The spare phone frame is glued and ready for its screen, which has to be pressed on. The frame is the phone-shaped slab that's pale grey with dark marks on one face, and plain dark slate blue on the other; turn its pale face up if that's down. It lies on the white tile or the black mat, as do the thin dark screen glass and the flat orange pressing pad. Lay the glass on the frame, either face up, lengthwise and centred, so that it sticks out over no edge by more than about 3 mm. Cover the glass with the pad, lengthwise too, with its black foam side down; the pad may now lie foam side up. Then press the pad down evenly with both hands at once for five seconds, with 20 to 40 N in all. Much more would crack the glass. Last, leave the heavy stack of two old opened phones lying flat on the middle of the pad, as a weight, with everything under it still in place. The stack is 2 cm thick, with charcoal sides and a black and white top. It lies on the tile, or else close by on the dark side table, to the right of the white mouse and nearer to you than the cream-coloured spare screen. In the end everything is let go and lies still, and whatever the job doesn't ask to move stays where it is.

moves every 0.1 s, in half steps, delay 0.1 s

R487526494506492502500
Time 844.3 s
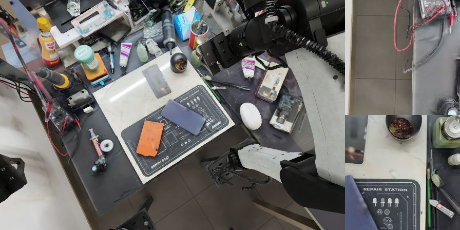C575 R528606319475589538582499557094 L411603246471587539583503556094

R475552486510484501500
R468558481514480502500
R466546481520478504500
R467540485521480507500
R470546482517480505500
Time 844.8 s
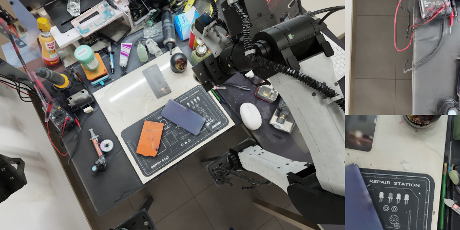C575 R525620314472590534577499564094 L411603246471587539583503556094

R468552481516480503500
R468554481516480503500
R468554481515480505500
R470554482517480505500
R469554484517480505500
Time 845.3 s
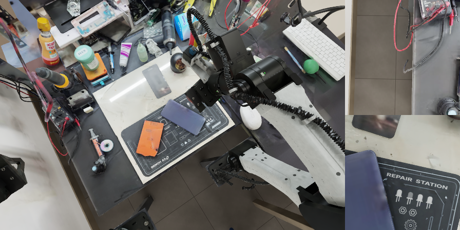C575 R520635306468589532568498574094 L411603246471588539583503556094

R468552483517480505500
R467552485517482505500
R464552487519482506500
R464550487518482508500
R473542491515486507500
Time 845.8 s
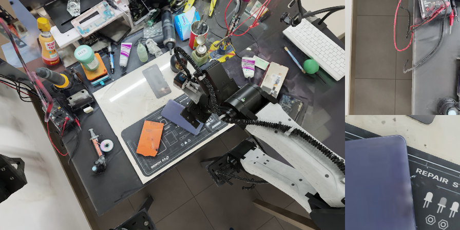C575 R516650300465589529558496581094 L411603246471588539583503556094

R480530496513490506500
R485520500511492504500
R488516498510492503500
R490512499508494502500
R492510499508494502500
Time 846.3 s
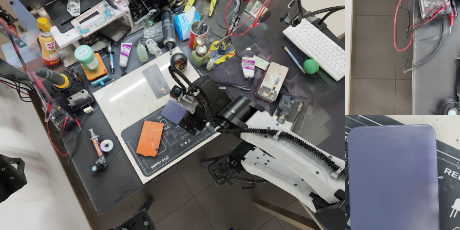C575 R514660296462589527552495586094 L411603246471588539583503556094

R494508500506494500500
R494508498506494500500
R494508498506494500500
R495512496504494499500
R496510499504496499500
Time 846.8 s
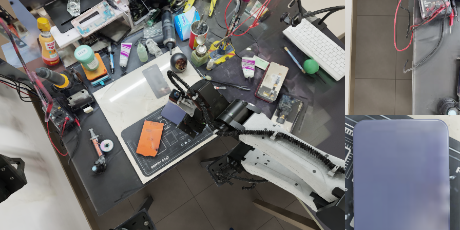C575 R513663294462589526549495587094 L411603246471588539583503556094

R497504503506498500500
R496500505
R496498505
R497498503
R497498503
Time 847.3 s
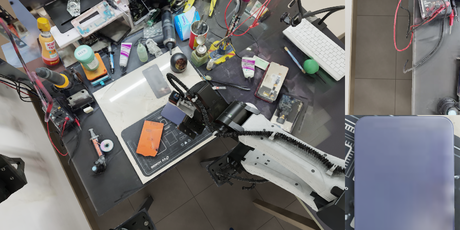C575 R513664294462589527549494587094 L411603246471588539583503556094

hold
hold
hold
hold
hold
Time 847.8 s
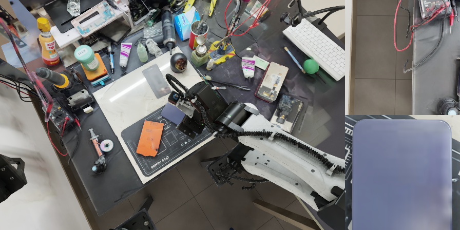C575 R513664294462588528548493587094 L411603246471588539583503556094

hold
R507518498494500494500
R511534497487502489500
R514546496484502484500
R512538495485502487500
R505528504487502489500
R499522510488502490500
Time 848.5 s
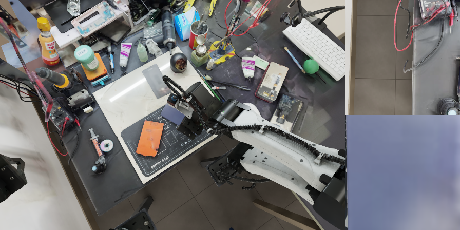C575 R514669293468592523548495588094 L411603246471588539583503556094

R496516511490502491500
R491506514492502493500
R488498517495502496500
R491500516495502496500
R495506509493500496500
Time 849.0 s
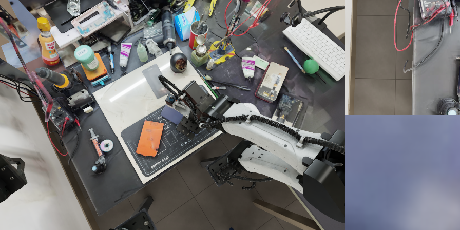C575 R514674293475595516548498588094 L411603246471588539583503556094

R498506506493500496500
R496504505495500496500
R499502504
hold
hold
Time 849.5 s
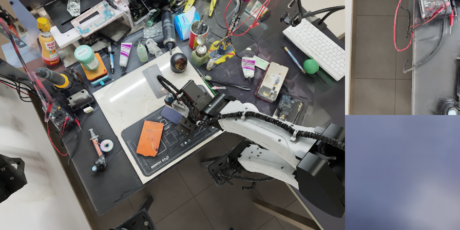C575 R514675293476596515547498588094 L411603246471588539583503556094

hold
hold
hold
hold
hold
hold
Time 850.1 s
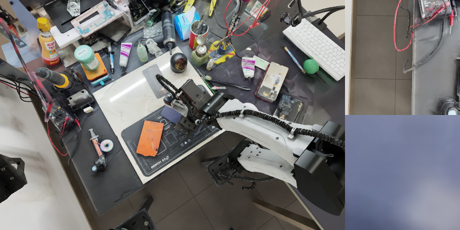C575 R514675294476596514547499588094 L411603246471588539583503556094

R505502497
R505502497
R503500497
R503500497498500499469
R503500497498500499469
R503500499500500500483
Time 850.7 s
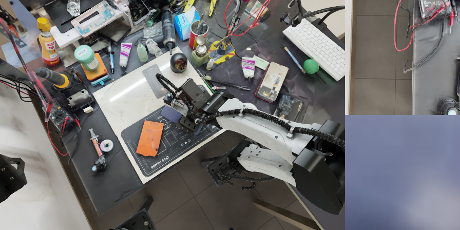C575 R513675294476596514548499588078 L411603246471588539583503556094

R501500498500500500489
R501500498500500500489
R501500498500500500489
R504490495505500504490 L512504510514496494500
R507480492510500509490 L524508522530492491500
R507458492521500521490 L537504535545490485500
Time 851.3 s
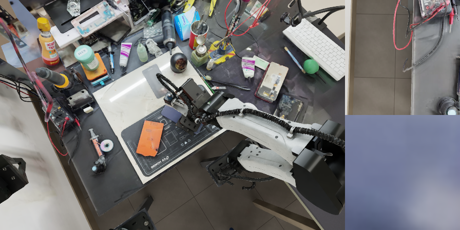C575 R514675294476596514548499588075 L412605246472588538582501557094

R506442494528500530490 L542486547559488485500
R499436497524506535490 L541474555566490483500
R491438501515510538490 L542476560567492481500
R484448497499516542490 L542476560564496478500
R478454489485520548490 L543476558560498475500
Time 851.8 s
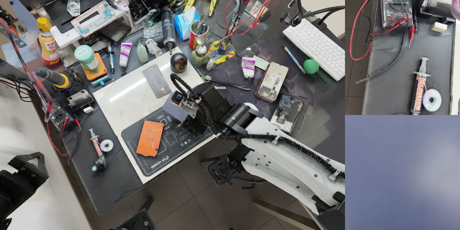C575 R515664294461587530550493586075 L419609249477580556576479562094

R468458481475520553490 L543474556558502475500
R461456479472518556490 L544476554557504474500
R453456477471516558490 L547474551555506471500
R447452477470514560490 L547472549555508471500
R442448479472512562490 L550470547553512471500
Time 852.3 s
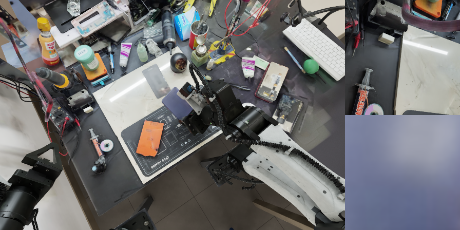C575 R512657293444578527562518577075 L427614256489564576566447554094

R435442486473512565490 L550470547553514471500
R433438487472510567490 L551468546551518470500
R430434488472508567490 L551466544550520470500
R428430488471504566490 L554464542548522469500
R428426488471500566490 L557462539545524470500
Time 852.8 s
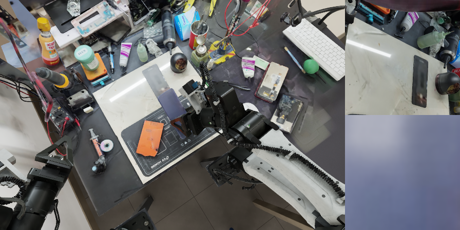C575 R505653289427565520561549563075 L435618261504546589552424538094

R427422485469496566490 L555468538541528469500
R428424481467494563490 L552472540538528468500
R429422479468490561490 L553474538536532467500
R428420475466486561490 L556478535534534467500
R429414473467480559490 L557476531533536469500
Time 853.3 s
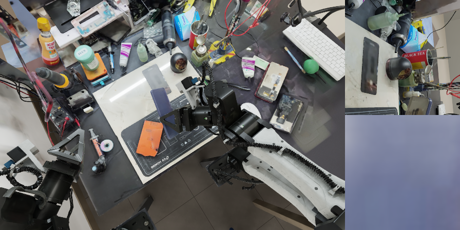C575 R495647288412547511546577544075 L443621268523529593535408520094

R432412470467478559490 L560472528532538472500
R434408469468474555490 L561470526529542474500
R438408463468472553490 L562470524527542475500
R442408465472468550490 L557474518522542478500
R450408465477468545490 L553474513520538483500
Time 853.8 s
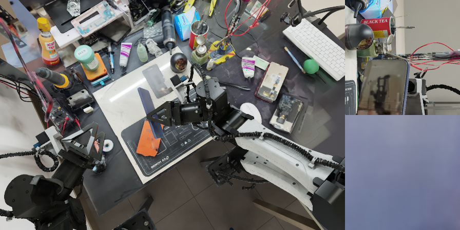C575 R484641285404527496526594521075 L452625274546513588514401507094

R460412466483470541490 L546472508518534489500
R470416467493474536490 L537474501516526495500
R474418471498476533490 L531480501512522495500
R475424473499478529490 L525488502509518497500
R476428476500478527490 L522496505506518495500
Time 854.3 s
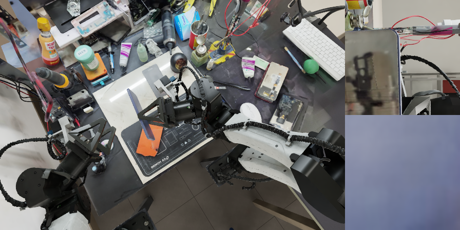C575 R478636283402514484513599506075 L458624277559504581505400501094

R478432476500478525490 L519498506503516497500
R478434476501478523490 L519496506503516497500
R481438475501478523490 L518494508504516499500
R485442476503480522490 L515490507506514500500
R490446478508484521490 L511484506508510502500
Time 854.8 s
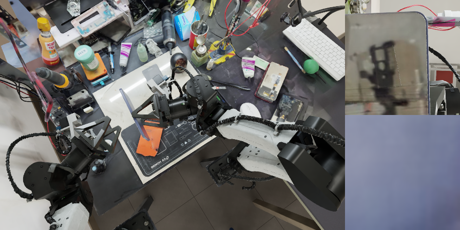C575 R475633282403508477509600498075 L460628279564503577499400505094

R494448479510486520490 L507476504511508504500
R494450479513488519490 L508476502511508506500
R495454482511488518490 L508478502511508506500
R495456482512488516490 L508480502509506505500
R496460486512490516490 L505480504509506505500
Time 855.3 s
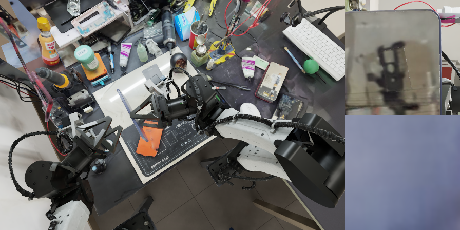C575 R474631281404505474506600498075 L461627279565502576499400504094

R499470491511494512490 L501486503506504502500
R500482494508496509490 L499492502
R501490498505500506490
R500494500
hold
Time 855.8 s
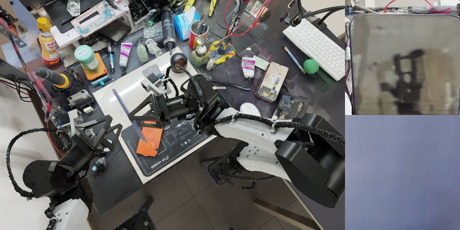C575 R473626279404501470500600503075 L461625279567501574501400500094

hold
R499506502
R499506502
R499506502
R499506502
R501506503
R502506501
R502506501
R502506501 L505498516500496500500
R502506501 L512496529
R502504501 L512496529
R502504501 L510498528500494500500
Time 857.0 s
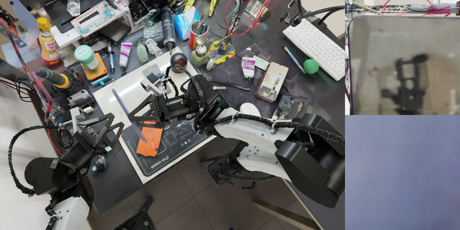C575 R473626279405500470499600503075 L463624281569500573501400500094

R499504502 L509502526498492499500
L511502525498492499500
L508502521498494499500
L504504520497494501500
L506506521497494501500
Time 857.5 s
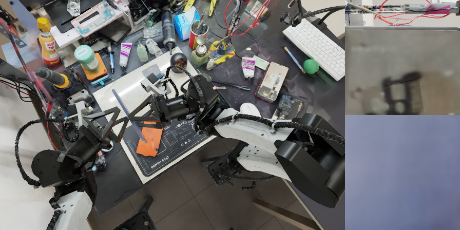C575 R473626279405500470499600503075 L466624284569500573501400499094

L508506519
L506512513496494499500
L503514509496494499500
L500514506496494501500
L501510504496494501500
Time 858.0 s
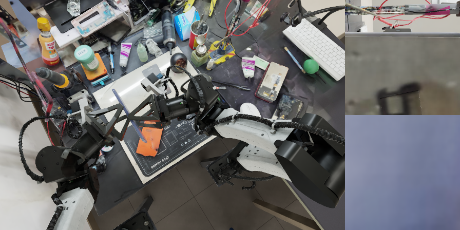C575 R473626279404500471499600503075 L468623286569500573501400499094

L499510504497494501500
L499510504
L497510503
L499510502
L499510502
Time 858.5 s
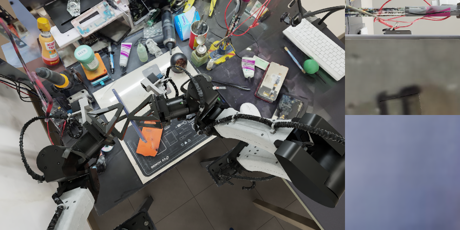C575 R473626279404500471499600503075 L468624287568500573501400499094

L500508500
L501506498
L501504496
L501502496
L502502494
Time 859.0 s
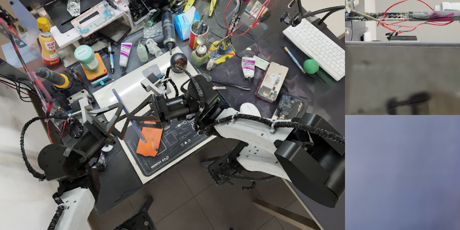C575 R473626279404500471500600503075 L468625287567501575502400500094

L502500494
L502500494
L501498496
L501496498
hold
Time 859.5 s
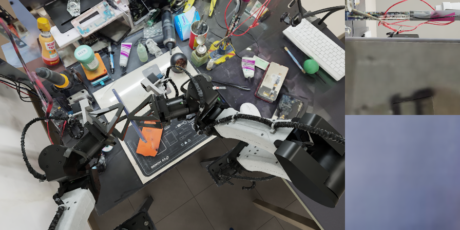C575 R473626279404500471500600503075 L468625287567502575501400501094

hold
hold
L501500498500502500469
L501500498500502500469
L501500498500502500483
L500498500500500500488
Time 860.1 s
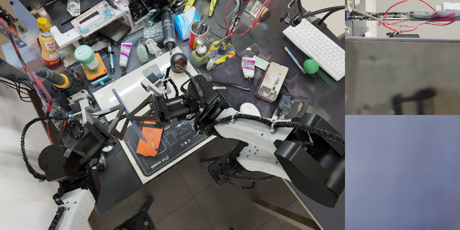C575 R473626279404500471499600503075 L468625287566502575501400501075

L500498500500500500489
L500498500500500500489
R500500500501500498520
R500500500501500498520
R500502500501500498515
R500498500
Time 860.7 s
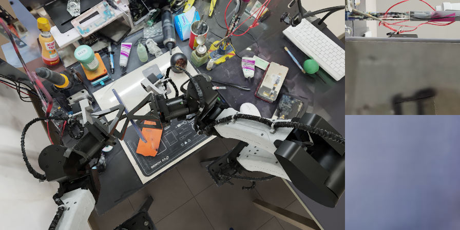C575 R473627279404501471500600502093 L468625287566502575501400501075

R500496500
R500494500
R522496505503506503500
R543496511505514506500
R562498516510526503500 L490502486496496499490
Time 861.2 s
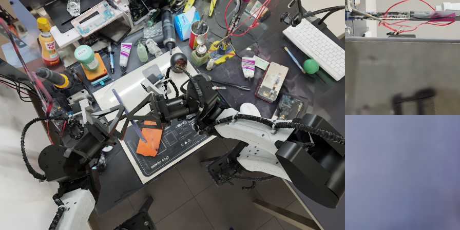C575 R474627279404501471500600502093 L468625287566502575501400501075

R572504523513534498500 L482508471494490500490
R567508526516538490500 L509528480479486506490
R561524532512542481500 L532550500467484511490
R544544527503532478500 L531554514467484511490
R547554530500534473500 L541568524459484516490
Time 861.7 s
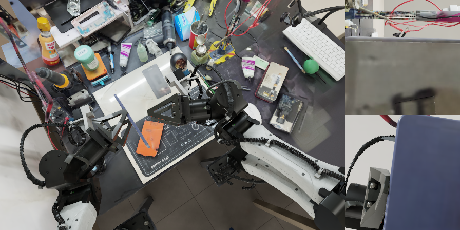C575 R487620282400500492499598517093 L471626283564508576504400507075

R554554534501538469500 L534566532458480526490
R569544535508544467500 L539554536459482535490
R573536534512544464500 L542548534461486542490
R576532533513542458500 L534550532463488545490
R576530531512540456500 L529558528463490549490
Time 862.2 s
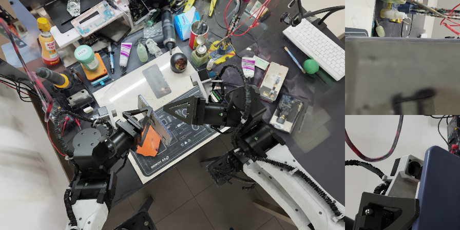C575 R498624287402514518518595524093 L484635287558536573519407531075

R578528527512536456500 L528566526463492551490
R576528524512534456500 L527570521462496553490
R574524524510530455500 L525564521466500554490
R573518521508526454500 L523558520468502555490
R574516524507524452500 L522556517470504555490
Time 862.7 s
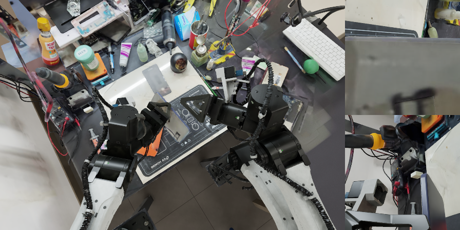C575 R512624293416532543546584527093 L494642291545564562544423547075

R576516524505522451500 L520554515472508556490
R576518524502520448500 L519554512474510557490
R577516522502518448500 L515554511475512559490
R577510522500516448500 L516554509475514559490
R579508521497514449500 L515554507475516559490
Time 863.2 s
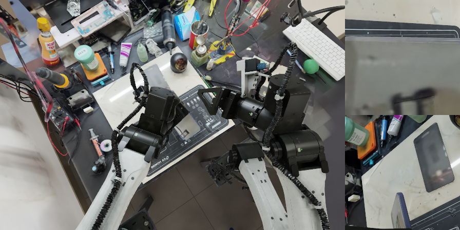C575 R527624299438552558573565521093 L502648294528583549569447550075

R581508522494512448500 L511554506477518560490
R581508522492512447500 L506556502479518560490
R580508519487508448500 L508560502479520558490
R582506520485506447500 L509562505482522557490
R586506521481506448500 L505576504481516546490
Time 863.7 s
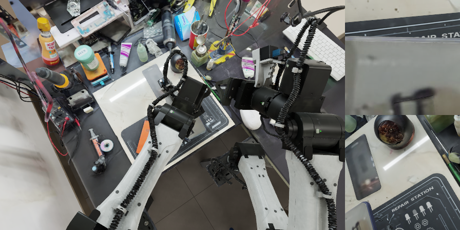C575 R542623304463570562592538512093 L510655297508592538587475543075

R586506519478504449500 L496588499479510539490
R560506509482502465500 L487572496483504528490
R557506506481500469500 L482562496484502522490
R553506504480500471500 L484548497488500519490
R554500507479500472500 L487546500491500516490
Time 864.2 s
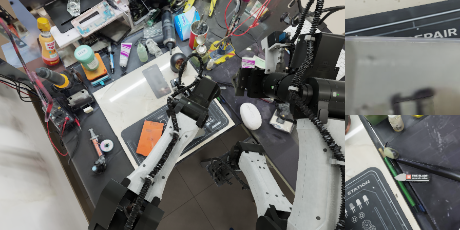C575 R554624309484583553599514507093 L512665298497595530592491538075

R548500509482500477500 L487546500491498516490
R539504508482500484500 L488542498491498516490
R532504506485502487500 L488538498491498514490
R525500506488502490500 L488534498491498514490
R523500505490502493500 L489532496492498512490
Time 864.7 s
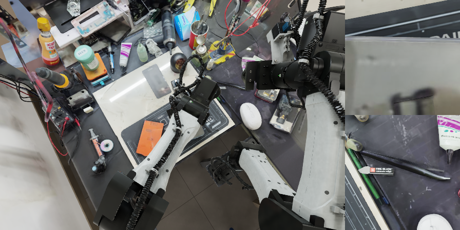C575 R562623312495589545600502508093 L512669298495596528592493538075

R522502505489504494500 L488532498492498512490
R516504501492504498500 L483534495491498514490
R511504499494504500500 L479536493491498514490
R508504496496504501500 L479534493491498514490
R505502497495504503500 L479534493491498514490
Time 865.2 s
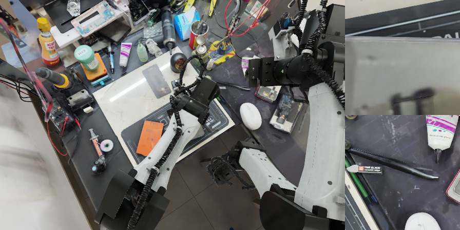C575 R564623313497590543600499509093 L512670298495596528592494538075

R505502497495504503500 L481534494491498514490
R505502497495504503500 L482534492491498514490
R504504499 L482534492491498514490
L483528493492498512490
L489512496496498507490
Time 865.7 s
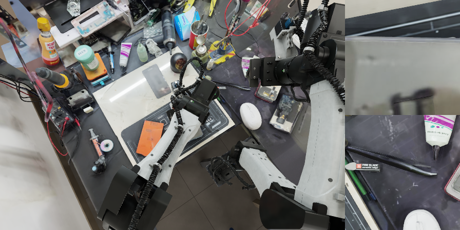C575 R565623313498591541600499508093 L510673297491596525592498538075

L496498501
hold
hold
hold
hold
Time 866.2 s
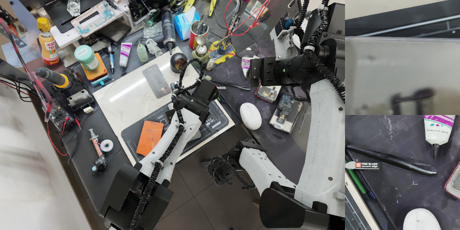C575 R565623312498591541600499507093 L509674297489596524592501538075

hold
L500500500500500500520
L500500500500500500520
L500502500500500500514
hold
hold
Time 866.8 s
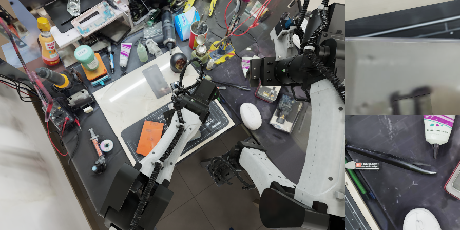C575 R565623312498591541600499507093 L509674297489596524592501538093

hold
R474510510502500501500 L499494497
R449522522506500500500 L497484495503500499500
R434532529508502501500 L496478492
R431542533506502500500 L499456497508500496500
R436540536508504501500 L502434501511498493500
R433540539508500501500 L505412504515498492500
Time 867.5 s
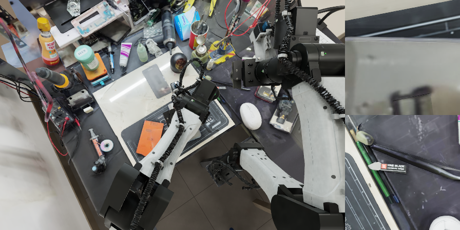C575 R553628314495592539599500513093 L509673297489596524592501538093

R453534535506502500500 L505412506515500492500
R449534534506500500500 L491398501514498494500
R443534534508498501500 L476390490509494497500
R423542532508492502500 L468378483509494499500
R435540526505496504500 L487382496516496497500
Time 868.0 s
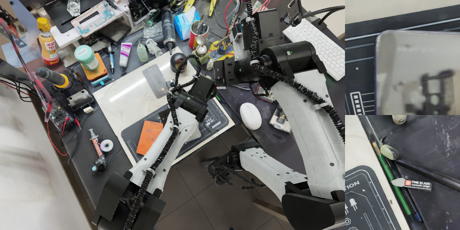C575 R543633318495591540598498517093 L504666295486597521591504541093

R427540525504494508500 L489390488521500494500
R422540521504492508500 L471416474516500495500
R414542525506490508500 L444442451509498499500
R412546526506490506500 L431454440
R413544529507490504500 L420456443506498502500
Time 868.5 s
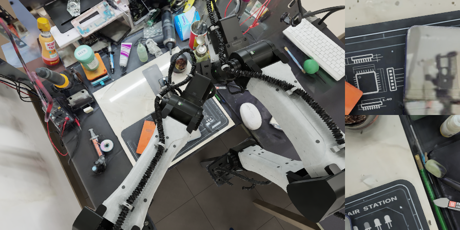C575 R529640321490592538597500526093 L501652291488595528591500541093

R417542530509492505500 L418456449506496502500
R416534534511492506500 L422456448506498502500
R413526537513492506500 L425458445505500504500
R408520540515492507500 L421462437
R432506537517496507500 L442472452
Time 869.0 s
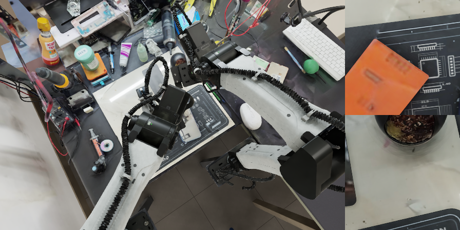C575 R513649324485592536594501535093 L487646281486595529590500544093

R429502538516496509500 L440474451501500503500
R425508537517494507500 L439474449
R411520537513490506500 L428474437499500504500
R406528533513490506500 L424466434
R405526535515490507500 L427466433501502503500
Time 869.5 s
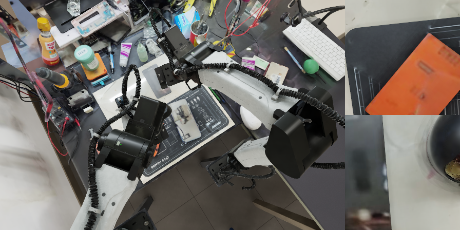C575 R500654328481591536591502542093 L475641273483594530589501546093

R402520536516490509500 L430472431
R416532532513490506500 L430476429499502502500
R433546525509492505500 L432476430
R448554517508492502500 L440478432
R463534511508494502500 L442478433499508497500
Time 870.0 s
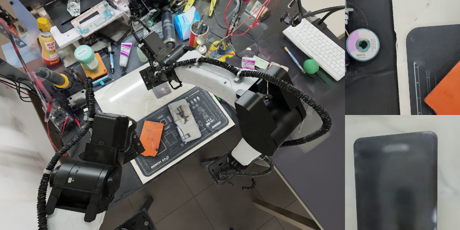C575 R488663331479591536588502548093 L459634263479593531587503549093

R470514509510496503500 L444480432499510497500
R479500508509498505500 L449484436499510496500
R481500507510498503500 L452476441503512497500
R484502505508498502500 L454472446506512495500
R484502503508498502500 L459468451508514496500
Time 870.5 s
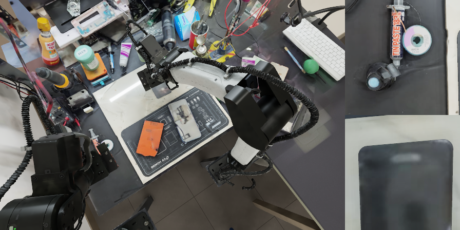C575 R485666332477591536587502549093 L445628253477593530586505551093

R489504503 L479472466508514496500
R496506501 L486474477509512497500
R503508499 L486474483511506497500
R505510497 L481474481511500497500
R506510495 L484474484513500498500
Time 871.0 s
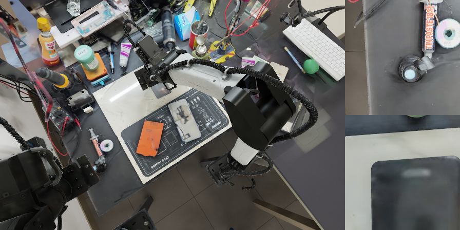C575 R483665333475589539587502550093 L436626246476593528585506552093

R506508495 L489474488513502498500
R503504497 L494476492513502498500
L495476494515502499500
L497478497515502499500
L495478494515502499500
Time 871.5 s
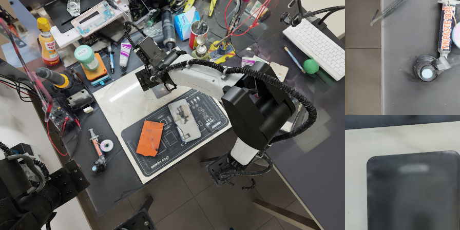C575 R483667333476589539587501550093 L432625243475593527583506555093

L497476497515502499500
L502478501515504499500
L507478504515506499500
L511480506515506499500
L511480506513504498500
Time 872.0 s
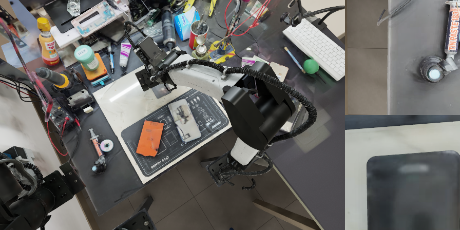C575 R483667333476589539587501550093 L430625241475593527583506556093

L509480505515504499500
L509480505515504499500
L508482502513504500500
L505488506508502501500
L502494507
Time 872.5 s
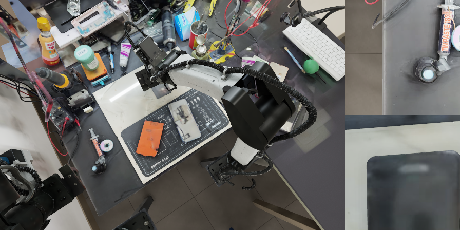C575 R483667333476589539587501550093 L431622241476592532584503555093

L498498506
L498500506
L499500504
L499500504
L499500504
L499500504
L497500503
L497500503
L497500503
L497500503
R507518498497500497500 L497500503
R511534497494502494500
R515544499492504493500
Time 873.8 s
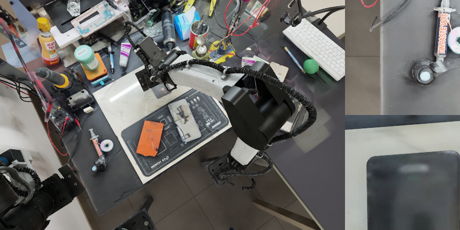C575 R483667333477589539587501550093 L431622242476591533584502555093

R518548497492504491500
R515532499495502494500
R508526502497502497500
R503522509497502497500
R501522511
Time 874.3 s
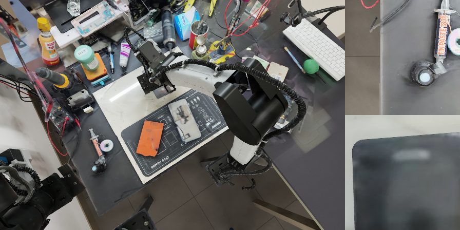C575 R485673332481592535587499550093 L431622242476591533583502555093

R498518514
R492508518
R491510514500502500500
R493512508
R496512507
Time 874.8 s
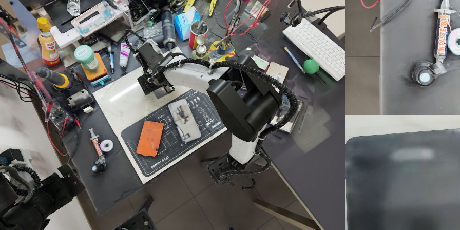C575 R484675332482593533587499550093 L431622242476591533583502555093

R500512506
R502512507
R502512507
R502512507
R500512506
R501512503
R504512501
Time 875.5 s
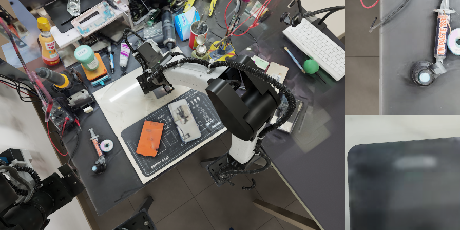C575 R484675333481592534587499550093 L431622242476591533584502555093

R504512499
R504512499
R505510497
R504510499
R505510497
R505510497
R505510497
R507510498
R507510498499500497468
R505510497497500497468
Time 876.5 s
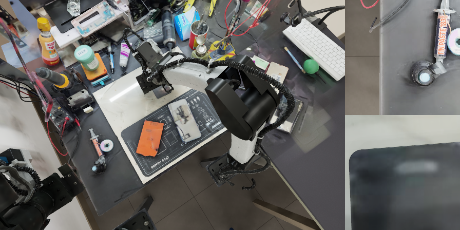C575 R483675333481592534587499550086 L431622242476591533584502555093

R508510494497500497482
R509512492495500496495
R509510490495500496495
R509510492495500496495
R512500489496500499505
R513488485500500500500
R510454488505500506500
R507420492507500511500
R512378481505504510500
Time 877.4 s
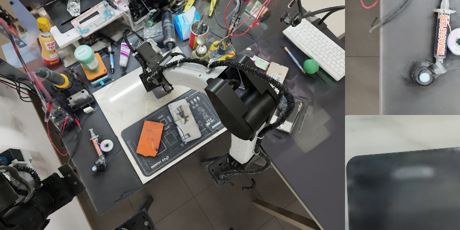C575 R483675333481592535587499550067 L431622242476591533584502555093

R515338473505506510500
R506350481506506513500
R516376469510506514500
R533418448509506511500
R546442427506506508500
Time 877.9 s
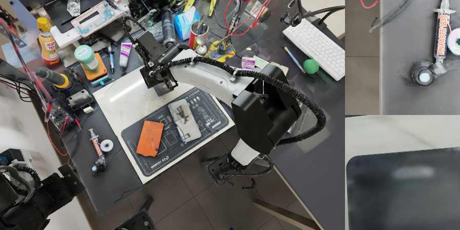C575 R487661330480591536588501547067 L431622242476591533584502555093

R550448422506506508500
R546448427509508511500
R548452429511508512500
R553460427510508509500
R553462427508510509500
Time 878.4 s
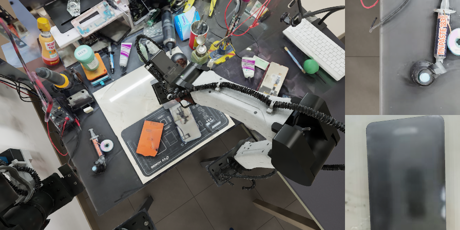C575 R497658314481592535590502544062 L431622242476591533584502555093

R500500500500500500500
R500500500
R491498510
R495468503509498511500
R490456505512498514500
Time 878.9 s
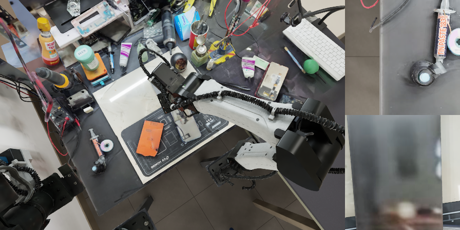C575 R501663308487594531590499543062 L431622242476591533584502555093

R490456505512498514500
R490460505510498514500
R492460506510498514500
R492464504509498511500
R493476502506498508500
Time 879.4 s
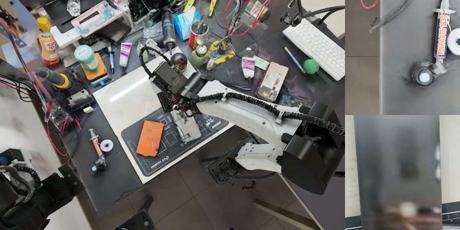C575 R501660308483593534590501543062 L431622242476591533584502555093

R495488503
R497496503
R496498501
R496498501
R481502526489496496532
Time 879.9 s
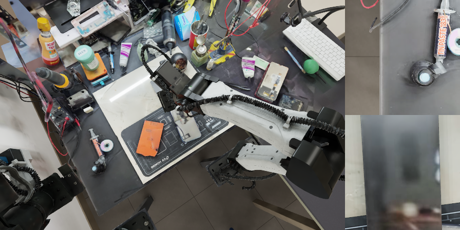C575 R500658309482592535590501544062 L431622242476591533584502555093

R468504547477494493532
R462506555471492491518
R472514541470492488500
R486518517470490488500
R491518508473492487500
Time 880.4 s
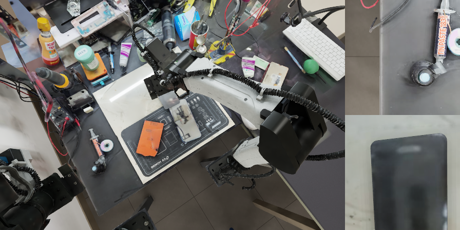C575 R493657320482594529589503545093 L431622242476591533584502555093

R496518505475494488500
R497516501476496488500
R503516499478498489500
R503518497480498491500
R503518499480498491500
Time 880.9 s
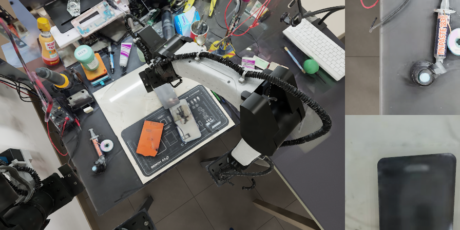C575 R490657324484596522588504548093 L431622242476591533584502555093

R502518501480498491500
R503516499482500492500
R507516492483500493500
R511516487484500491500
R511516487486500491500
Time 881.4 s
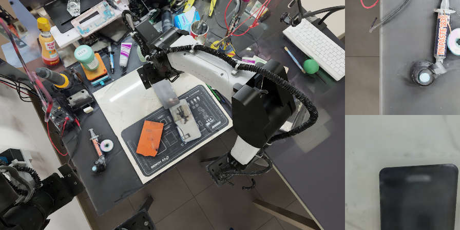C575 R489657326485597518588505548093 L431622242476591533584502555093

R510516488485500493500
R510518488485500493500
R510516488487500494500
R507508492493500496500
R502502492
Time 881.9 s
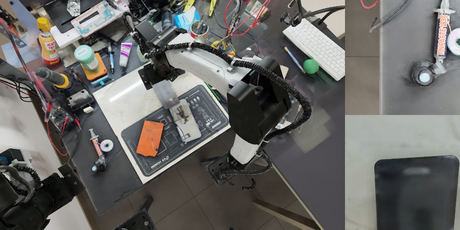C575 R489659326487598514588505548093 L431622242476591533584502555093

hold
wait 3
R498524493495500494500
R499544489490498491500
R500550487489498488500
R501552490489500488500
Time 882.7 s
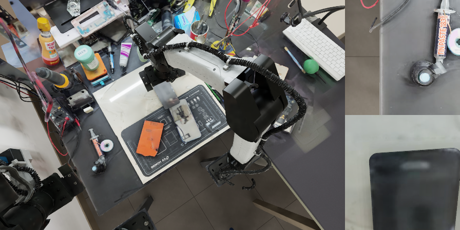C575 R490663324491599509588504548093 L431622242476591533584502555093

R499542491492500491500
R496532492494500492500
R492528498495498494500
R489524501
R492518499497498495500
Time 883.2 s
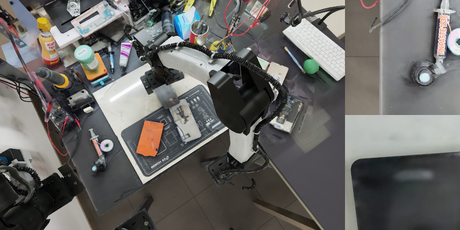C575 R491670324496600504588502548093 L431622242476591533584502555093

R492518498
R493520496497500495500
R496518492
R502518492
R507516492497500495500
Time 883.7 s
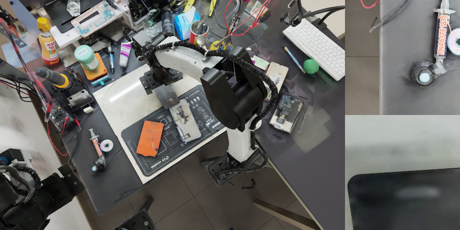C575 R490673324498600502588501548093 L431622242476591533584502555093

R506512494
R506512494
R506512494
R506512494
R506512494
R506512494
R504510493
R504508493
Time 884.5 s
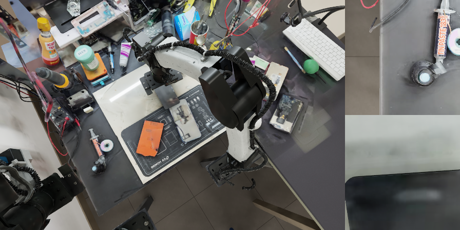C575 R490674324498600501588501548093 L431622242476591533584502555093

R504506493
R502504494
hold
hold
hold
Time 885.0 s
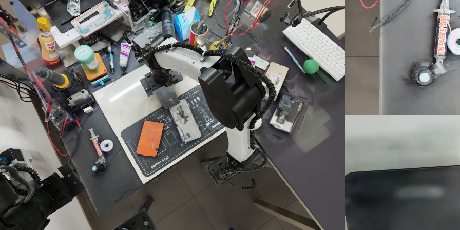C575 R491674323499600501588500548093 L431622242476591533584502555093

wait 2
R502504501
R502510501
R502508501
R499506504
R496502507
R495500509
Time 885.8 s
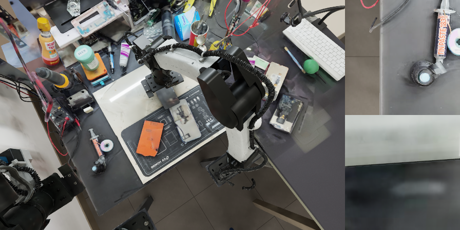C575 R491676322500600499588500548093 L431622242476591533584502555093

R495500509
R495500509
R496500507
R496500507
R496500505
R499500504
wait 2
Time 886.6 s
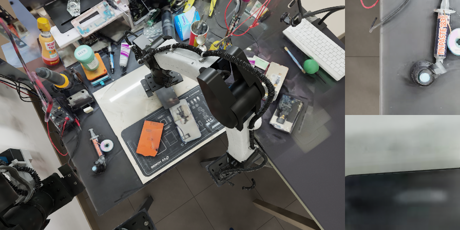C575 R491676323499600501588500548093 L431622242476591533584502555093

hold
hold
R502500501500500500468
R502500501500500500468
R502500501500500500482
R500500500500500500494
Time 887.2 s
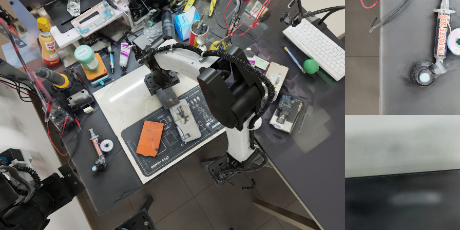C575 R491676323499600501588500548067 L431622242476591533584502555093

R500498500500500500494
R500498500500500500494
R503488497502500501504
R506478495503500503500
R506454495506502506500
R506432494512502510500
R515410473515506513500
R525392453516508516500
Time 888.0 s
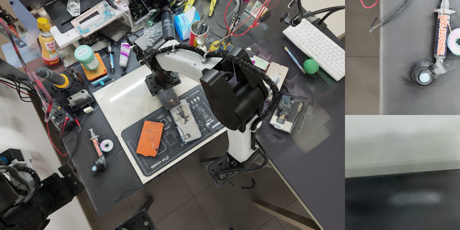C575 R492674322498600502588501547067 L431622242476591533584502555093

R537412436517510514500
R540440427513510512500
R540468435510508507500
R535480442510508509500
R532478447513508511500
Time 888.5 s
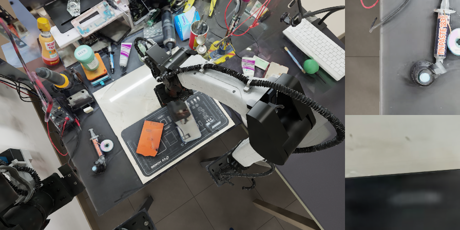C575 R501664308494600506590502543067 L431622242476591533584502555093

R529476448515508513500
R525482453515504513500
R518490464513502511500
R515496471510502509500
R505492485510502509500
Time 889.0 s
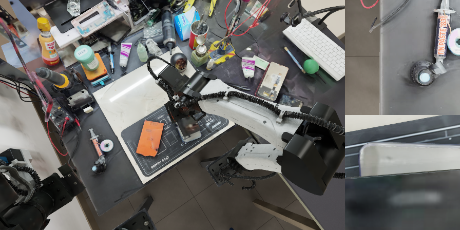C575 R509665296493599509591503541067 L431622242476591533584502555093

R497496495506502506500
R491500503505500504500
R490504505502500501500
R494510505501500498500
R495512503499500496500
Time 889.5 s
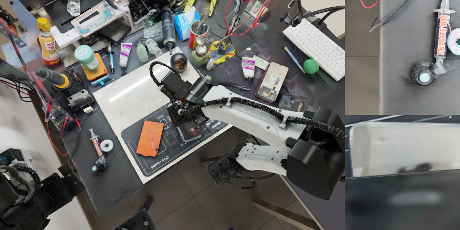C575 R511667294493599509591502540067 L431622242476591533584502555093

R495508503
R491504508
R488500513502500501500
R487498515
R488494513
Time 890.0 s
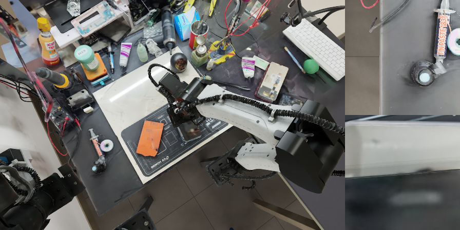C575 R511670293497600506592500540067 L431622242476591533584502555093

R485486514507500504500
R484482516506500506500
R484482516506500506500
R485482514506500506500
R486484512507500504500
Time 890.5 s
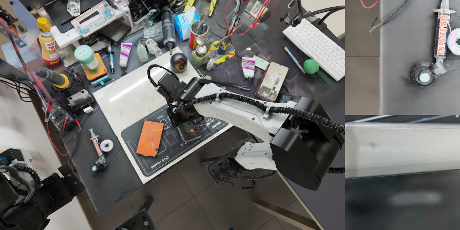C575 R511671294497600506592500540067 L431622242476591533584502555093

R490486512505500504500
R494490506
R497494503
hold
hold
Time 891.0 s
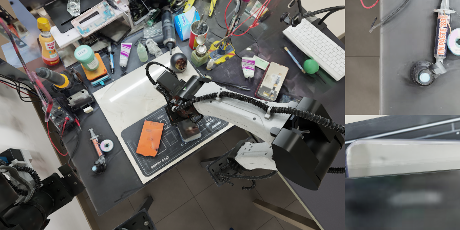C575 R509670295496600508592500540067 L431622242476591533584502555093

hold
R502504501
R504510501500502500500
R508516501
R511522499499504497500
R514524496497504497500
R513524494497504497500
R509520492
R509518492
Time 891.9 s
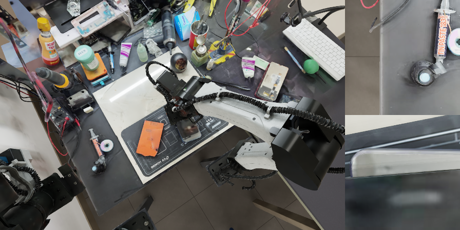C575 R508670296494599510592501540067 L431622242476591533584502555093

R511518493
R511518493
R511518493
R511518493
R511518493
R511518493
R511516493
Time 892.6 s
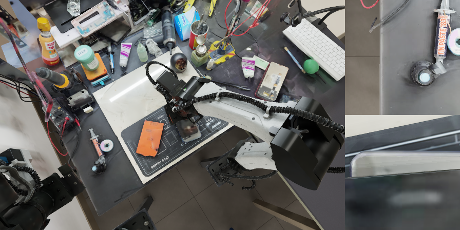C575 R508671296495599510592501539067 L431622242476591533584502555093

R508510494
R503504497
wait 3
R500502500
R500504500
R500504500
R500504500
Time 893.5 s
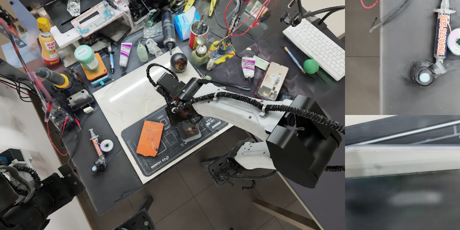C575 R509672295496600508592500538067 L431622242476591533584502555093

R500502500500498500514
R500502500500498500512
R500500500500498500508
hold
hold
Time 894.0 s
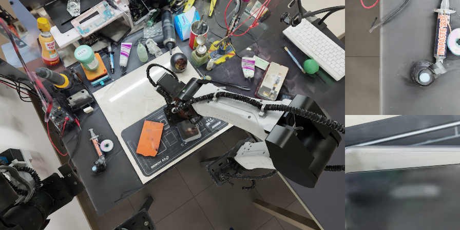C575 R509673295496600508592500538079 L431622242476591533584502555093

hold
R505490497505498506500
R508480494508500509500
R497450495514504517500
R483418501517508526500
R459422485508522521500
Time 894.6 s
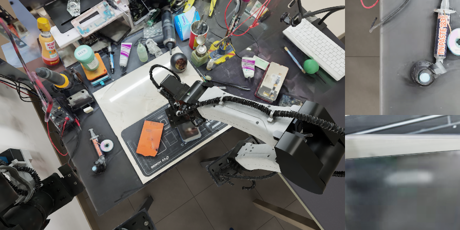C575 R510670295492599512592503538079 L431622242476591533584502555093

R444438465495534515500
R447458462489532507500
R449474456484538503500
R448486452480544502500
R451488455485540501500
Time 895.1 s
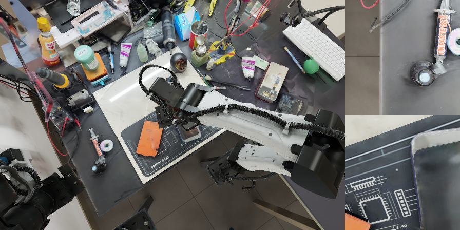C575 R501662291484598515596512526079 L431622242476591533584502555093

R445486455484542503516
R449484456484542503515
R446484458484540503509
R465486466487532502500
R472488468487528500500
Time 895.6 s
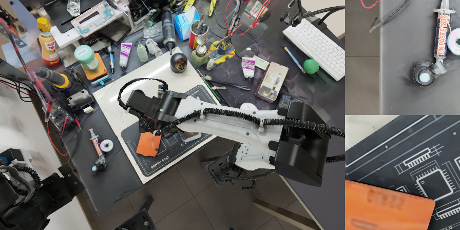C575 R489662283485598510599515502093 L431622242476591533584502555093

R476488469487522500500
R474488469487518500500
R476488469489516501500
R480488471489514501500
R482488471489512501500
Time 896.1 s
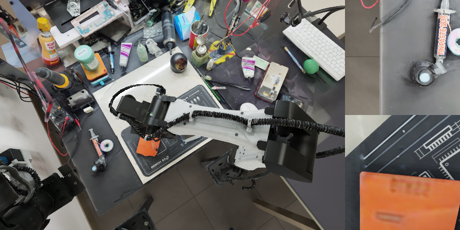C575 R484662281485598509598516489093 L431622242476591533584502555093

R482488471490510499500
R482488471488510498500
R484488472488508498500
R491488476490506499500
R498490479490502499500
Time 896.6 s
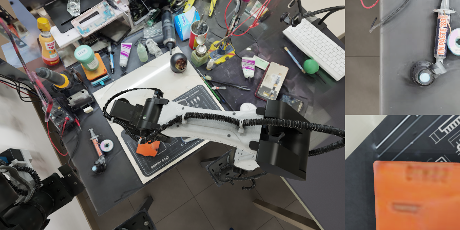C575 R480662279485599508597516483093 L431622242476591533584502555093

R500490479492500498500
R500490479492500498500
R500490481492500498500
R499490483492500498500
R499494489
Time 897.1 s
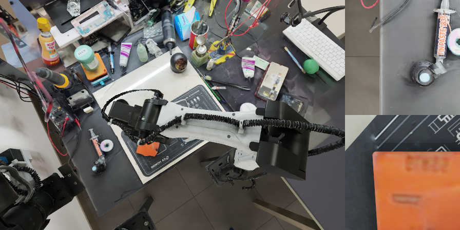C575 R480662277485599506597516482093 L431622242476591533584502555093

R502498492
R503502497
hold
hold
hold
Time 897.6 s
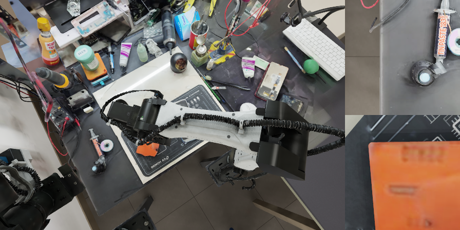C575 R480661276487599504597514481093 L431622242476591533584502555093

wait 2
R503522499499498496500
R506540495497498489500
R508552494496498486500
R508544494497498489500
R498534499500498494500
R489528501499498496500
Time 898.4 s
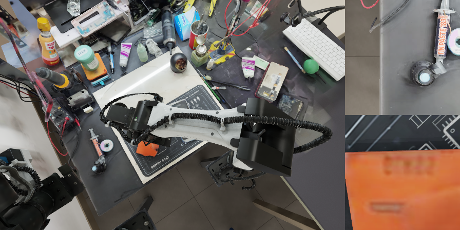C575 R482667275494600502598506481093 L431622242476591533584502555093

R485526501
R482522505500498500500
R480514504501498503500
R477512505
R484514505501500503500
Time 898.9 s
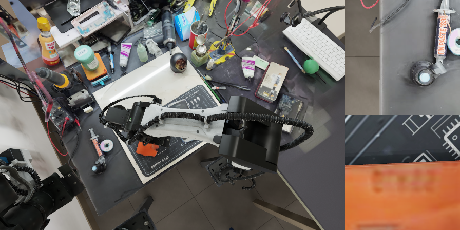C575 R482671275500600501598500482093 L431622242476591533584502555093

R490514505499500502500
R492510506
R492506506
R490504505
R489504507
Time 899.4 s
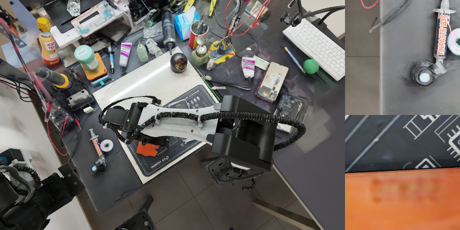C575 R482673275502600500598498482093 L431622242476591533584502555093

R489504507
R489504507
R492504506
R495502503
hold
hold
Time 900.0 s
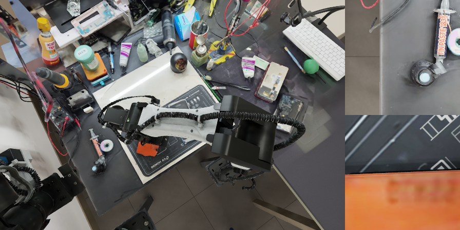C575 R480673276499600501598501482093 L431622242476591533584502555093

R504502501
R504502499
R504502499
R504502499
R504502499
R504502499
R504502499
R504502499501500498466
R504502499501500498466
R504502499501500498481
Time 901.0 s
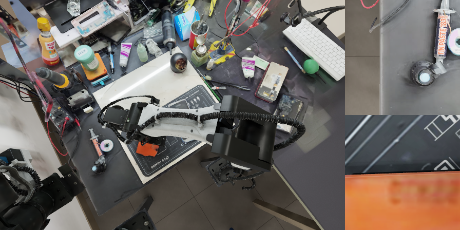C575 R480674276499600501598501482075 L431622242476591533584502555093

R503502499501500498488
R503502499501500498488
R503502499501500498488
R507490498501500503490
R511480497503502505490
R510454501505498512490
R511428504505494516490
R525418521508478515490
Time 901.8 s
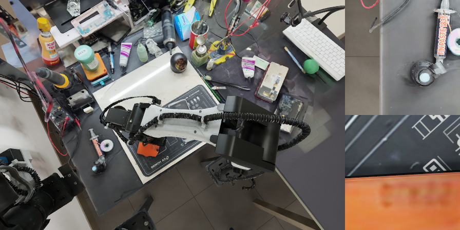C575 R481672275498600501598503483072 L431622242476591533584502555093

R548420532508462509490
R552444529506466502490
R568466530506462495490
R576478533506456495490
R566480529505462497490
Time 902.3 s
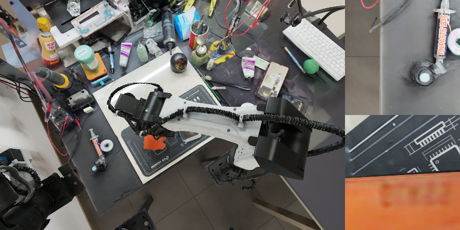C575 R487664281492600504600508500072 L431622242476591533584502555093

R567476534506458500490
R565478533508450501490
R558480529506458500490
R558484529506462500490
R552486523506466502490
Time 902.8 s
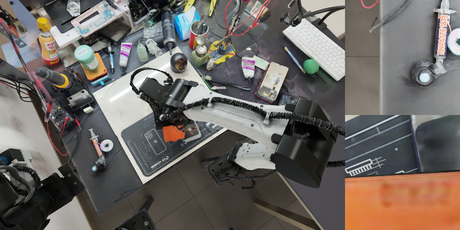C575 R500663288493600504597505522072 L431622242476591533584502555093

R554490521506470502490
R540486519506476502490
R525492514502482501490
R516498509501486498490
R515504505497490497490
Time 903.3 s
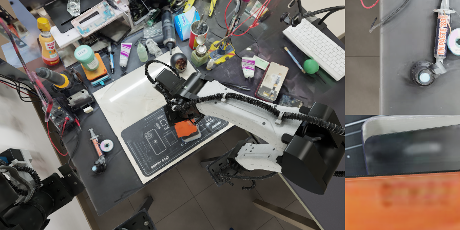C575 R509664293495600505594503535072 L431622242476591533584502555093

R515508505497494497490
R513510504495496496490
R510506503
R499504504497498497490
R492502504
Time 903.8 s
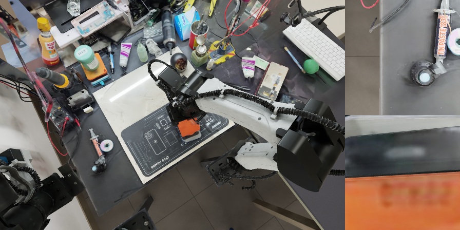C575 R511666293498600502593501538072 L431622242476591533584502555093

R490500505498498499490
R489494507
R487488508
R486486510
R486484510
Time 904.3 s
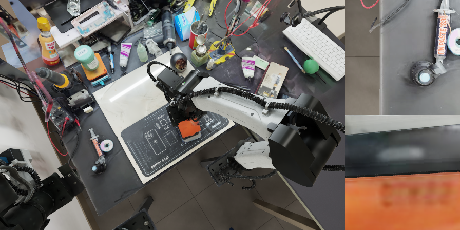C575 R512669293501600499592499538072 L431622242476591533584502555093

R486484510
R486484510
R487486508
R490490505
R495494503
R497496501
R498496499
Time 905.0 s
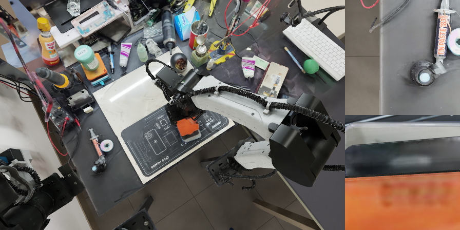C575 R510667294499600501592501538072 L431622242476591533584502555093

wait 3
R503504499
R503510497499500497490
R506516495
R506520495
R508522496
R505520497
R503518499500502500490
R503518499
R503518499
R503518497
R503518497
R505518497
R505518497
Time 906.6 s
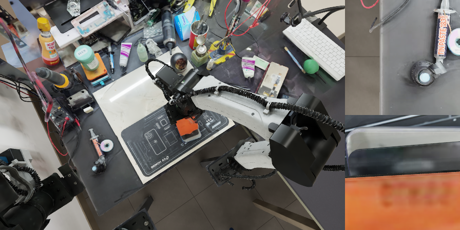C575 R510667294498600501592501538072 L431622242476591533584502555093

R503516497
R503510499
R500506500
hold
hold
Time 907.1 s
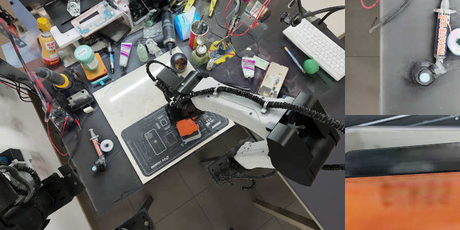C575 R510669294498600501592501538072 L431622242476591533584502555093

hold
hold
hold
R501500498498500499516
R501500498498500499516
R501500498500500500513
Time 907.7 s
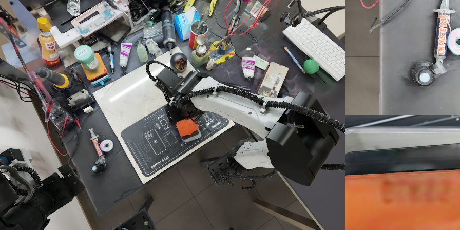C575 R510670294498600501592501538080 L431622242476591533584502555093

hold
hold
hold
R504494499 L527510509502490494460
R506490495503500503500 L553520517506480489460
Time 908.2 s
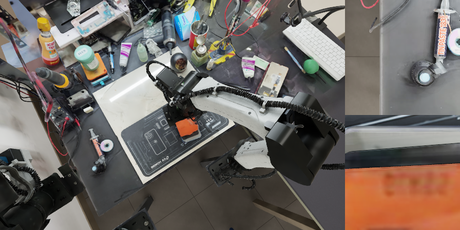C575 R510670294498600501592501538087 L431622242476591533584502555093

R508486494 L567528521507472485460
R506478495508500509500 L565532521507464485460
R502468501511500512500 L559530525507456485460
R500464500513500512500 L559532531509454486475
R499472502510500509500 L533522523507460490492
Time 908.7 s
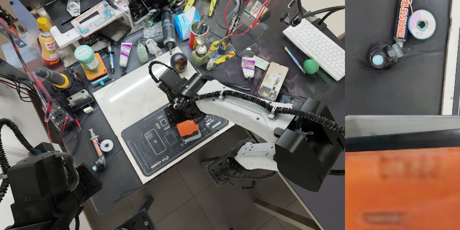C575 R511668293496600503592503539087 L447628247483593532579494561004

R498460508506504508500 L534524525507464492500
R496446513502510507500 L543524529507468492500
R493426517499512508500 L564530535507474490500
R492432531496514507500 L570532537506474487500
R499454537491514503500 L568532536506472487500
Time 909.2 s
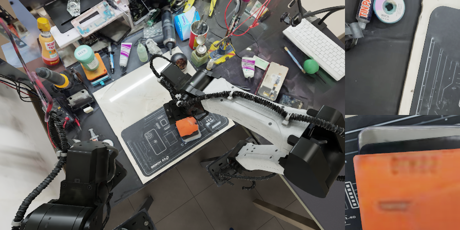C575 R509661296491599506593507536087 L459632251486594531570487570000

R507480538484514497500 L568530536506472487500
R510504528483510493460 L569528539508472488500
R506512521487508496460 L569524541508472488500
R505512518490506497460 L570518543511472487500
R501504515494504500460 L545508535509476490500
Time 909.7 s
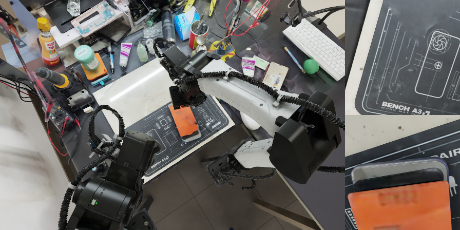C575 R510660302492600501596508526048 L474637256491595531562481576000

R498504512494502498461 L549504537510478488500
R494504511496498499481 L558502542510478488500
R493510510495498496500 L576506545511480487500
R493510510495498496500 L582512547509478484500
R492508512495498496500 L580514546509476484500
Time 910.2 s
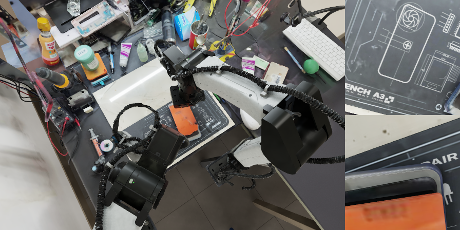C575 R511664303496600494597505523000 L488643261495595530553477582000

R492504512 L580512546509476484500
R492502512498498499500 L581514549509478484500
R493500510498498499500 L580518551508480482500
R493502510498498499500 L582520553508480482500
R493500508498498499500 L563530564505480483500
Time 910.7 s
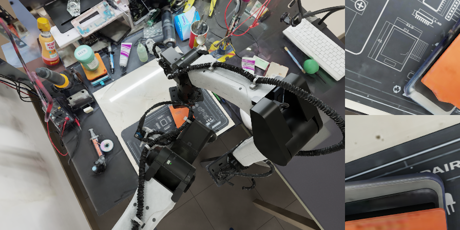C575 R511667303499600491597503523000 L503648268499595531543472586000

R494500505 L548538572504480482500
R494498505498496499500 L533542574504482482500
R494496505 L520544561500484487500
R494496505 L508540553498486493500
R492494504 L503534543497490495500
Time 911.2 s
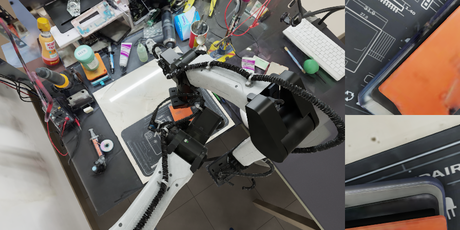C575 R511669303500599489597502523000 L510658277501595531533471590000

R492492506 L502522532497492495500
R494492506 L501520523497494497500
R494492505 L502518521496494499500
R498496499 L502522520496496499500
R501498496 L499522516496496501500
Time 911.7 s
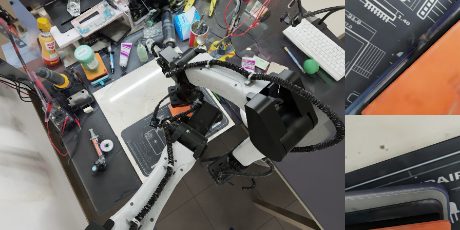C575 R510668304500600490597503523000 L510662281501596529531473591000

R504500495 L498514514
R504498495 L498512512
R504498495 L499512508496496499500
R503500497 L498518506
L499518504496496501500
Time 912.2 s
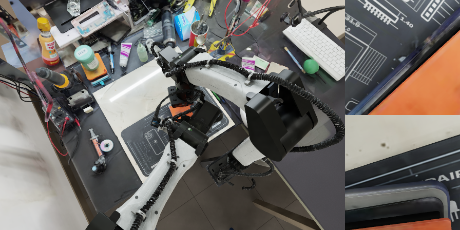C575 R510668303500599490597503524000 L511665281499596527532475591000

L499514504
L499512504
L499510504
L499510504
L499510504
L499508504
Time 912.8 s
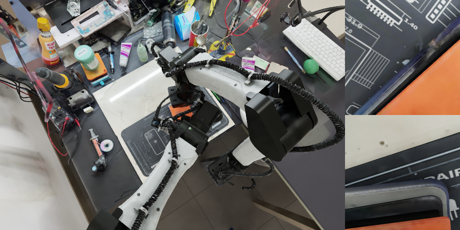C575 R510668303500599489597503524000 L511667281499597526531476592000

L498502506
L500496506
L498496506
L499498504
hold
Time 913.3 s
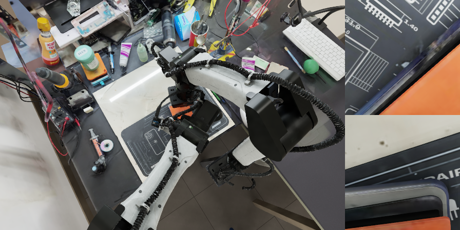C575 R510668303500599489597503524000 L511667282499597525530476592000

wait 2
R503506497499500497500 L496508492495500503500
R509514492497500497500 L492518485492502504500
R517528480490500491500 L482542471483500507500
R525540466483500486500 L473562460477500512500
R525538466483500486500 L471560459477500514500
R524532470487500489500 L470562457477500514500
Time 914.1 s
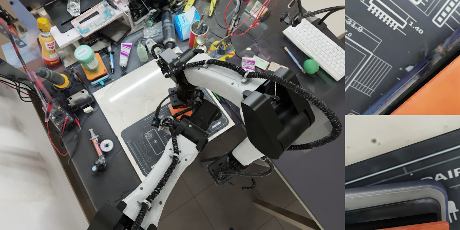C575 R511669302502599487597501524000 L511669281499597524530478593000

R525534466485500487500 L468568454474500515500
R525534466485500487500 L468566454474500515500
R525534466485500487500 L468566454474500515500
R525534466485500487500 L468566454474500515500
R525534466485500489500 L468566454474500515500
R525534466485500489500 L468566454474500515500
R525534466485500487500 L468566454474500515500
R525534466485500487500 L468566454474500515500
R525534466485500487500 L468566454474500515500
R525534466485500487500 L468566454476500515500
R525534466485500487500 L468566454476500515500
R525534466485500487500 L468566454474500515500
R525534466485500489500 L468566454474500515500
R527534467485500487500 L468566454476500515500
R525534466485500487500 L468566454476500515500
R525534466485500487500 L468566454476500515500
R525534466485500489500 L468566454474500515500
R525534466485500487500 L468566454476500515500
R525534466485500487500 L468566454476500515500
R527534467485500487500 L468566454474500515500
R525534466485500487500 L468566454476500515500
R525534466485500487500 L468566454476500515500
R525534466485500487500 L468566454476500515500
R525534466485500487500 L468566454476500515500
R525534466485500489500 L468566454474500515500
R525534466485500489500 L468566454476500515500
R525534466485500487500 L468566454476500515500
R525534466485500487500 L468566454476500515500
R525534466485500487500 L468566454476500515500
R525534466485500489500 L468566454476500515500
R525534466485500487500 L468566454474500515500
R525534466485500487500 L468566454476500515500
R525534466485500487500 L468566454476500515500
R525534466485500487500 L468566454476500515500
R525534466485500489500 L468566454476500515500
R525534468485500489500 L468566454476500515500
R525534466485500487500 L468566454474500515500
R525534466485500487500 L468566454476500515500
R525534466485500487500 L468566454476500515500
R525534466485500487500 L468566454476500515500
R525534466485500487500 L468566454476500515500
R525534466485500489500 L468566454476500515500
R527534467485500487500 L468566454476500515500
R525534466485500487500 L468566454476500515500
R525534466485500489500 L468566454474500515500
R525534466485500489500 L468566454476500515500
R525534466485500487500 L468566454476500515500
R525534466485500487500 L468566454474500515500
R525534466485500487500 L468566454476500515500
R525534466485500489500 L468566454476500515500
R525534466485500489500 L468566454476500515500
R514518483494500494500 L479542468484500510500
R504500501502502501500 L489516482492502504500
R493486517508502507500 L499492496502502501500
R481470532517502512500 L510468509510502495500
R480470529517500512500 L508470509509502497500
R481472527515500511500 L506472506508502496500
R484478522514500509500 L505474504507502498500
R488480519512500508500 L505476504507502498500
R488482519512500508500 L503476503507502498500
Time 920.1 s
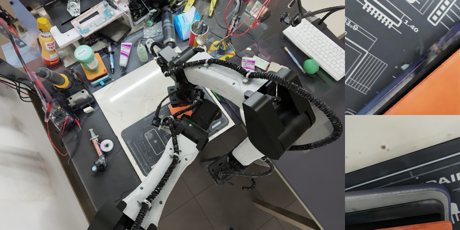C575 R510668304500599489597502524000 L511668282499597524530477593000

R488482519512500508500 L503476503507502498500
R488484517512500508500 L504478501507502498500
R491488516509500505500 L504478501505502497500
R494496513505500504500 L502484501
R496500507 L502494501
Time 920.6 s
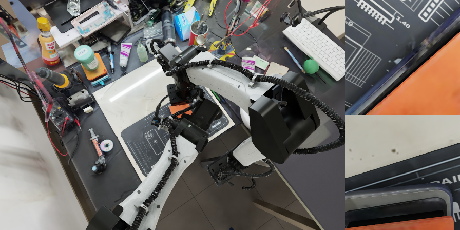C575 R509666305497600493597505524000 L511666282501597526530475592000

R499504504
hold
hold
R503504499
R503504499
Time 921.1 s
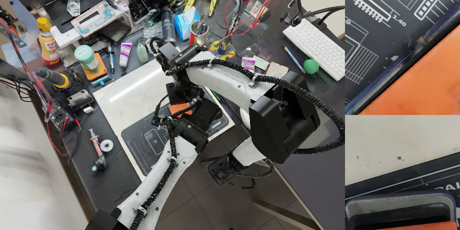C575 R508666306496600494597506524000 L511665282501596527530474592000

R503504499
R503504499
R503502499
R503502499
R503502499
R506492495502500501500 L497490497503498499500
R507482492507500504500 L495478494505498497500
R524466491510506507500 L493448496510500495500
R543452491515510511500 L490422497514502494500
R566462490511514504500 L466424483510508503500
R583480484506516495500 L442442465502516513500
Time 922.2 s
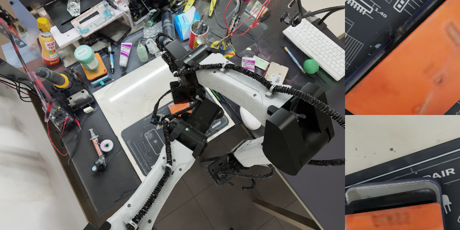C575 R511660306490600501597509521000 L512658283505594533530467590000

R593498477500514487500 L420460449495520523500
R578506472495510484500 L422484454490516524500
R582504472497510484500 L412496447488516525500
R588504474499510485500 L408504441487518527500
R601506471499512483500 L399500434487518527500
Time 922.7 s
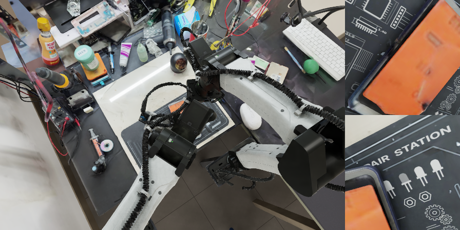C575 R523658306491599505599508511000 L504647279503593536542466584000

R604504470497514482540 L397490436490520526540
R602504470497512482540 L399488436490520524540
R600506469497512484540 L402494437488520525540
R598506468497510484540 L404496434486520525540
R598506468497510484540 L404496434486522525540
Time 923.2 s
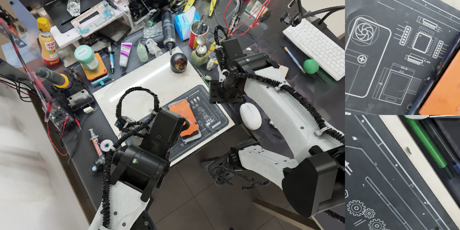C575 R541658305496600509600504498055 L488641271498593536554471579056

R594508469496510486529 L406498432486522525528
R594508469498510487513 L408496433486522525512
R594508469498510487505 L410498434484524524500
R587506471498508487500 L416500435484522522500
R586506475500510487500 L416500433483524522500
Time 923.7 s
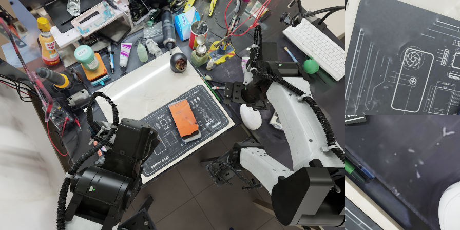C575 R560658304502599512599500485093 L472635264492593537565477572093

R586506479499510489500 L419498432483526522500
R586506481501510490500 L424500436483526520500
R585504489504510489500 L429494440486526519500
R587504498506510489500 L434490445486528517500
R591502504506512489500 L435484448489528515500
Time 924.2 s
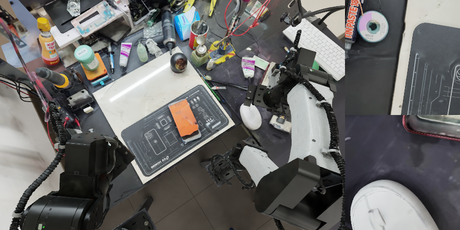C575 R577658300507599512596496471093 L456629256484592536575487565093

R565502508505506491500 L460492462489524507500
R565496512507506490500 L463486465492526506500
R575488515512508489500 L460480466494526506500
R588488513512514489500 L451476463495524509500
R571490514511510491500 L467480471498522506500
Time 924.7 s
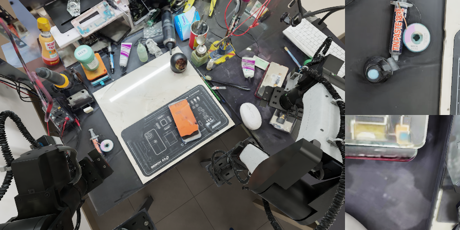C575 R591659299512599512592494461093 L443626249479592534582497558093

R555492513509506492500 L475488473497518503500
R543494510508504494500 L478494478496512501500
R540496506508506496500 L477496480496506499500
R536498507508506496500 L480494483
R530496512507506498500 L487498488499502496500
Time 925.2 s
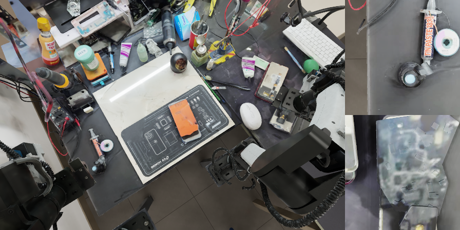C575 R600659297516598513589492454093 L435623245476591534584502554093

R525496512507504498500 L491498489
R523494514507504498500 L494500492499502496500
R521496513507504498500 L492498491
R521496513507504498500 L492498493
R521496513507504498500 L494500494500500494500
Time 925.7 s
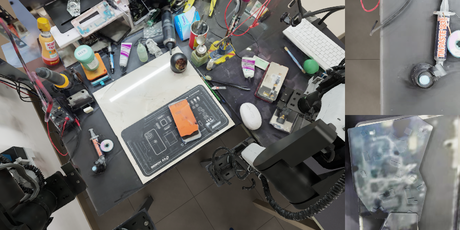C575 R604659296516598512587492451093 L431622243474591533584504554093

R517494514507502498500 L501502496500500494500
R512494514507500498500 L506506500500502494500
R510494516507498498500 L506506500500500494500
R508494515507498498500 L506506500500500494500
R508494515507500498500 L506506500501500492500
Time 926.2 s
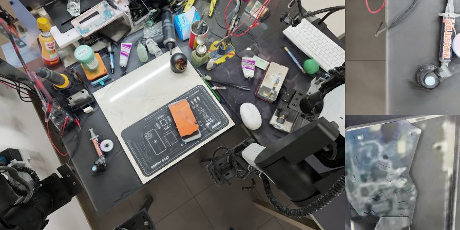C575 R605660296517598512586492449093 L430621242473590533584505554093

R508494515507500498500 L506506500500500494500
R508494513507500498500 L504506499
R505496510 L504504501
R503500505 L502504501
L502504501
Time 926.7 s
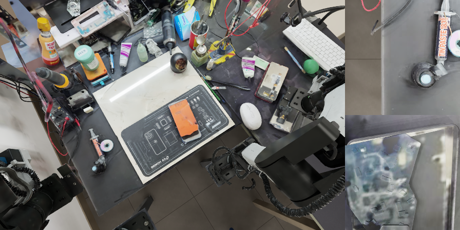C575 R606659298518597515586492450093 L431621242476591534584502554093

hold
hold
hold
R499514502494500506500
R500526506491498510500
R499530508490498512500
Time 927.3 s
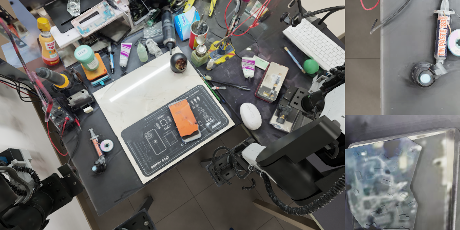C575 R607660298516598514586493450093 L431622242476591534584502554093

R498526508491498510500
R498516506494498506500
R497514503494498505500
R496514499494500505500
R495516496494500506500
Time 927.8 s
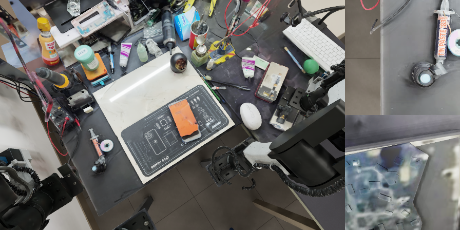C575 R607665299510599509586496450093 L431622242476591534584502554093

R493518496494500506500
R494512498494500505500
R494506500
R494502498
R496500499
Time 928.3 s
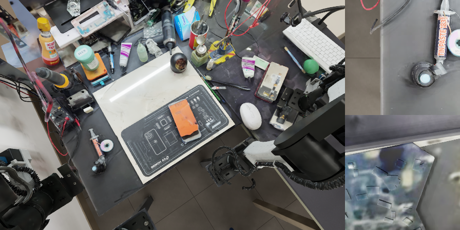C575 R607667299508599507587497450093 L431622242476591534584502555093

R494500498
R494500498
R496500499
R497500497
R497500497
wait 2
R495510496497500503500
R494518494494500506500
R492524493491500508500
R492522493491500508500
R495518496494500506500
R499516497494500506500
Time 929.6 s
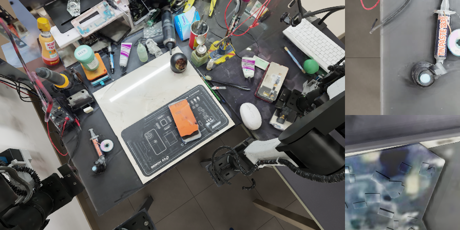C575 R606670298504600504587498450093 L431622242476591534584502555093

R501518498494500506500
R501516498494500505500
R499510497
R501504498
hold
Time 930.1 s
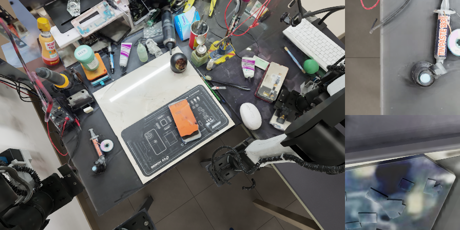C575 R606673298500600501587500450093 L431622242476591534584502555093

hold
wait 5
R500500500499498502475
R500500500500498500475
R500500500500500500486
R499500497500500500487
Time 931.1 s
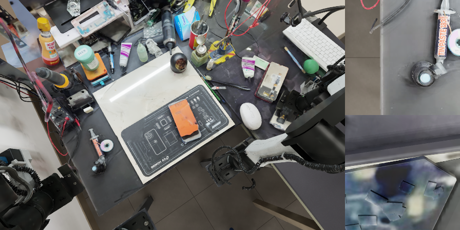C575 R606673298500600500587500450082 L431622242476591534584502555093

R499500497500498500487
R498500499500498500487
R495490496503500497490
R492480493506500494490
R494446498513496485490
R499414504519492479490
R473414498513486485490
R439432487503480497490
R413452476493476508490
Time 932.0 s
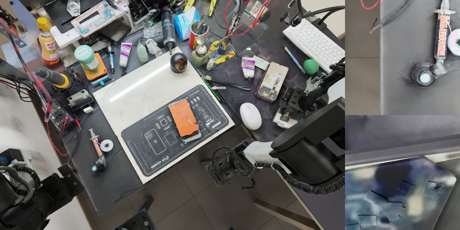C575 R605664299508599508588496452082 L431622242476591534584502555093

R422466473491480510490
R419478472493482508490
R412488474496482505490
R407494477497482503490
R405494476497484503490
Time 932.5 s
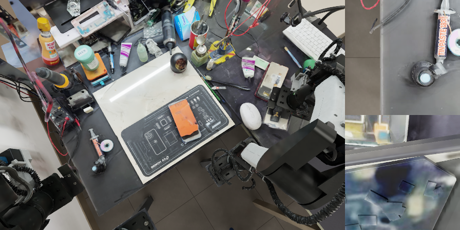C575 R591660298505600507594498467082 L431622242476591534584502555093

R407496477497486503490
R411496476496488505490
R410496473496490505490
R410498473496490505490
R414500475497492503490
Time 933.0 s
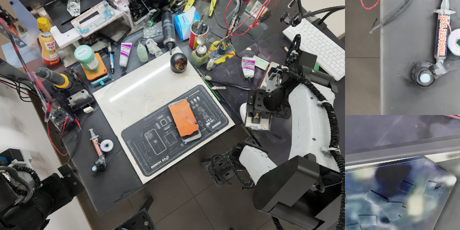C575 R573659297502600507598499483082 L431622242476591534584502555093

R413500476497492503490
R415500477499492504490
R421498479499492504490
R422498481499492504490
R421496485499492504490
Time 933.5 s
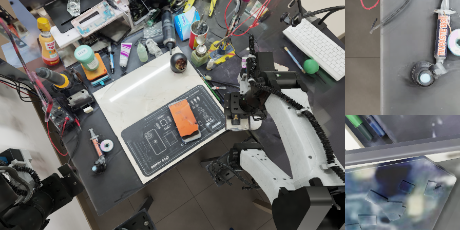C575 R554659296499600508600501499082 L431622242476591534584502555093

R417496490499490504490
R447496496
R444492503501498503490
R434484510507494504490
R412480514510484507490
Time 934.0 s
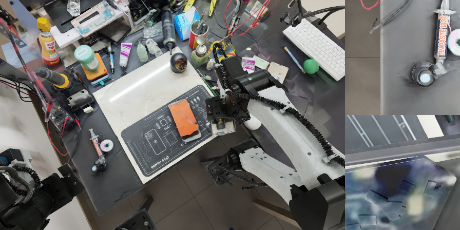C575 R541660293499600503599501511082 L431622242476591534584502555093

R434480517512492508490
R434484517512492508490
R424486516510490509490
R407486510510482509490
R428486515510490509490
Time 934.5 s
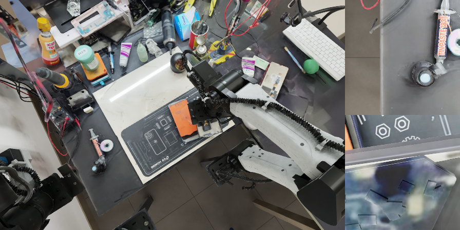C575 R527659292498600503597502525082 L431622242476591534584502555093

R434486515510490509490
R440490510508490509490
R437492505506486506490
R449490507506490506490
R458494512505494506490
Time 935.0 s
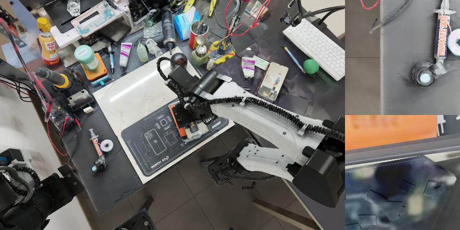C575 R516660290497600503593502537082 L431622242476591534584502555093

R465498516503498503490
R467504512501498503490
R469502511503498503490
R477500512503500503490
R484500512501502503490
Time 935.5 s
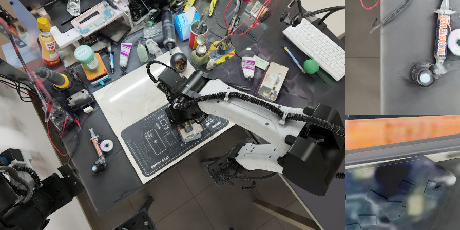C575 R512663291499600501592501540082 L431622242476591534584502555093

R490502512500504500490
R493504510500504500490
R493500510
R490494512503504503490
R492492512505504504490
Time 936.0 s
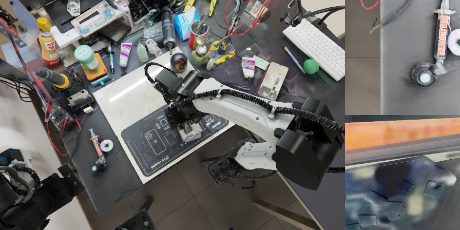C575 R512665291502600499591499541082 L431622242476591534584502555093

R493490510503504503490
R493490510505504506490
R493490510505504506490
R493490510503502503490
R493490508
R496492505
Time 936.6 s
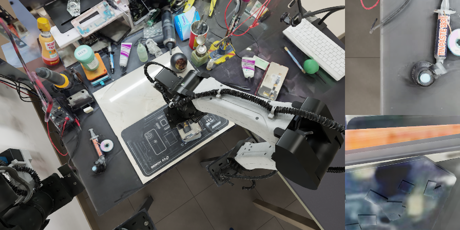C575 R511665291501600500592500540082 L431622242476591534584502555093

R502498501
R505502497
R503502497
R505502497
R504502499
R504502499
R503502497
R503502497
R503502499
R503502499
R505508497
R506514495
R508520496
R508524496
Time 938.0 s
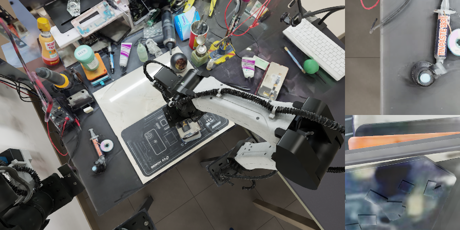C575 R510665292500600500592500540082 L431622242476591534584502555093

R503522499500500500490
R497514503
R494508506503500503490
R494508505
R497508503
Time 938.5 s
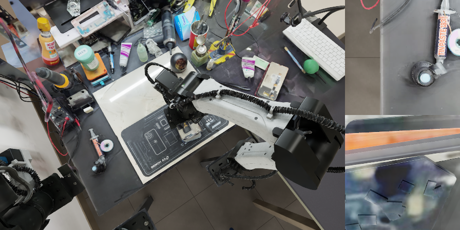C575 R511666291500600500592500540082 L431622242476591534584502555093

R499508502
R499508502
R499508502
R499506502
R499504502
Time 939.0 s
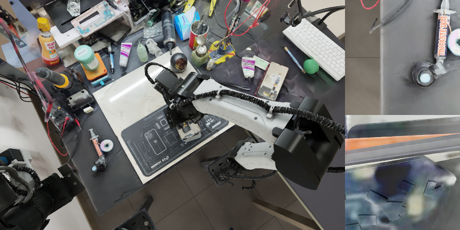C575 R511667292499600501592500540082 L431622242476591534584502555093

hold
hold
hold
hold
R503502499499500497514
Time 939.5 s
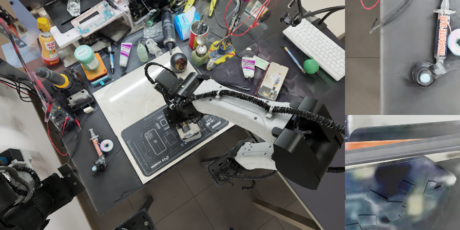C575 R510667292499600501592501540082 L431622242476591534584502555093

R503502499499500497513
R503500499498500499511
R503502499
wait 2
R505490497503500503500
R508480494506500508500
R504448495515498518500
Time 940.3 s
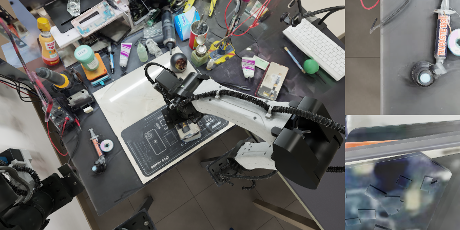C575 R511667292499600501592500540093 L431622242476591534584502555093

R498416499523496526500
R520386509527486519500
R551374512525478506500
R570372524525472502500
R580378532525470502500
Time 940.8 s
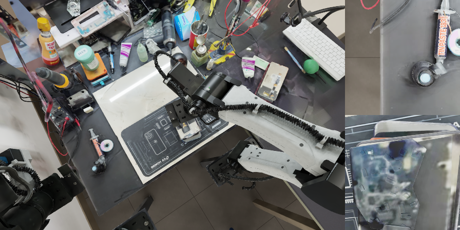C575 R513650295485598516590507544093 L431622242476591534584502555093

R585388529525468500500
R579394527525464502500
R576398531524472503500
R573402536523482507500
R541432517515482507500
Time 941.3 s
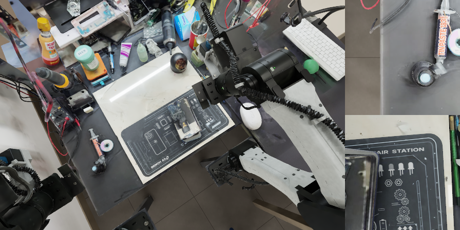C575 R531630306483593532587499549093 L431622242476591534584502555093

R509460499508480507500
R484482484502478507500
R482486484502484507500
R483484486502488507500
R485484489502490507500
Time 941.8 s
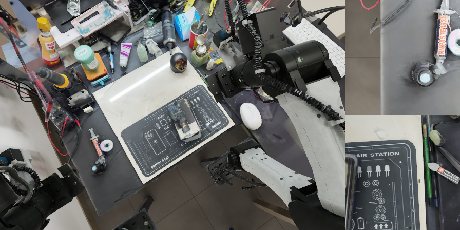C575 R536625309483592535586497552093 L431622242476591534584502555093

R487484489502490507500
R489486494504494508500
R493490496503496505500
R496494499
hold
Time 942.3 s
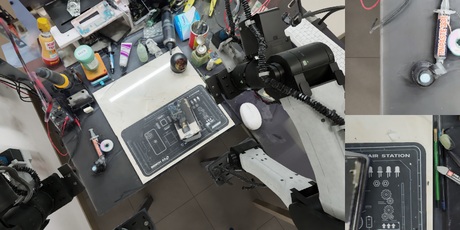C575 R534623307478591534583499555093 L431622242476591534584502555093

hold
hold
hold
hold
hold
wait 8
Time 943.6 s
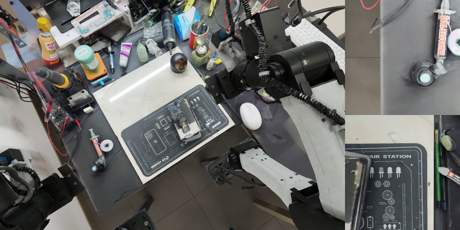C575 R534623307477591534583500555093 L431622242476591534584502555093

hold
hold
hold
hold
hold
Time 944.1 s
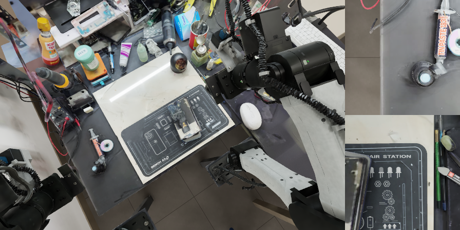C575 R534623307478591534583500555093 L431622242476591534584502555093

done
